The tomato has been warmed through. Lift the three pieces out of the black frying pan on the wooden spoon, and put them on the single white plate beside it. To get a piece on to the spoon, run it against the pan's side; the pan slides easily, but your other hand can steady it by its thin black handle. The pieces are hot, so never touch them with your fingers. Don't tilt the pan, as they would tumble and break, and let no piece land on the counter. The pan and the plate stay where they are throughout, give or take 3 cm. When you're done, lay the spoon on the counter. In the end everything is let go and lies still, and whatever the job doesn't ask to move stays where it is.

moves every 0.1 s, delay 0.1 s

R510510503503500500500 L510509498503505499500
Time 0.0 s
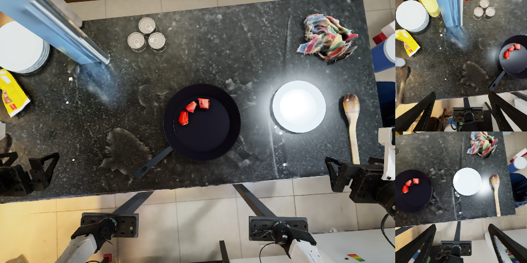C586 R581609241499588547600502497095 L406610243500589545600501499095

R521520507506499500500 L520519496506510497500
R527525509508498500500 L526523495508513496500
R527521513512496499493 L530518498512515495491
R525517518515494498493 L531515503514516495491
R525516519516493498500 L533517504514517495495
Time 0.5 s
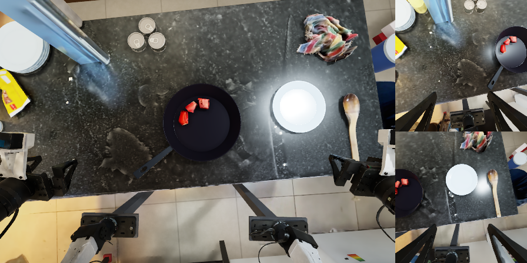C586 R591621242500588548600504493090 L413620239508588547599497488089

R516506517513493498500 L524508506512512496500
R517506517514493498495 L524507506512512496495
R520509518514493498495 L525509506513513496495
R525520516514494499500 L531517502513516495500
R518511514511495498500 L524509502511512496500
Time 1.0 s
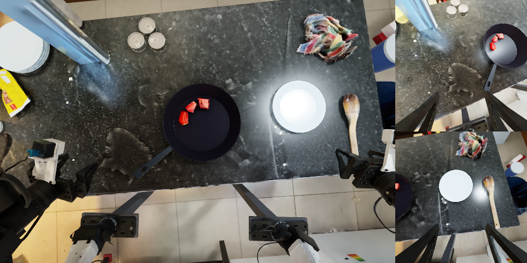C586 R601630245500581558600504495084 L422629238520582553596494473082

R518511517512494498500 L524507504512512495495
R521513519513494498500 L527508505513514495495
R526521518513494499500 L532517501513516495500
R519515514510495499500 L524509502511512496500
R519512516511494498492 L524506504512512495494
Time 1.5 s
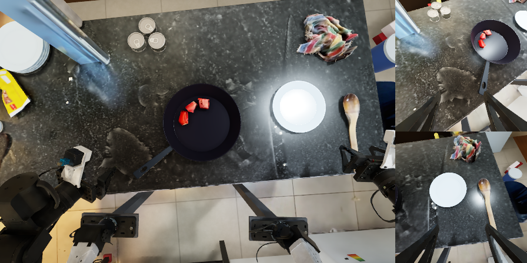C586 R611640248499576565600505496084 L432639236532577555590493457077

R521511517513494497492 L526506505513513494494
R527520517514494498495 L532515501513516494500
R520516513510495499500 L525508501511513495500
R519513515511494498500 L525505503512513495495
R522511517513494497500 L527505504514513494495
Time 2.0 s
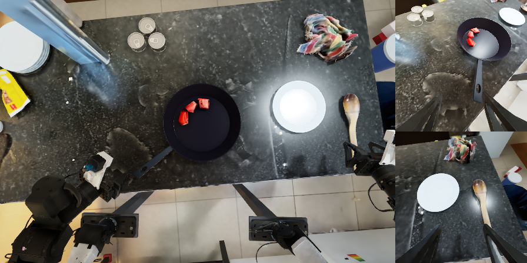C586 R620649251498570571600505498076 L440647234544571556583493445070

R526519517514494498500 L533513500514516494500
R519516511510496499500 L525506501512512495500
R518514512511495499492 L525503504513512494495
R521511515513495497492 L526502505515513493495
R525516515513495498495 L529509501513514494500
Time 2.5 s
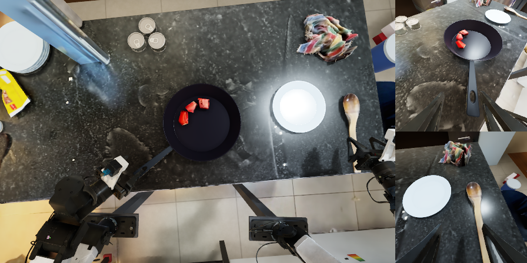C586 R629658255497563578600504500070 L448655233555563555574495433064

R520514512510496499500 L525504501512512494500
R516507511510495498500 L517494505510508495500
R514501512510495497500 L510488507509505496500
R515501511510495497500 L507488505508504497500
R514501510509496497500 L506490503506503498500
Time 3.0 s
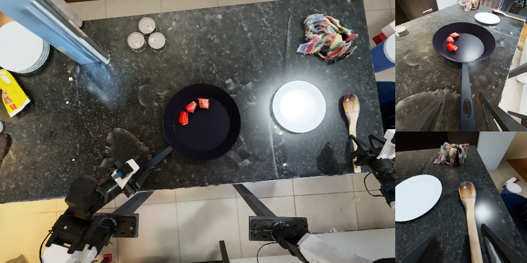C586 R636667257496557582600505501068 L454659233562557554567497426062

R512498510508496497500 L505493501504503498500
R510496509507496498500 L505494500503503498500
R509496509507496498500 L504496500502502499500
R509497507506497499500 L502497499
R508499506506497499500 L501499499
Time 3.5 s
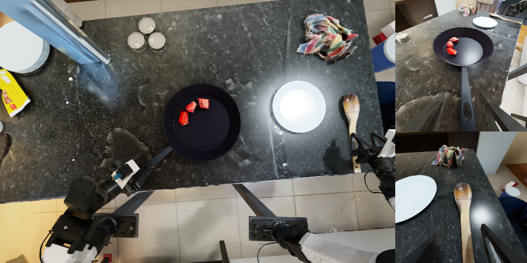C586 R640669259496552585600504503068 L455658233564555554565499424062

R507499506505497499500
R505497506505497499500
R503495505504497499500
R502494504504497499500
R502494504503497500500
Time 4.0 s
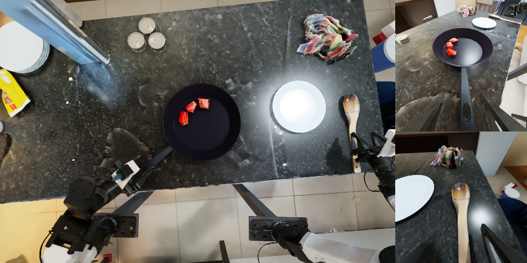C586 R642671260496551586600503503068 L455657233564554554565499424062

R502494504503498500500
R502495504503498500500
R500497502
hold
hold
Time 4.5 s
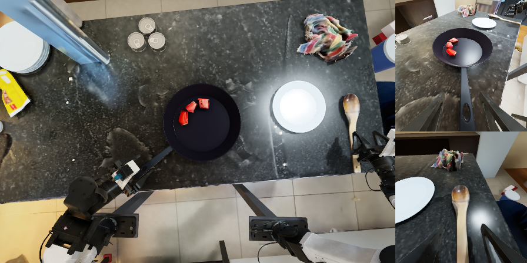C586 R642669261495549587600503504068 L455657233564554554565499424062

hold
hold
hold
hold
R501515503500499500495 L501508499
R501530505499498500495 L501516497499500501500
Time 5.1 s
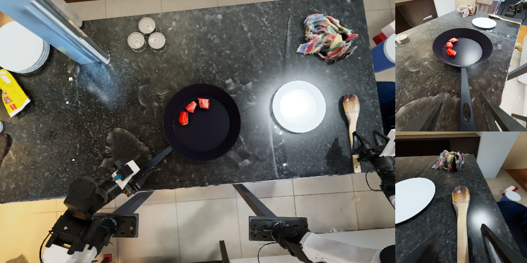C586 R642669261494548588600503505067 L456658233564554554565499424062

R500537506 L501521497498499502500
R499535505 L501520499
R500521505 L501518502500498502495
R500513504502499497500 L501518502501497502495
R499508503 L500509505502497501493
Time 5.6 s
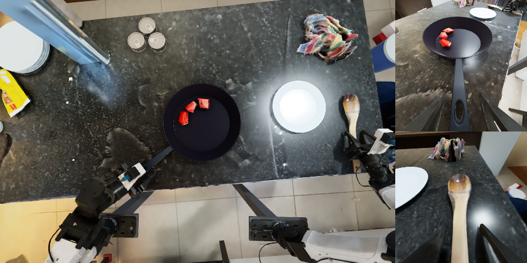C586 R643682262493548587600504506063 L456667229564558550563498422059

R497508501 L500502507503497500495
R496508499 L499495509503497499500
R496508499 L499495508502497499500
R496508499497501501500 L499497506501497500500
R496508498497501501500 L499497506501497500500
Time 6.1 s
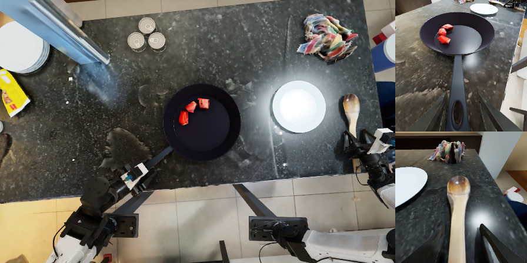C586 R644682263493546589600502507063 L457669229563559551563499423053

R496508498497501501491 L499497505
R496508498497501501491 L500497504
R497508498497501501495 L501497503
R498508497497501502500 L501497502
R498508497497501502500 L501497502
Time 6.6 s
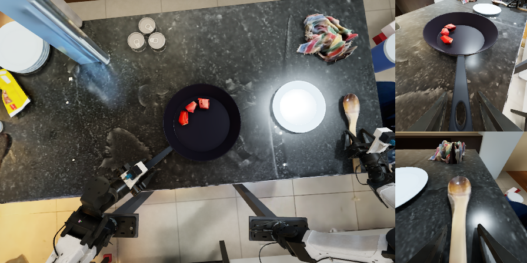C586 R643682263492546589600501508055 L456670230561559552565499424053

R497507497498501502500 L501497502
R497507497498501502490 L501497502
R497507497498501502490 L501498501
R499507497497501502495
R501507497497502501500
R501507497497502501500
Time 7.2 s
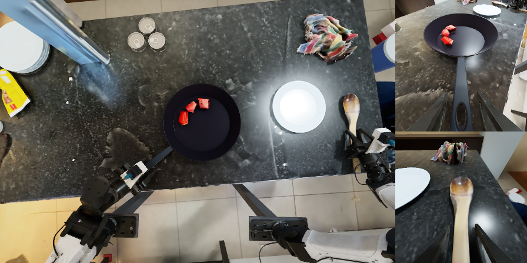C586 R642682263491545589600502509046 L456669231561559553565499424053

R501506497497502501500
R501506497497502501460 L500500500500500500460
R502506497497502501460 L500500500500500500460
R503506497497502500475 L500500500500500500467
R503505497497502500475 L500500499500501500476
R503505497497502500475 L500500499500501500476
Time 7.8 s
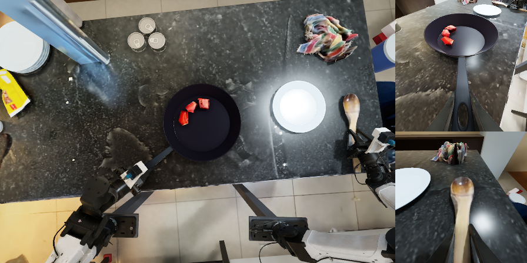C586 R642682263491545589600502509026 L456669231561559553566500424025

R503505497497502500490 L500500499500501500476
R503495497497502500490
R503485496497502500490
R503475497497502500490
R503467497
R504461499
R504460502
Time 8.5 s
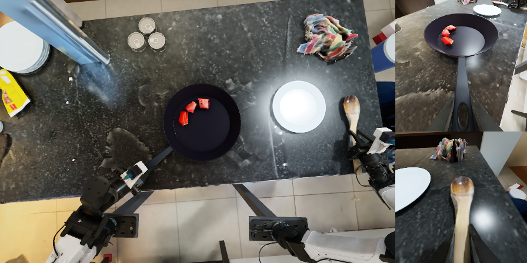C586 R641680262492550586600505506026 L456669231561559553566500424025

R505458504505499497490
R506457506507498496490
R506455508508497495490
R507453509509497495490
R507451510510497494490
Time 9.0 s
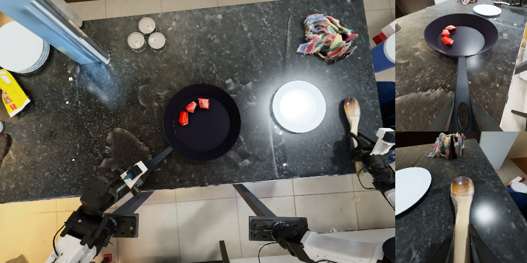C586 R641679260492555583600509504026 L456669231561559553566500424025

R508448510511497493490
R508446511511496492490
R509447512512496492490
R510449513513496492490
R509451513513496491490
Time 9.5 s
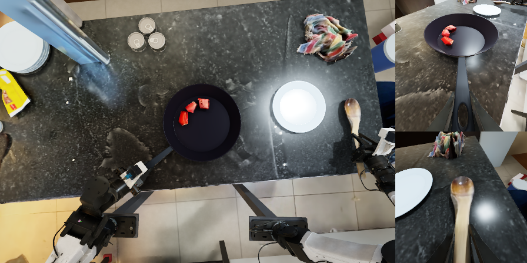C586 R640677259492557581599511503026 L456669231561559553565500424025

R509452513513496491490
R509452513513496491490
R509452513514496491490
R508455513513496492490
R504466511511496495490
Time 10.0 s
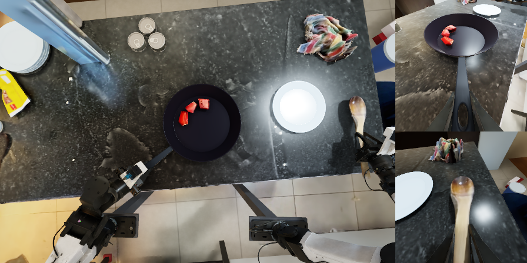C586 R642671260494555583600506503026 L456669230562559553565500424025

R499482507507496498490
R497495503503497501490
R497501500
R498502500
R499503499
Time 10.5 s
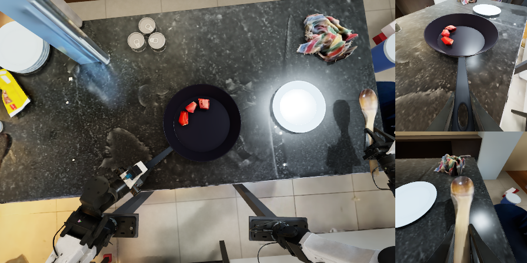C586 R642664263492548588600502508026 L456669230562559553565500424025

R500504499
R500504499
R500504499
R500503499
R500503499
R501503499
R501503499
R501503500
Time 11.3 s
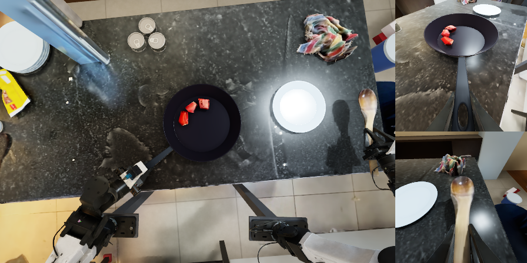C586 R642664263492548587600503508026 L456669230562559553565500424025

R501503499
R501503499
R486498502497498499490
R473493505495495498490
R471491504495495498490
R462485506494493497490
R459484504494493497490
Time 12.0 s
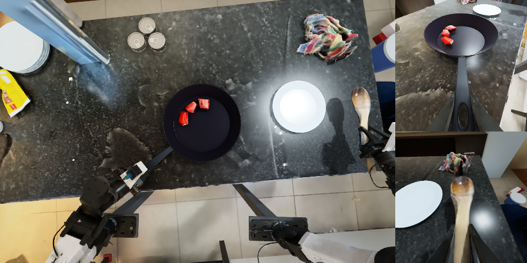C586 R637663265488551585599503512026 L456669230562559553565500424025

R459487502492494497490
R456489502491493498490
R456490502491493498490
R459491502491494498490
R459489503491494497490
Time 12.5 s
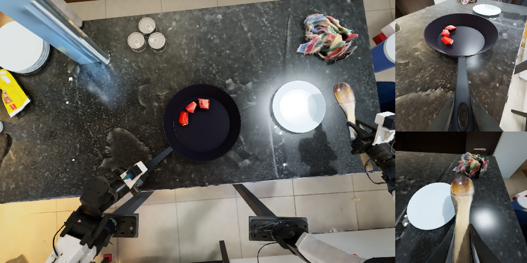C586 R621657268480558579597502523026 L456669230562559553565500424025

R459486504492494496490
R462484505493494496490
R463481506493494496490
R463481506493494496490
R464483505493495496490
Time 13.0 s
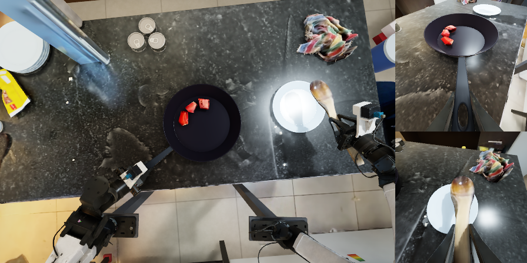C586 R604654272473566571594501534026 L456669230562559553565500424025

R462483503493495496490
R461483502492494496490
R465483501493495497490
R464483499493494496490
R463485497492494496490
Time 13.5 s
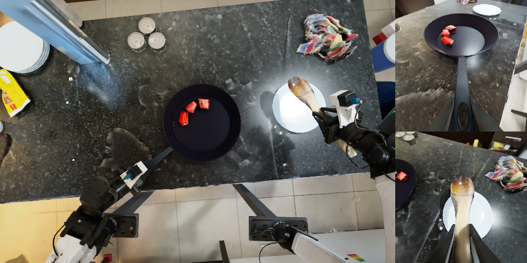C586 R588648275468572561589501546026 L456669230562559553565500424025

R466487496493494496490
R464486495493493495490
R463488493493492495490
R467490493493493495490
R465491492493492494490
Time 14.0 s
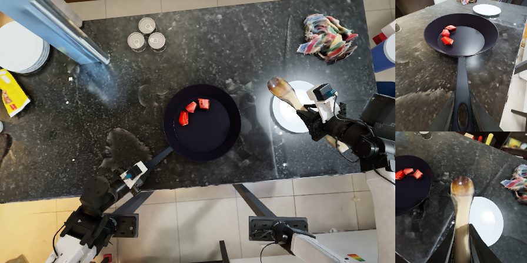C586 R572643276464578551582500558026 L456669230562559553565500424025

R465494490492491493490
R469497490492491494490
R467499489491490494490
R466501486491489493490
R470502487492490492490
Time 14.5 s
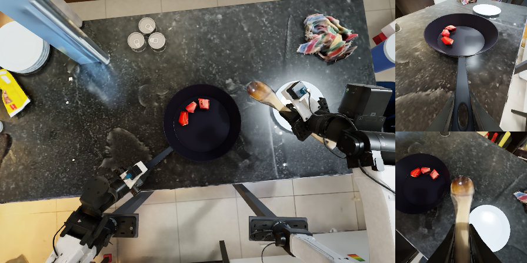C586 R558639274462583541573499568026 L456669230562559553565500424025

R466501485493488492490
R466500486492487491490
R469501487493488492490
R466501487493487492490
R466502485492487491490
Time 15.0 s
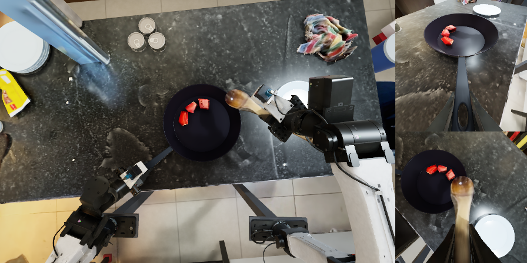C586 R542637271463588529559499580026 L456669230562559553565500424025

R468501486493488491490
R465501486493488491490
R466502485492488491490
R466502486492488491490
R480504488493492492490
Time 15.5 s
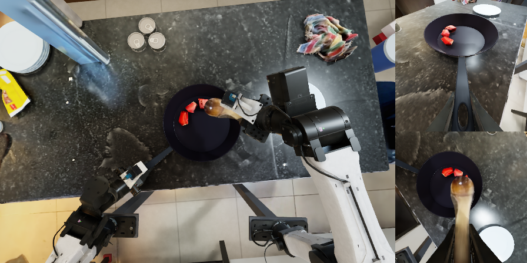C586 R525635268465592518544499590026 L456669230562559553565500424025

R486510487494493493490
R489514489494495493490
R487514492495495494490
R488512494497495495490
R492513494498497496490
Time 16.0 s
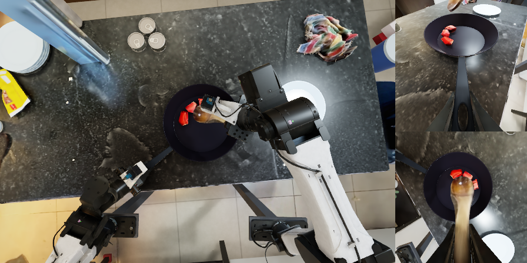C586 R517638266469594510536502593026 L456669230562559553565500424025

R498513496499499496490
R500514498499499497490
R500516498498499497490
R499516498499499497490
R498517498
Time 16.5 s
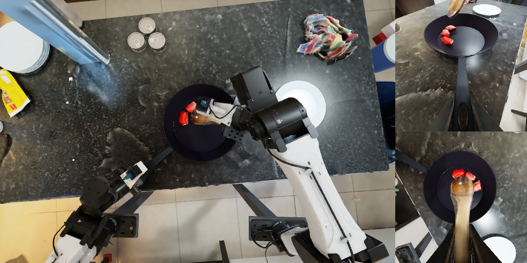C586 R515640266469595509534502594026 L456669230562559553565500424025

R498519497498499497490
R498514497
R499511498
R500510497
R501510496498500497490
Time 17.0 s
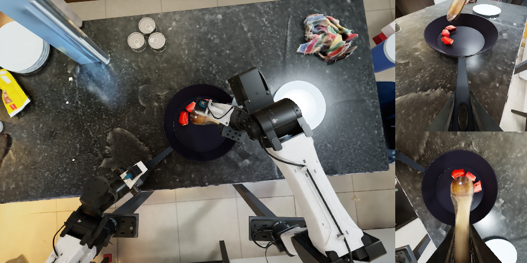C586 R514642266469595509534502594026 L456669230562559553565500424025

R501510496498500497490
R501510496498500497490
R501509497
R501506498
R500503499
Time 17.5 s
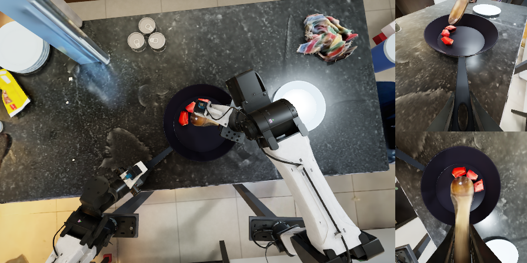C586 R515644265471596507533503594026 L456669230562559553565500424025

hold
hold
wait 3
R500510501500498501490
R500521502500495501490
R500530503500493501490
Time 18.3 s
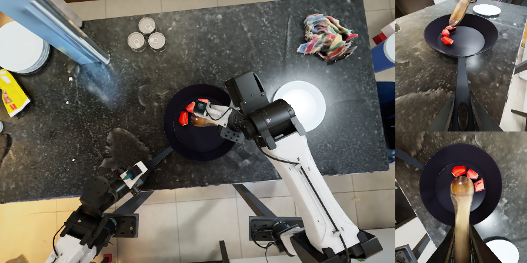C586 R515647265472596507533503594026 L456669230562559553565500424025

R499531505501491501490
R497525506502492502490
R496519506503493503490
R493511506503495503490
R491507506502496503490
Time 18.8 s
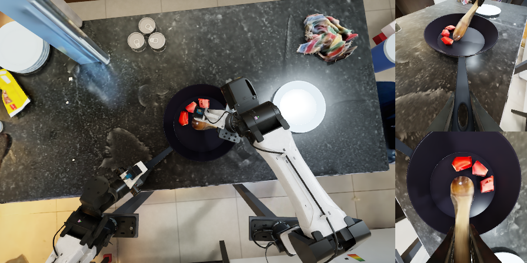C586 R515658265474596504527503596026 L456669230562559553565500424025

R486504507501497503490
R483503506500498502490
R479502506
R478501505
R480500505
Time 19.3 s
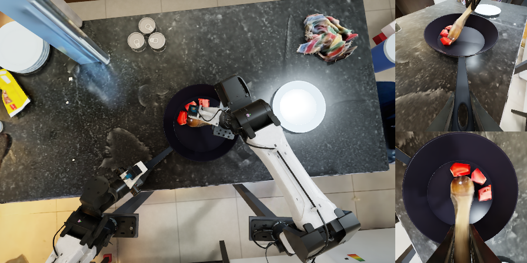C586 R509660268471595505524502597026 L456669230562559553565500424025

R482499505
R483498504
R483499504
R482499503
R482499503
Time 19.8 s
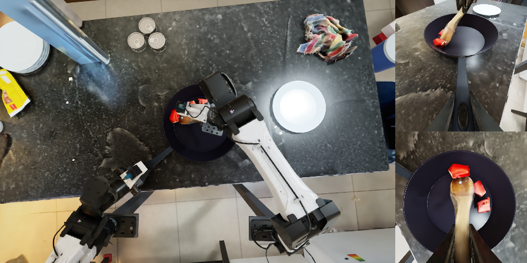C586 R501660270470595506524502597026 L456669230562559553565500424025

R489499502
R493500501
R497504500501500506490
R500508500503500510490
R502512499504500515490
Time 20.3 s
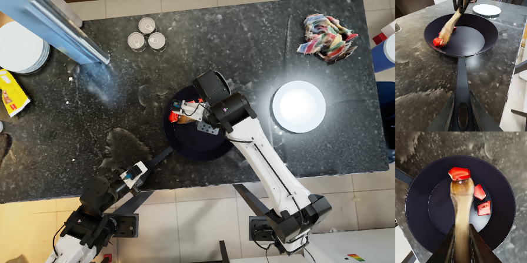C586 R499660270471595505525503597026 L456669230562559553565500424025

R502513500505499516490
R501512501505498517490
R500512502506498517490
R499511501506497517490
R498511502507497517490
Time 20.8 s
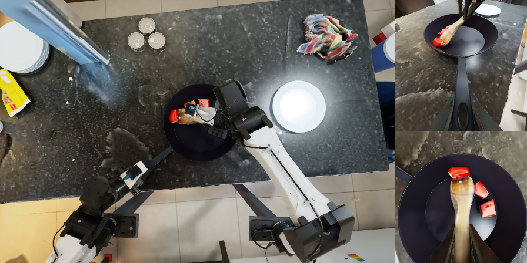C586 R503666269453588509527505596026 L456669230562559553565500424025

R497510502507497517490
R496509502508497517490
R494507503508497518490
R492505503509497518490
R490501503509497518490
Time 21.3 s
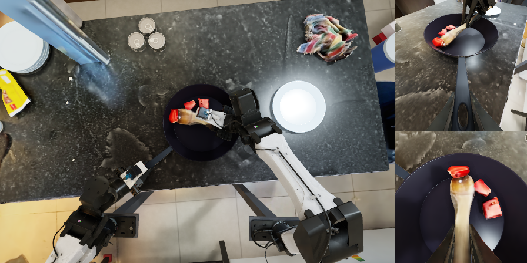C586 R505672269437576513527506596026 L456669231561559553565500424025

R488497504509497518490
R487491504508497518490
R487485504508497518490
R492481502507497518490
R498480500506497517490
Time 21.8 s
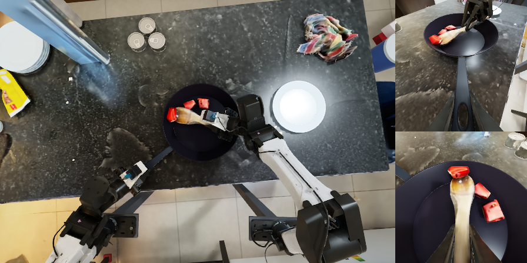C586 R504674269425564518526503597026 L456669231561559553566500424025

R504476497505498518490
R509471496505498518490
R513467497505499518490
R514463498506498518490
R508466500507498514490
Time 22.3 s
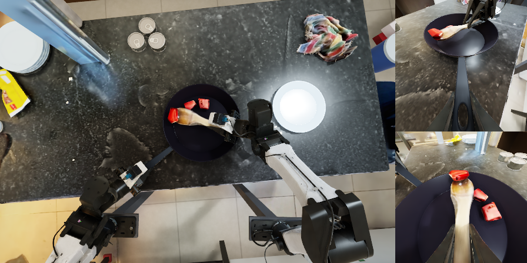C586 R507671267415550520526506597026 L456669230562559553565500424025

R502469500507497511490
R497472501507497508490
R497474501507497506490
R497476501506497505490
R498477501506498505490
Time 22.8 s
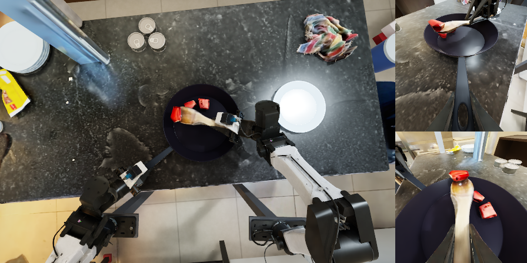C586 R509668267412543520526507596026 L456669230562559553565500424025

R498480501506498504490
R499487501504499503490
R500495500
hold
R501503500
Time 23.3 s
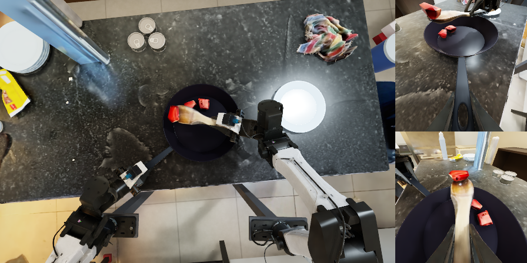C586 R508662268410538521523502597026 L456669230562559553565500424025

R501502501
R501502501
R501502501
R501502501
R501502501
R501502501
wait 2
R513501500500503500490
R525501500500506500490
R538499499500509501490
R542493500502511502490
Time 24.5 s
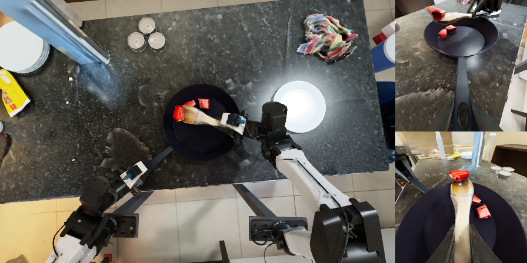C586 R513664267411539524528505596026 L456669230562559553565500424025

R536490500503509503490
R534489500503508503490
R535490499503508503490
R533492498502508503490
R535492498502509503490
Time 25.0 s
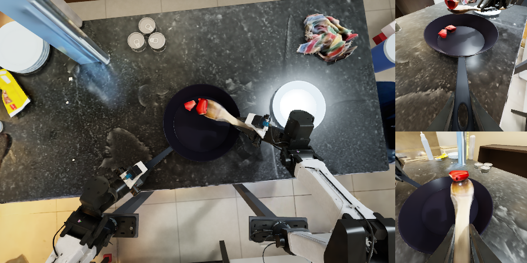C586 R531663268416538539544505590026 L456669230562559553565500424025

R536492498502509504490
R534492498502508504490
R535492497503509503490
R535492496503509503490
R532492495502508503490
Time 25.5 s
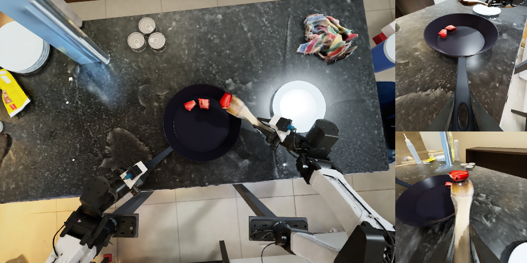C586 R547663268422535552557506582026 L456669230562559553565500424025

R534492494502509502490
R535494491502510502490
R530495490502508502490
R531496489501509502490
R532496488502509502490
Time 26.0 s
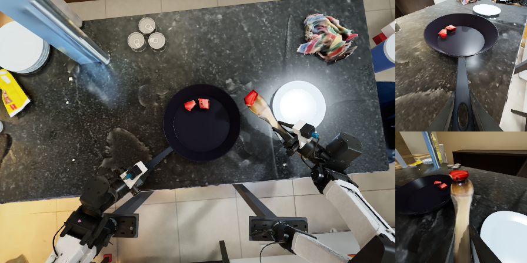C586 R563662265432534565570507571026 L456669230562559553565500424025

R527496488502508501490
R528497486502509501490
R529497484502510500490
R523498485501508500490
R526499483501509500490
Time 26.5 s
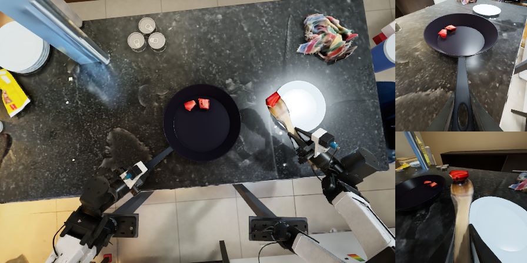C586 R577662260443533575581509557026 L456669230562559553565500424025

R527500480501509500490
R521502481500507500490
R523503479500509500490
R523503478500509500490
R520504478500508500490
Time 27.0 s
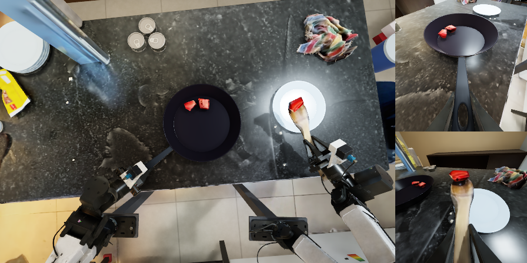C586 R590662253457533584590508543026 L456669230562559553565500424025

R525503478500509499490
R525504477500510499490
R519504480500508500490
R515507484497506499490
R512508488495503498490
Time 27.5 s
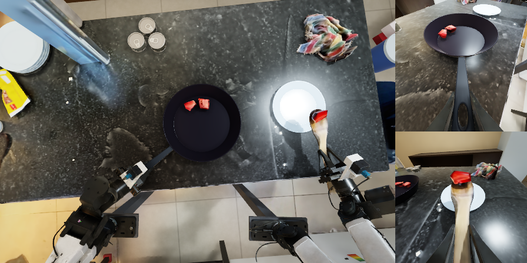C586 R603664245474534590596508525026 L456669230562559553565500424025

R510512491491502497490
R512514494489501495490
R510516498486500494490
R508519498484499494490
R504514498481499494490
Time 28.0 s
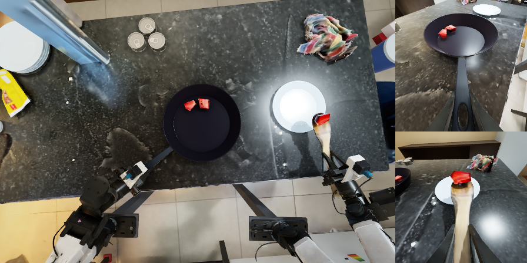C586 R607667243478543587597505522026 L456669230562559553565500424025

R500508499479499495490
R497501499478498495490
R497494499478499494490
R497492499477499494490
R496493498476500495490
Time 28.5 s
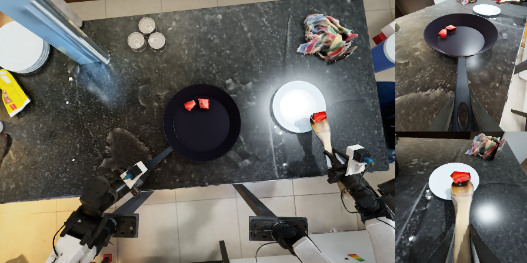C586 R609666245482563576598502522026 L456669230562559553565500424025

R495493498476500496490
R495493497476501497490
R495492498476502498490
R496492498476502498490
R496493499474502498490
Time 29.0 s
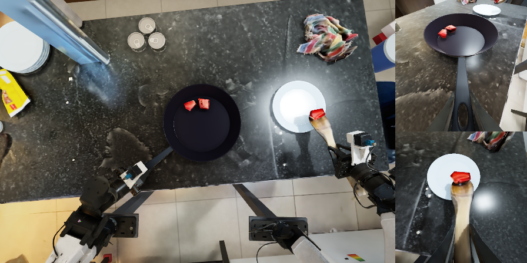C586 R608659249487579560597498524026 L456669230562559553565500424025

R495494499472503498490
R494493500470503498490
R494492499470503497490
R495492498469503497490
R494493497468503496490
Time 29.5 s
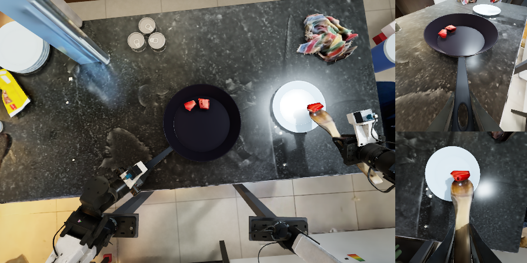C586 R607652256492592538597499524026 L456669230562559553565500424025

R494495497468503496490
R493496495468503496490
R494501487474503498490
R496504481481502499490
R497506477485502500490
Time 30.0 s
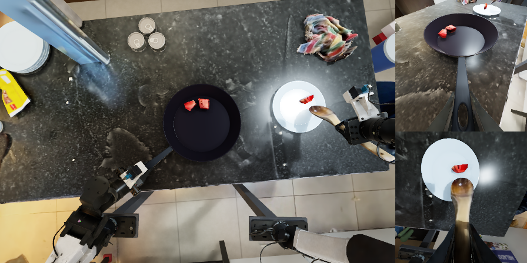C586 R605648263498599514597499523026 L456669230562559553565500424025

R498504482489501500490
R499504487492500500490
R499503490493500499490
R499503493494500500490
R500502496496500500490
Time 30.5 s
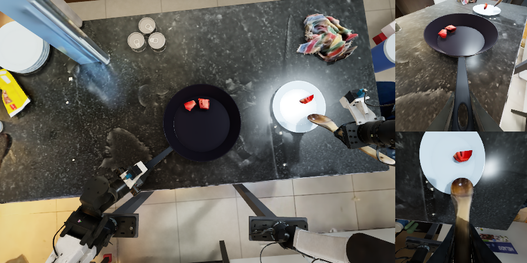C586 R605649258498600506598501522026 L456669230562559553565500424025

R500502498
hold
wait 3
R498488495505499501490
R497475491511499502490
R487467490514498503490
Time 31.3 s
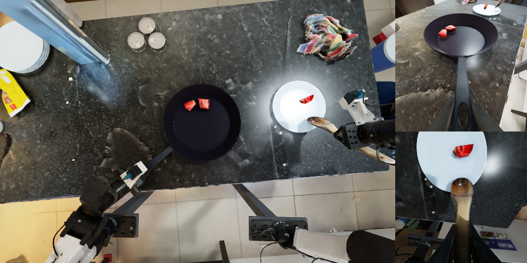C586 R605649257498600503598502521026 L456669230562559553565500424025

R478460494518497503490
R466467503516495503490
R457478510512493504490
R452488514509493504490
R453492515508494504490
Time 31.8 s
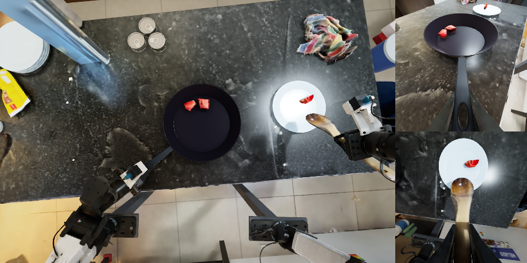C586 R595638255495598517597501526026 L456669230562559553565500424025

R455490514508496504490
R459487514509497503490
R458486513509497503490
R457487512509497503490
R459488511509497503490
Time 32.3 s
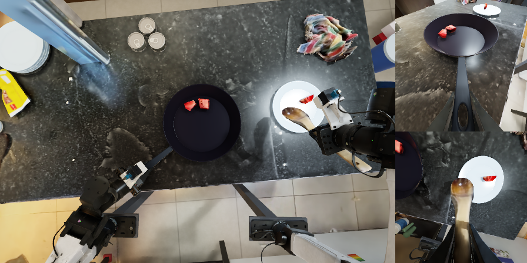C586 R578637259491598519594502535026 L456669230562559553565500424025

R458489509508497503490
R458490508508498503490
R459490507508498502490
R458490505507498502490
R458491504507498502490
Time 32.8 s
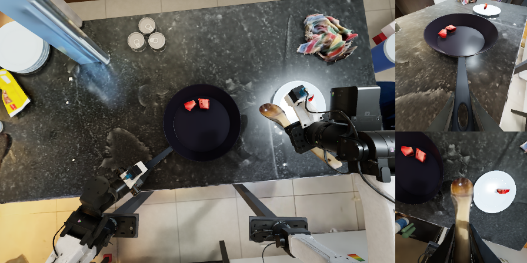C586 R560636261487597522591503541026 L456669230562559553565500424025

R460491504507498502490
R459492503507498501490
R459493502507498501490
R457494501506498501490
R471494503506500502490
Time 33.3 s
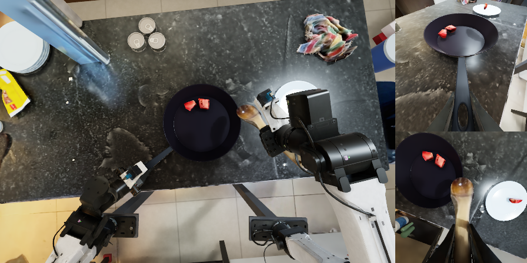C586 R542635259485596523588502548026 L456669230562559553565500424025

R471495504505500502490
R467496504505500502490
R459497503505499501490
R452498502505497502490
R453498503505498502490
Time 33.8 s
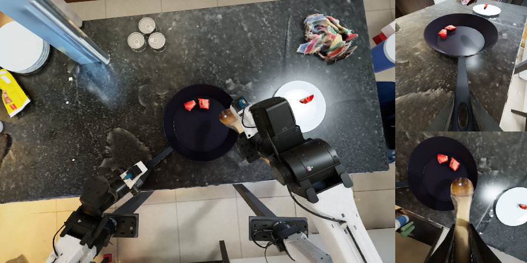C586 R528636256484596522585502552026 L456669230562559553565500424025

R456497505505499502490
R469496507505500502490
R473500508505500503490
R477504509505501503490
R477506510505501502490
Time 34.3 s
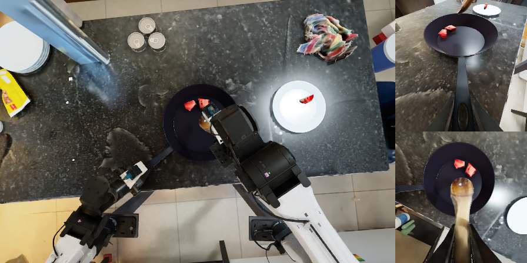C586 R514637254483596522583502556026 L456669230562559553565500424025

R479506509505500502490
R484507509504500502490
R490506511505501503490
R493508511504501502490
R494511510503501502490
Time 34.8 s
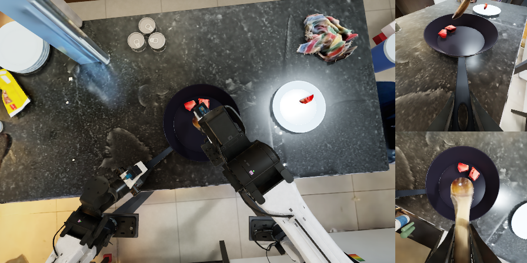C586 R509640255483596523583501556026 L456669230562559553565500424025

R494510509503500501490
R494511509503500501490
R495511509503500501490
R495509508503500502490
R495506507503500502490
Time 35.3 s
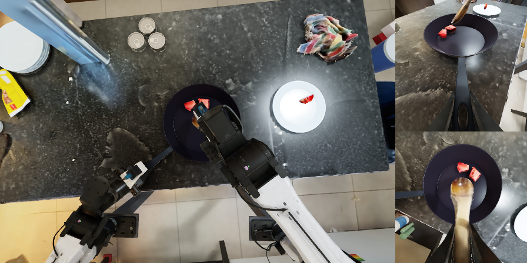C586 R508644255483596523583501556026 L456669230562559553565500424025

R495503507503500502490
R496501507503500502490
R496501506503500501490
R496502506503500501490
R497502505
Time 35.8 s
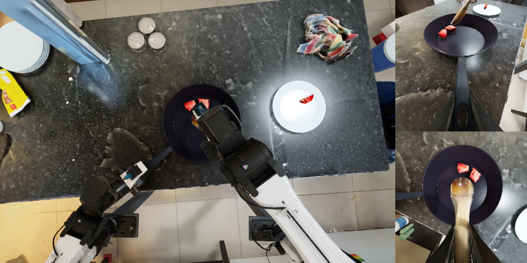C586 R508644256482595524583501556026 L456669230562559553565500424025

R498502503
R499501502
hold
hold
hold
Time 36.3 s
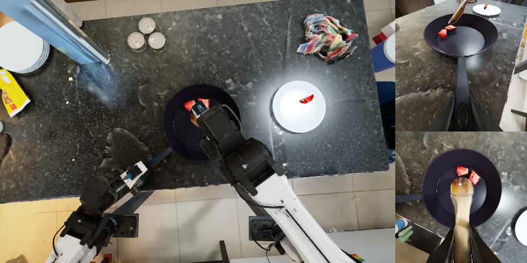C586 R507645257481595526583501556026 L456669230562559553565500424025

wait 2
R500511501
R499522502
R498531504500501500490
R496532507
R495523510502501502490
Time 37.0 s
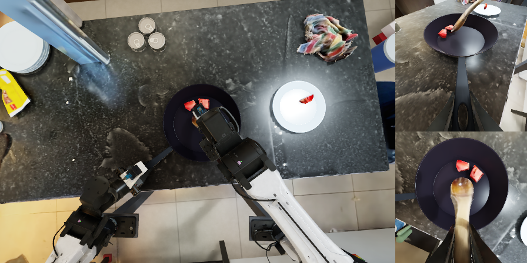C586 R508653257483596524583500556026 L456669230562559553565500424025

R494515511503501503490
R493507512503501503490
R493505512503501502490
R492504515
R490502517
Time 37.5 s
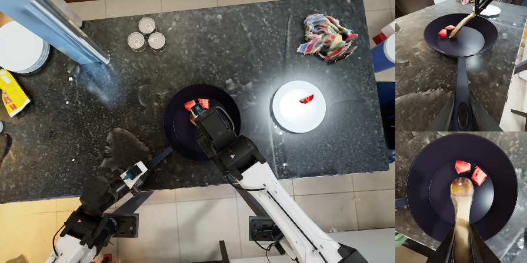C586 R506659260482595526583500556026 L456669230562559553565500424025

R489501518
R490500518
R492499516
R491499517
R490500520
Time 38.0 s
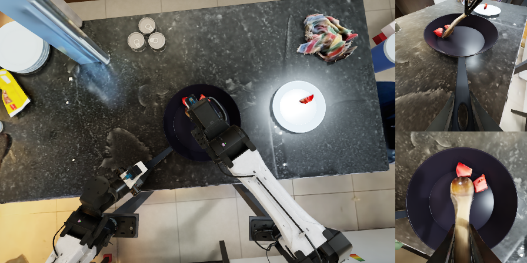C586 R501660266482595527583500556026 L456669230562559553565500424025

R491499518
R497498510
R498499508
R500504505504501503490
R501508502508501506490
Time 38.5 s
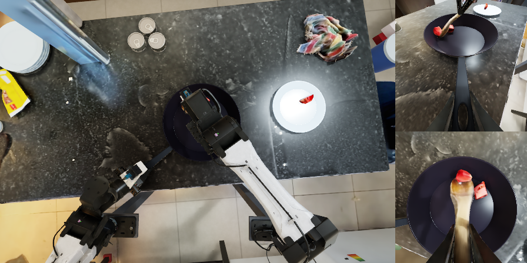C586 R498660270482595526583500556026 L456669231561559553565499424025

R503511500512501509490
R503512500514501510490
R503512500514501510490
R502511501514501510490
R502510502515501510490
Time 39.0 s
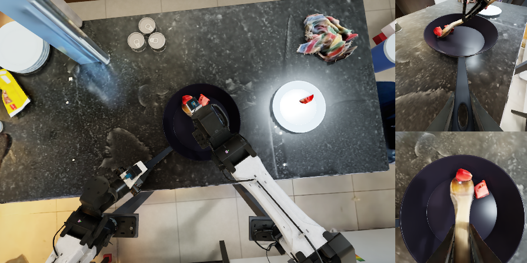C586 R500665267473588538583501556026 L456669231561559553566499425025

R501509503515501510490
R500509504515501510490
R499507505516501510490
R498505506516501510490
R498503507516501510490
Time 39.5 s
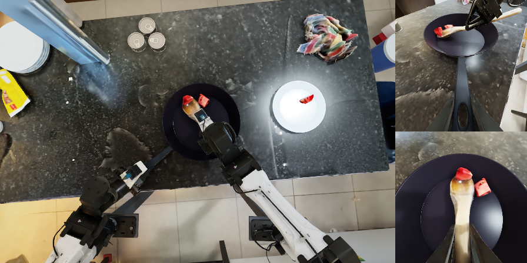C586 R502671265464577552583501556026 L456669231561559553566500425025

R496499509516500510490
R495495510517500511490
R495490511517500511490
R494485512518501511490
R497481508516501510490
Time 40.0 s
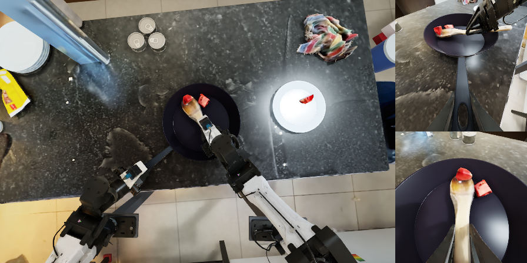C586 R502674265457564563583501556026 L456669231561559553566500425025

R500481503515500509490
R503478497514500509490
R505474494515500509490
R506468492515500509490
R506463493517500510490
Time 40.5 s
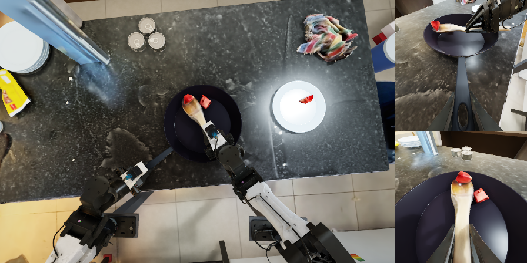C586 R504672263451551571583502555026 L457669230562559552564500423025

R503467497514500508490 L498500503
R499469503512500507490 L498500503
R496472506510500505490 L498500502
R496473507509500505490 L498500502
R496474506508500504490 L498500502
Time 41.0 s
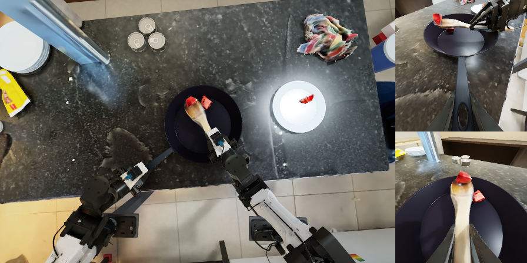C586 R506669260450544575583502555026 L457669230563559551564499423025

R496475506508499504490 L499500502
R497478505507499504490 L498500502
R497483504505499503490 L498500502
R498491502503500501490 L499500502
R499497501 L499500502
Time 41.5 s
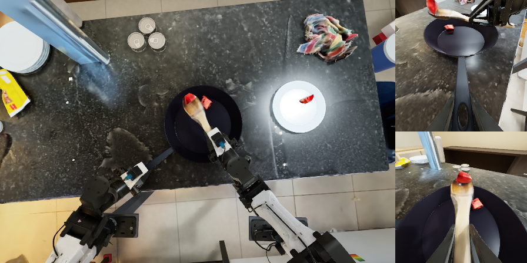C586 R505663262448537577583501555026 L457669230563559551564499423025

L499500502
L498500502
L498500502
R513500504 L498500502
R527499507500499500490 L498500502
R539499508 L498500502
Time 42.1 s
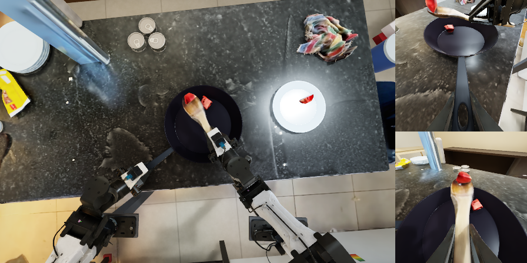C586 R506662262448536577583500556026 L457669230563559551564499423025

R545501507 L499500502
R540503503498495500490
R523505498498493500490
R523506497498492500490
R527508497497492500490
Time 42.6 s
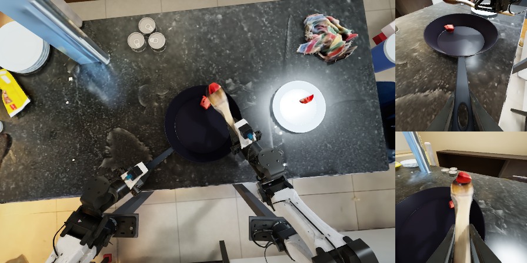C586 R524660268451534580585500552026 L457669230563559552564499423025

R535508499496493500490
R528507498496494500490
R525509495496493500490
R526509494496493500490
R533508495496493500490
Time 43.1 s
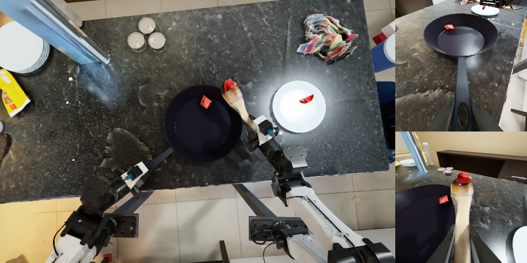C586 R538660271449534579584500554026 L457669230562558552564499423025

R525507495496495500490
R522506493496494501490
R524504491497494501490
R530504491497496502490
R535504488497498502490
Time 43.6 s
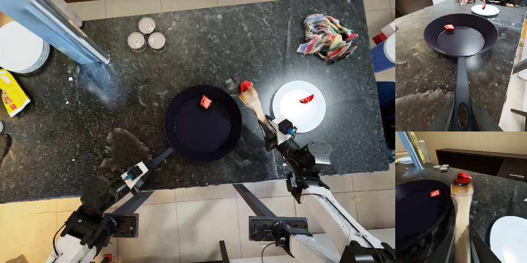C586 R553661271450535579584500554026 L457669230562558552564499423025

R532505484497498502490
R528505483497497502490
R526508477496499502490
R525510471495500503490
R521512470495500503490
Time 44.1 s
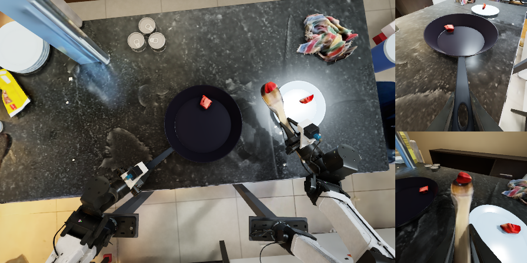C586 R570660268455534582587498549026 L457669230562558552564499423025

R520515465494501504490
R518517462493502504490
R516517461493503505490
R515515461494503505490
R515516460494503506490
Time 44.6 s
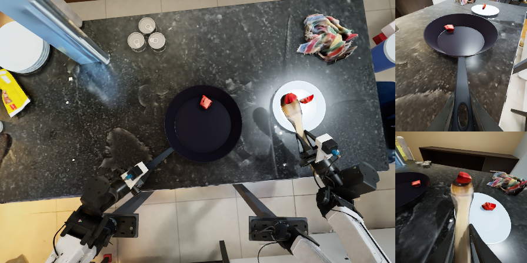C586 R583661258465536586592496539026 L457669230562558552564499423025

R514517460494503506490
R513518460494503507490
R512519460493503507490
R504517467494501508490
R498519475492499507490
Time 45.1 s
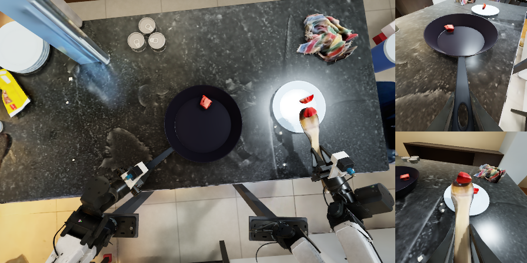C586 R597663246477539589596495527026 L457669230562558552564499423025

R494520481490497507490
R495521485487496506490
R500521489485497505490
R498516492481498504490
R493512491478499504490
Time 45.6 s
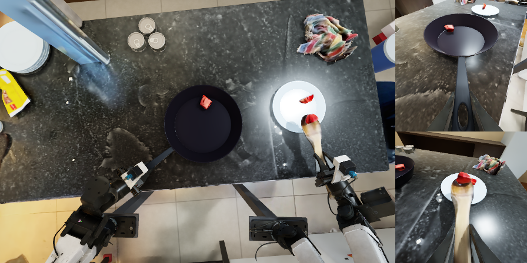C586 R600666242479547585596494528026 L457669230562558552564499423025

R489505492476500504490
R487500492476500504490
R487500492475501504490
R487502491474502504490
R486502491473503504490
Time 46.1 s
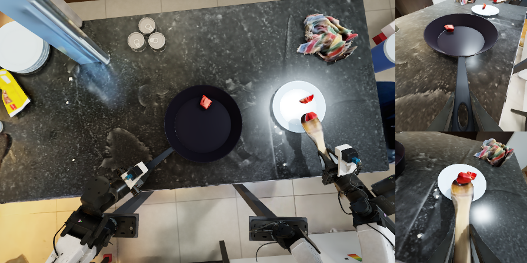C586 R601663245482565574595492530026 L457669230562558552564499423025

R487500491473504504490
R488499491473505504490
R489500491473505504490
R488502491471506504490
R488502491469506504490
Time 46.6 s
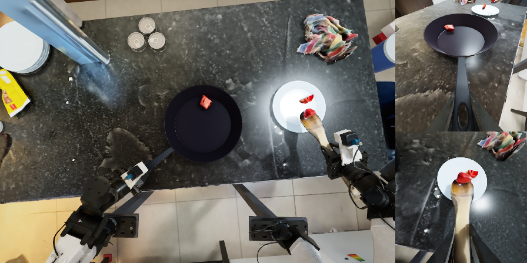C586 R599656249488581558594491532026 L457669230562558552564499423025

R488500492468506503490
R489499492467506502490
R489500491466507501490
R488501489465507500490
R488502488465507499490
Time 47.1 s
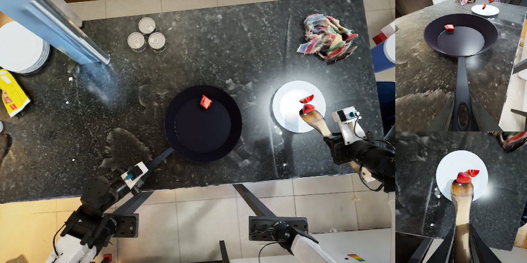C586 R597649257495593535594493533026 L457669230562558552564499423025

R489502487465506499490
R492507480471506501490
R494511473477506502490
R494513469482505504490
R494511473485504504490
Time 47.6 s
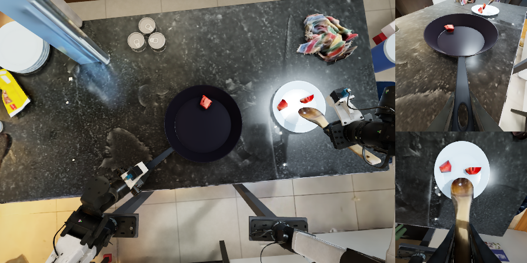C586 R596646261501599515595494531026 L457669230562558552564499423025

R495510478487504504490
R495510481488503504490
R495509484490503504490
R496507488492502503490
R497503492496501502490
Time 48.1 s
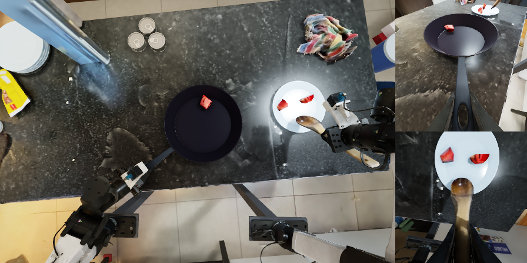C586 R595649256500600506596498529026 L457669230562558552564499423025

R498500495
R499499498
hold
hold
hold
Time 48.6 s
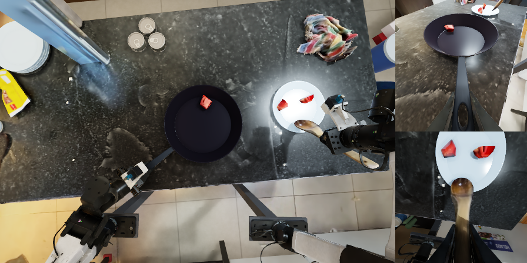C586 R594649255499600503596500528026 L457669230562558552564499423025

hold
R499488497505499502490
R498477493510499503490
R492469491513500503490
R484465490514500503490
R470473497512501503490
R461483502509503503490
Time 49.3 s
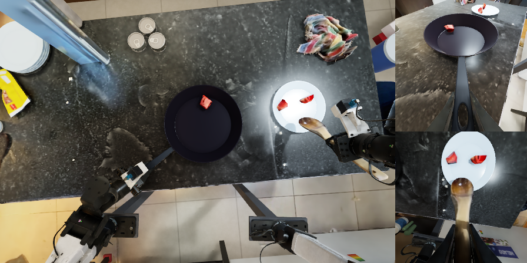C586 R593640252497599515596499526026 L457669230562558552564499423025

R455491505507505504490
R455493507506508503490
R457492510507510502490
R458491512508511501490
R460492511507511501490
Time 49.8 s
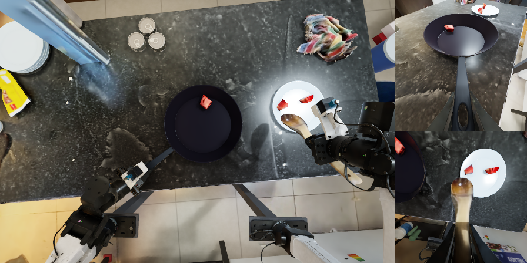C586 R574636253494598521597501524026 L457669230562558552564499423025

R462493510507512500490
R464493510507512500490
R462493510507512499490
R462492510508512499490
R461492511508512499490
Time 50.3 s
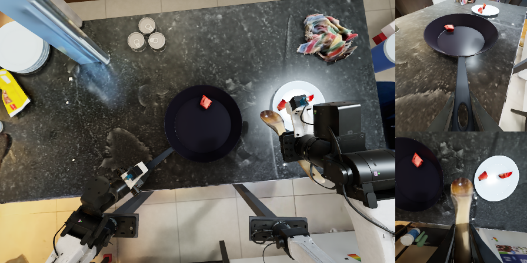C586 R556635254494597524599502517026 L457669230562558552564499423025

R461492513508512499490
R461493514507512499490
R460497513506512499490
R473498512505511499490
R473499509505511499490
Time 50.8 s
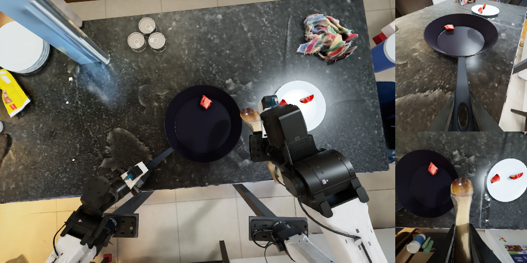C586 R538634255497596527600501510026 L457669230562558552564499423025

R470498508505511499490
R463499507505511499490
R468500505504508499490
R470501504504509498490
R469501504503510498490
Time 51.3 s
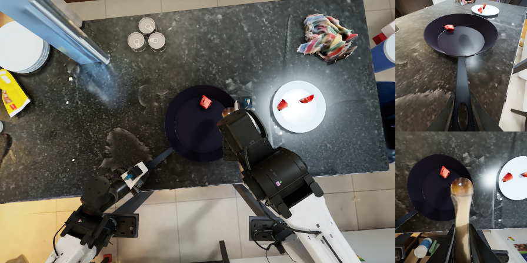C586 R523634255498596529600501502026 L457669230562558552564499423025

R463500505504510498490
R471501503503508498490
R472503502503508498490
R471503502503509497490
R467503504504509497490
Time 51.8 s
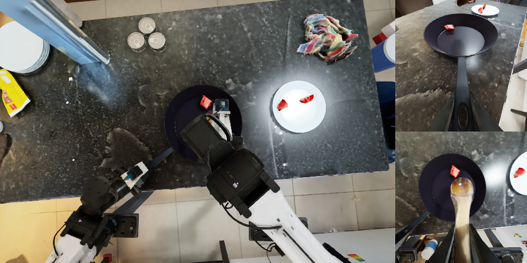C586 R509635254500596529600501495026 L457669230562558552564499423025

R471504503503507497490
R480510503503507497490
R489512505503507497490
R491513507503506497490
R494513509504504497490
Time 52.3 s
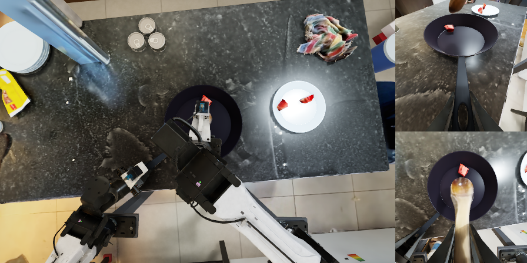C586 R498638253503596529599500489026 L457669230562558552564499423025

R495512509504502498490
R498510509505502498490
R500512509504501498490
R501512509504501498490
R500511510504501498490
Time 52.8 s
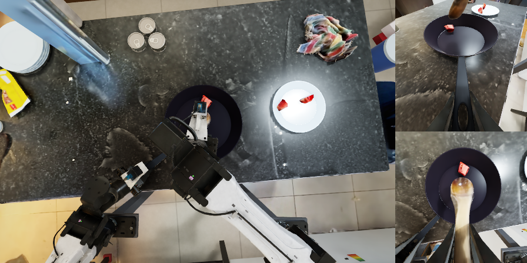C586 R497642254504596529599499487026 L457669230562558552564499423025

R500509510505501499490
R500506509505501499490
R501505508504501498490
R501501507504501499490
R501500507505501499490
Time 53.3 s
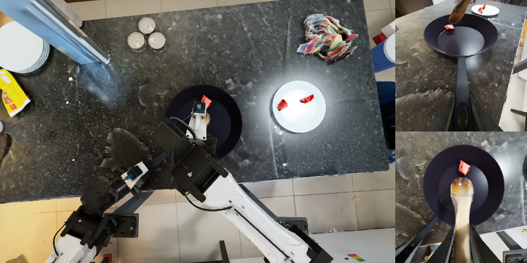C586 R497645254504596528599499487026 L457669230562558552564499423025

R501500507505501499490
R501500507504501498490
R501498506504501499490
R501498505503500499490
R500499503
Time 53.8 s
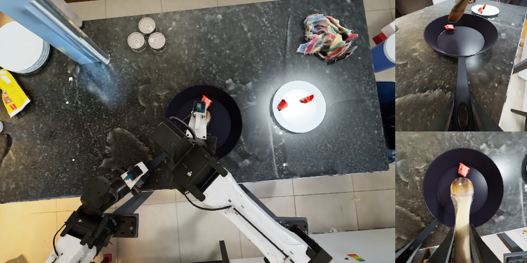C586 R497645255505595531599499487026 L457669230562558552564499423025

hold
hold
hold
hold
R501511500
R502521501499501500490
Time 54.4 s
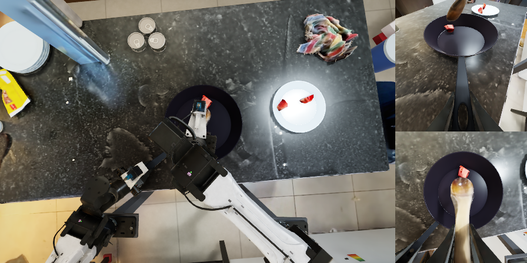C586 R497645256506594533599499487026 L457669230562558552564499423025

R502529502
R500527504
R497520507502501504490
R496513508503501504490
R495506510503501504490
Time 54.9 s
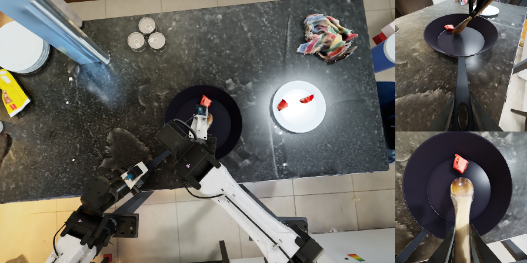C586 R499658255509595530599495486026 L457669230562558552564499423025

R496505511502501504490
R499503514
R501504517
R501504520
R498503522
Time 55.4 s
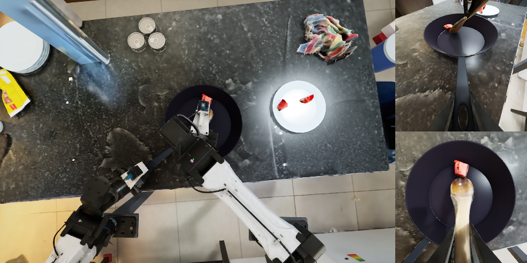C586 R499659260507594533599498483026 L457669230562559552564499423025

R496503521499497501490
R497503520498497500490
R498503520498497500490
R499503520498497500490
R500504512497498500490
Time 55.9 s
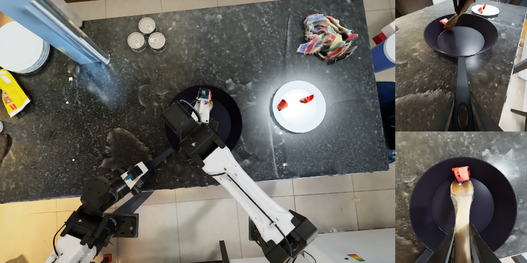C586 R499659269507594534599499483026 L457669230562559552564499423025

R499504505497498500490
R498508500502498499490
R497512497507498499490
R497516495512498498490
R498515496515499498490
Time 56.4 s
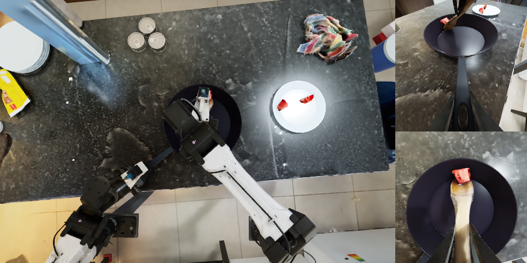C586 R500661269507593537599498485026 L457669230562559552565499424025

R497514497516500499490
R497514499516501499490
R496513499516501500490
R496512500516501500490
R496512501516501501490
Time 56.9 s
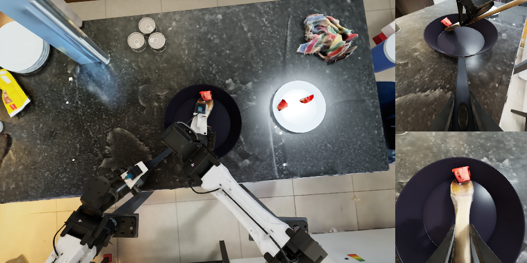C586 R500666265511583555599496487026 L457669230562559552565499424025

R496511502517501501490
R496509504517501501490
R496508506517501501490
R496504508517501501490
R497501510518501501490
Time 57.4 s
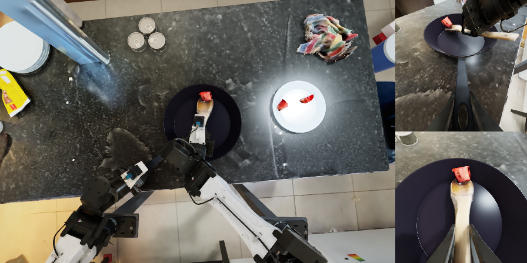C586 R499672263513571570599496486026 L457669230562559552565499424025

R497496511518500500490
R496491512519500500490
R495485508518501500490
R495483503517501500490
R493479495517500499490
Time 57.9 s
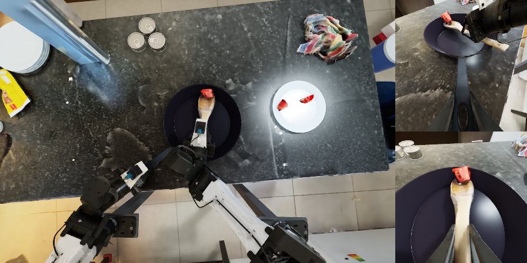C586 R500672265513558581599497486026 L457669230562559552565499424025

R493475491518500499490
R493469491519501499490
R494466490518501500490
R496471495514501501490
R498475500510502502490
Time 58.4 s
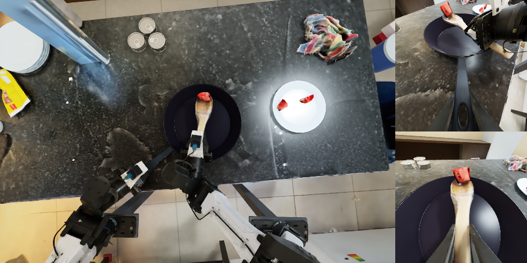C586 R499668259514543589599495487026 L457669230562559552565499424025

R498479504508502503490
R498483503506501503490
R498485503505501503490
R498487502504500502490
R498489502503500502490
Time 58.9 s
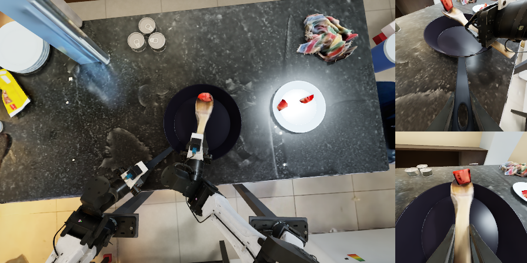C586 R499665260514538592599497486026 L457669230562559552565499424025

R498492501
R499497500
hold
hold
hold
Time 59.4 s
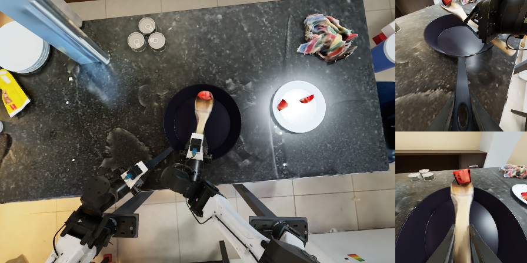C586 R498662260514535592599499485026 L457669230562559552565499424025

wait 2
R512501502500498500490
R524500504500495500490
R535499507500493500490
R537494512501491502490
R531492514502489504490
R528492514503487504490
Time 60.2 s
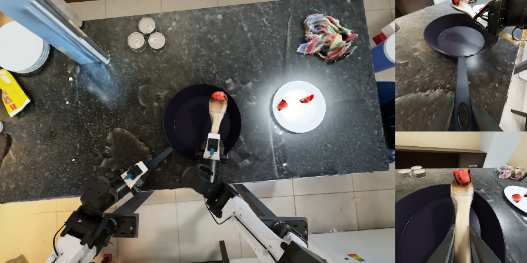C586 R513664260512536592599495488026 L457669230562559552565499424025

R526492514503485504490
R526492514503485504490
R515491512503486504490
R513490512503485504490
R516491512503484504490
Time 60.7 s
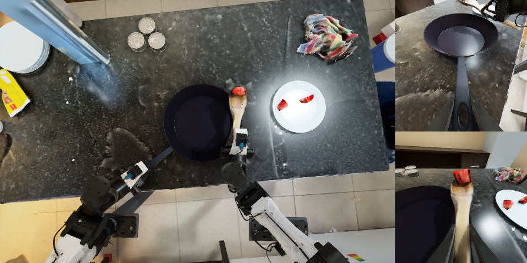C586 R530663264505536593600496497026 L457669230562559552565499424025

R524492511503484504490
R517492510503486503490
R513491508504485503490
R515491507504483503490
R522492505504483503490
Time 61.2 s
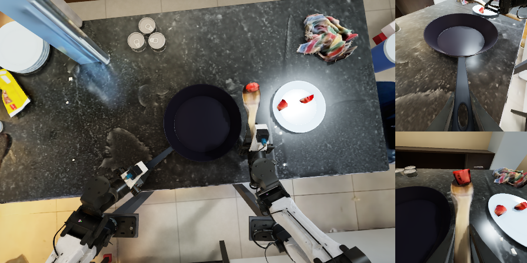C586 R543663267496537593600498505026 L457669230562559552565499424025

R528492504504484503490
R524491501505483503490
R517491499505483503490
R518491496505483502490
R519491494504483502490
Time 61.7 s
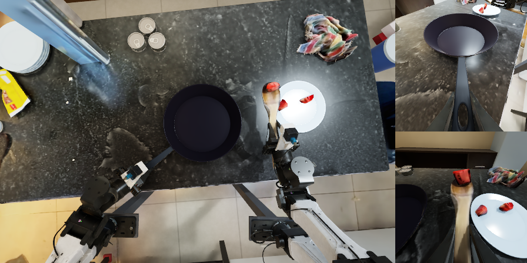C586 R562663267490537592599500511026 L457669230562559552565499424025

R517491493504484502490
R516494488503484502490
R515499483502484502490
R511502482501485502490
R513503479500487502490
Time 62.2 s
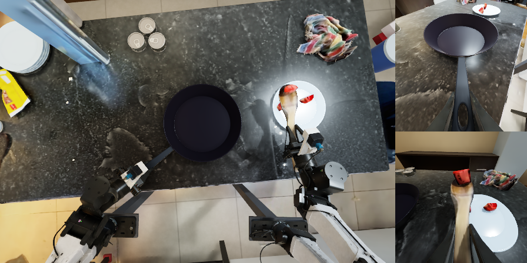C586 R577661264484533593599500517026 L457669230562559552565499424025

R513502476500487502490
R510502476500487502490
R512503474500488502490
R510505471499488503490
R508505473499489504490
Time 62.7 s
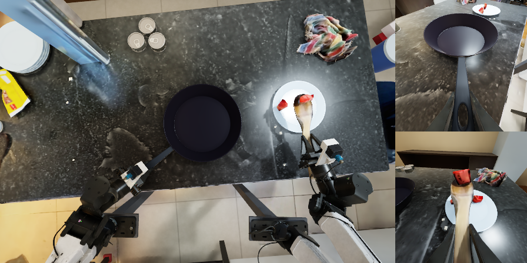C586 R589662256482534592598499520026 L457669230562559552565499424025

R510504472500489504490
R511503472500488504490
R511501475501489504490
R510500478501489503490
R507502478500488504490
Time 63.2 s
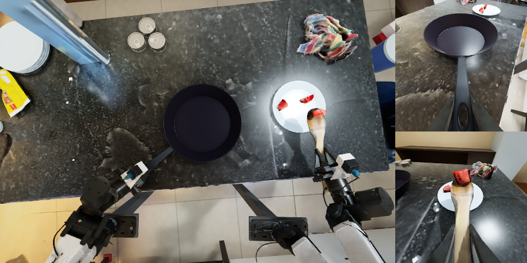C586 R601664245483537591598498519026 L457669230562559552565499424025

R503506481497489505490
R499509485495490506490
R491512490493491506490
R490513493492492507490
R492513495490495506490
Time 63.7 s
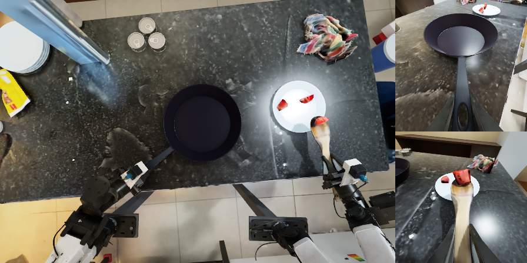C586 R606667240479545587597496525026 L457669230562559552565499424025

R496513496489496505490
R495506498488497504490
R493500500487497504490
R491494501486498503490
R492489500486499503490
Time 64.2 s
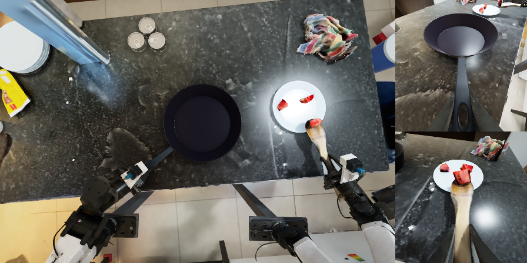C586 R607670239479559578596497528026 L457669230562559552565499424025

R492487501485500503490
R492488501485500504490
R490490501484501505490
R490490500484502505490
R490489501484502505490
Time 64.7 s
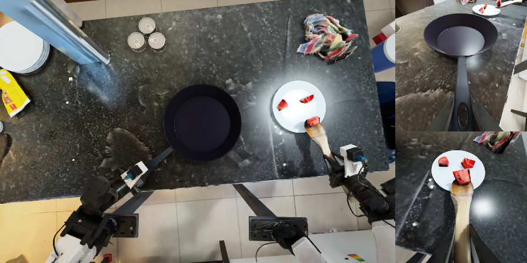C586 R607665241483573566595494531026 L457669230562559552565499424025

R490487502484503505490
R491487502484503504490
R490489502484503505490
R490491502482503505490
R490492503481504505490
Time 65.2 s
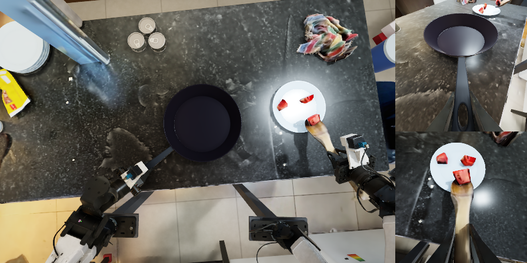C586 R606659244489585552595493531026 L457669230562559552565499424025

R489492503479504504490
R489492502478504504490
R489492502477504503490
R489494502476505503490
R488496501475505503490
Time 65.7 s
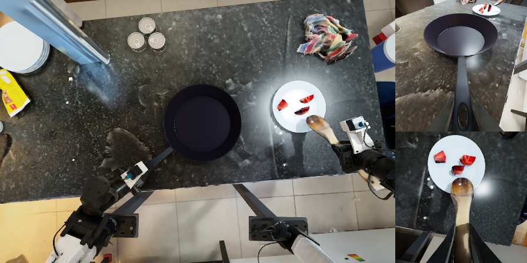C586 R605652250495594534594493532026 L457669230562559552565499424025

R488496500475505503490
R488497499476506503490
R488498497476506502490
R489502492481505504490
R491506488485505505490
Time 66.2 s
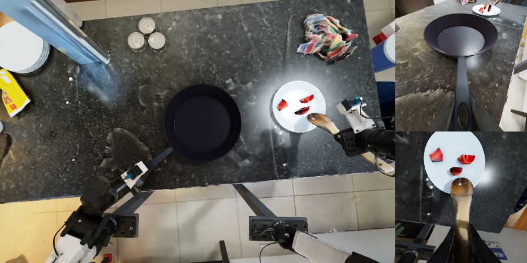C586 R604647257502599515594493532026 L457669230562559552565499424025

R492508484489504507490
R492507489492504507490
R493507493494503507490
R493507495494503506490
R493506496496502506490
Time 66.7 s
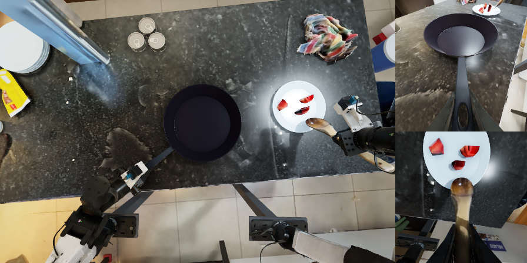C586 R603648255502600506595496531026 L457669230562559552565499424025

R494503497497502505490
R495501498499501504490
R498500500
hold
hold
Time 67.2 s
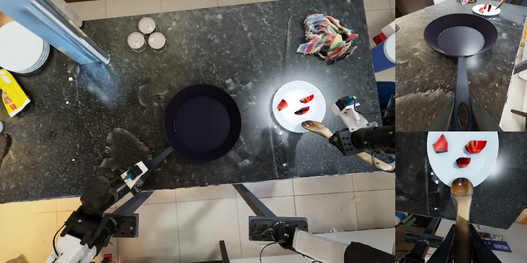C586 R601649254498600503596501529026 L457669230562559552565499424025

hold
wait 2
R503490494507499501490 L500500500500500500514
R505480487514500503490 L500500500500500500509
R507472482521500505490 L500500500500499500536
R506465481526498505490 L498501502499497500527
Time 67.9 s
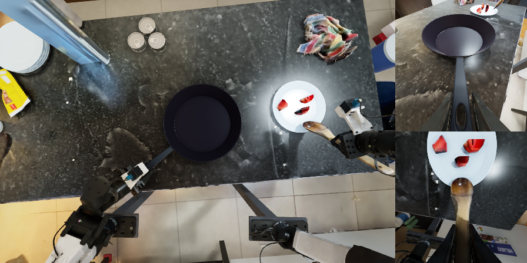C586 R603648251494600508597504526026 L457669230563558551563500422041

R508472492529497504490 L497501502499496500515
R511484500529497505490 L496502502499496500500
R519501512529498504490 L496491502499496500500
R526511521530499503490 L497481502499497500500
R520507523525498500490 L498481501
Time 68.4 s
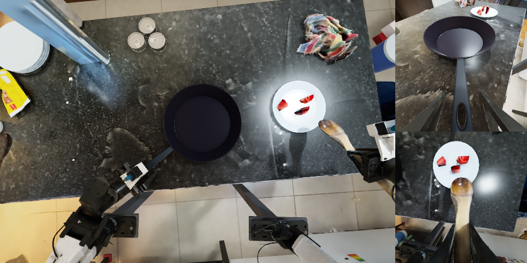C586 R610642245487592536598506520026 L457667230563557553564501423062

R522505528525498498490 L497478500497498501500
R526506531526499498490 L495481496495498502500
R524510528524500499490 L495483495495499502500
R528516528523502500490 L492476492495499502509
R528516531524502499490 L489473489494499502509
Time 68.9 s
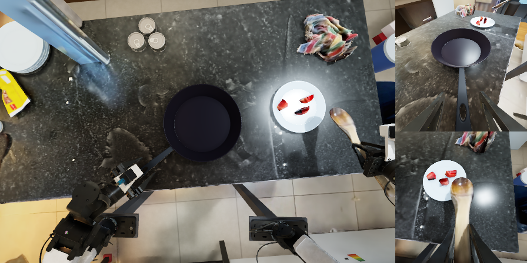C586 R619649251487581558599505516026 L457656231564555555564502423064

R526512531523502499490 L488472488495499502500
R527513531524503499490 L490475486495501502506
R528513533525504499490 L490482484493502502506
R527513531524504499490 L491484485493502502500
R524518529523503499490 L494491488494502502500
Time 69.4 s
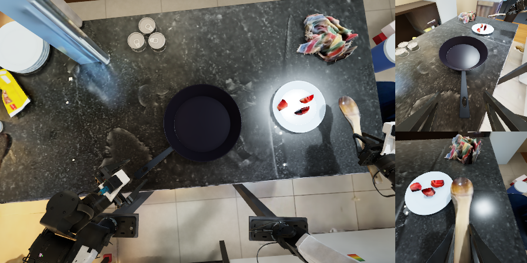C586 R629660259488566574599505511026 L453642229562554557566502425076

R521519526522502498490 L498498489495503502500
R514510520519501496490 L499503491496502501500
R509510514516500496490 L499502494497502501500
R506508511514500495490 L500500496
R504511509512499495490 L500499497
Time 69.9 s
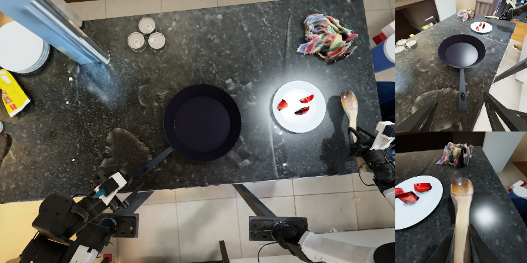C586 R635672265490553584600507507026 L452641227562557554565501424076

R502510506509499496490 L500498498
R501507505508499496490 L500498499
R501503504508499496490
R500504503507499496490
R498505502506499497490
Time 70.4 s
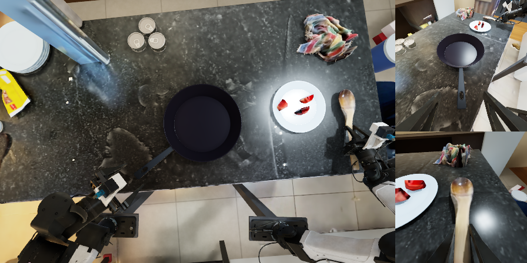C586 R636678266492548587600505507026 L452641226562558553564500424076

R498504502505499497490
R498503501505499498490
R498503501504499498490
R497505501504499498490
R497504500503499498490
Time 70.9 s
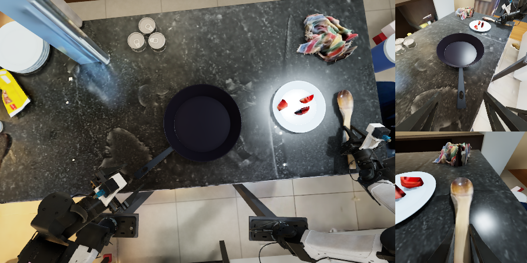C586 R636681267492546588600504507026 L452641226562558552564500423076

R497504499502499499490
R496503498
R496503498
R496503498
R496503498501499499532
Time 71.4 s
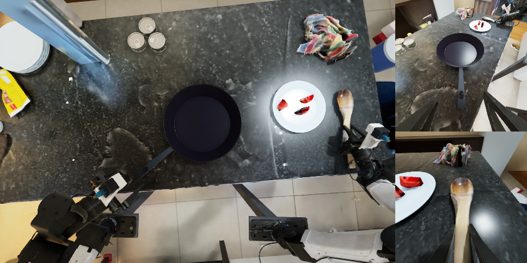C586 R636681267492545589600503508026 L452641226562558552564500423076

R496502499501499499532
R497502499501500499527
hold
hold
hold
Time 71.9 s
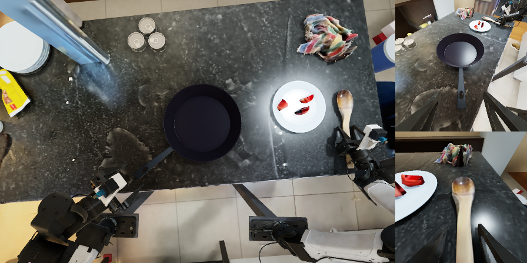C586 R635682266492544590600502508057 L452641226562558552564500423076

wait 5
R501488500
R501475500
R501459497500500501505
R502443494500500500505
R503431489501500498511
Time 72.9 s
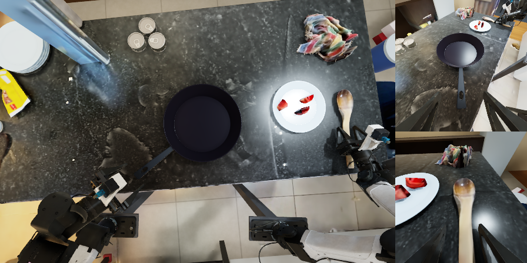C586 R634677266491545589600504508060 L452641226562558552564500423076

R504428484501499499509
R502436482500499500511
R499445482500498501507
R495466488499497501500
R493480493499497501500
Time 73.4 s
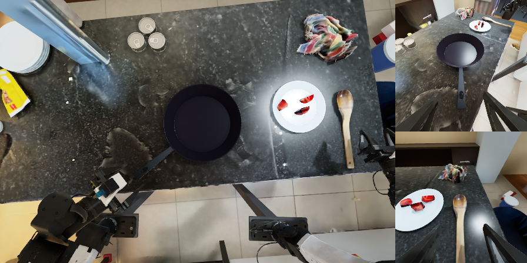C586 R638654261494543590600502505075 L452641226562558552564500423076

R494488497
R496488498
R498486500502498497500
R499484500502498496500
R500484501502498496500
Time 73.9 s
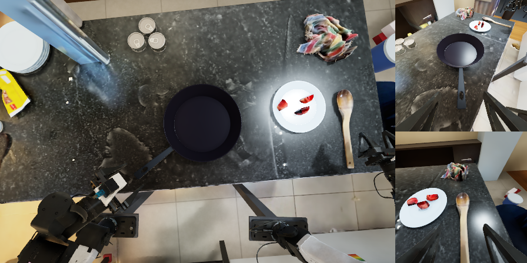C586 R636654259491545589600506506076 L452641226562558552564500423076

R501486501502499497500
R501492501
hold
R500502499
R500502499
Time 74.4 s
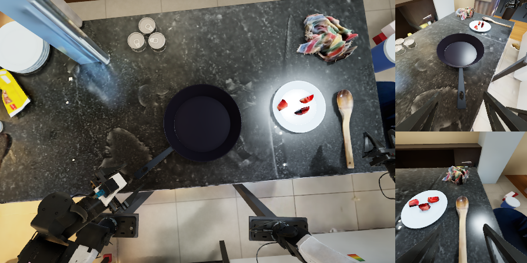C586 R636650259492544590600502508076 L452641226562558552564500423076

R500502499
R500502500
R500502500
R500502500
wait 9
R500502499
hold
hold
hold
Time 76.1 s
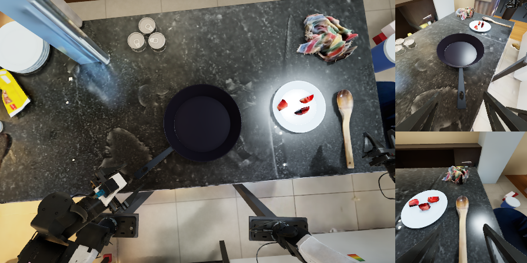C586 R636650259492544590600503508076 L452641226562558552564500423076

done
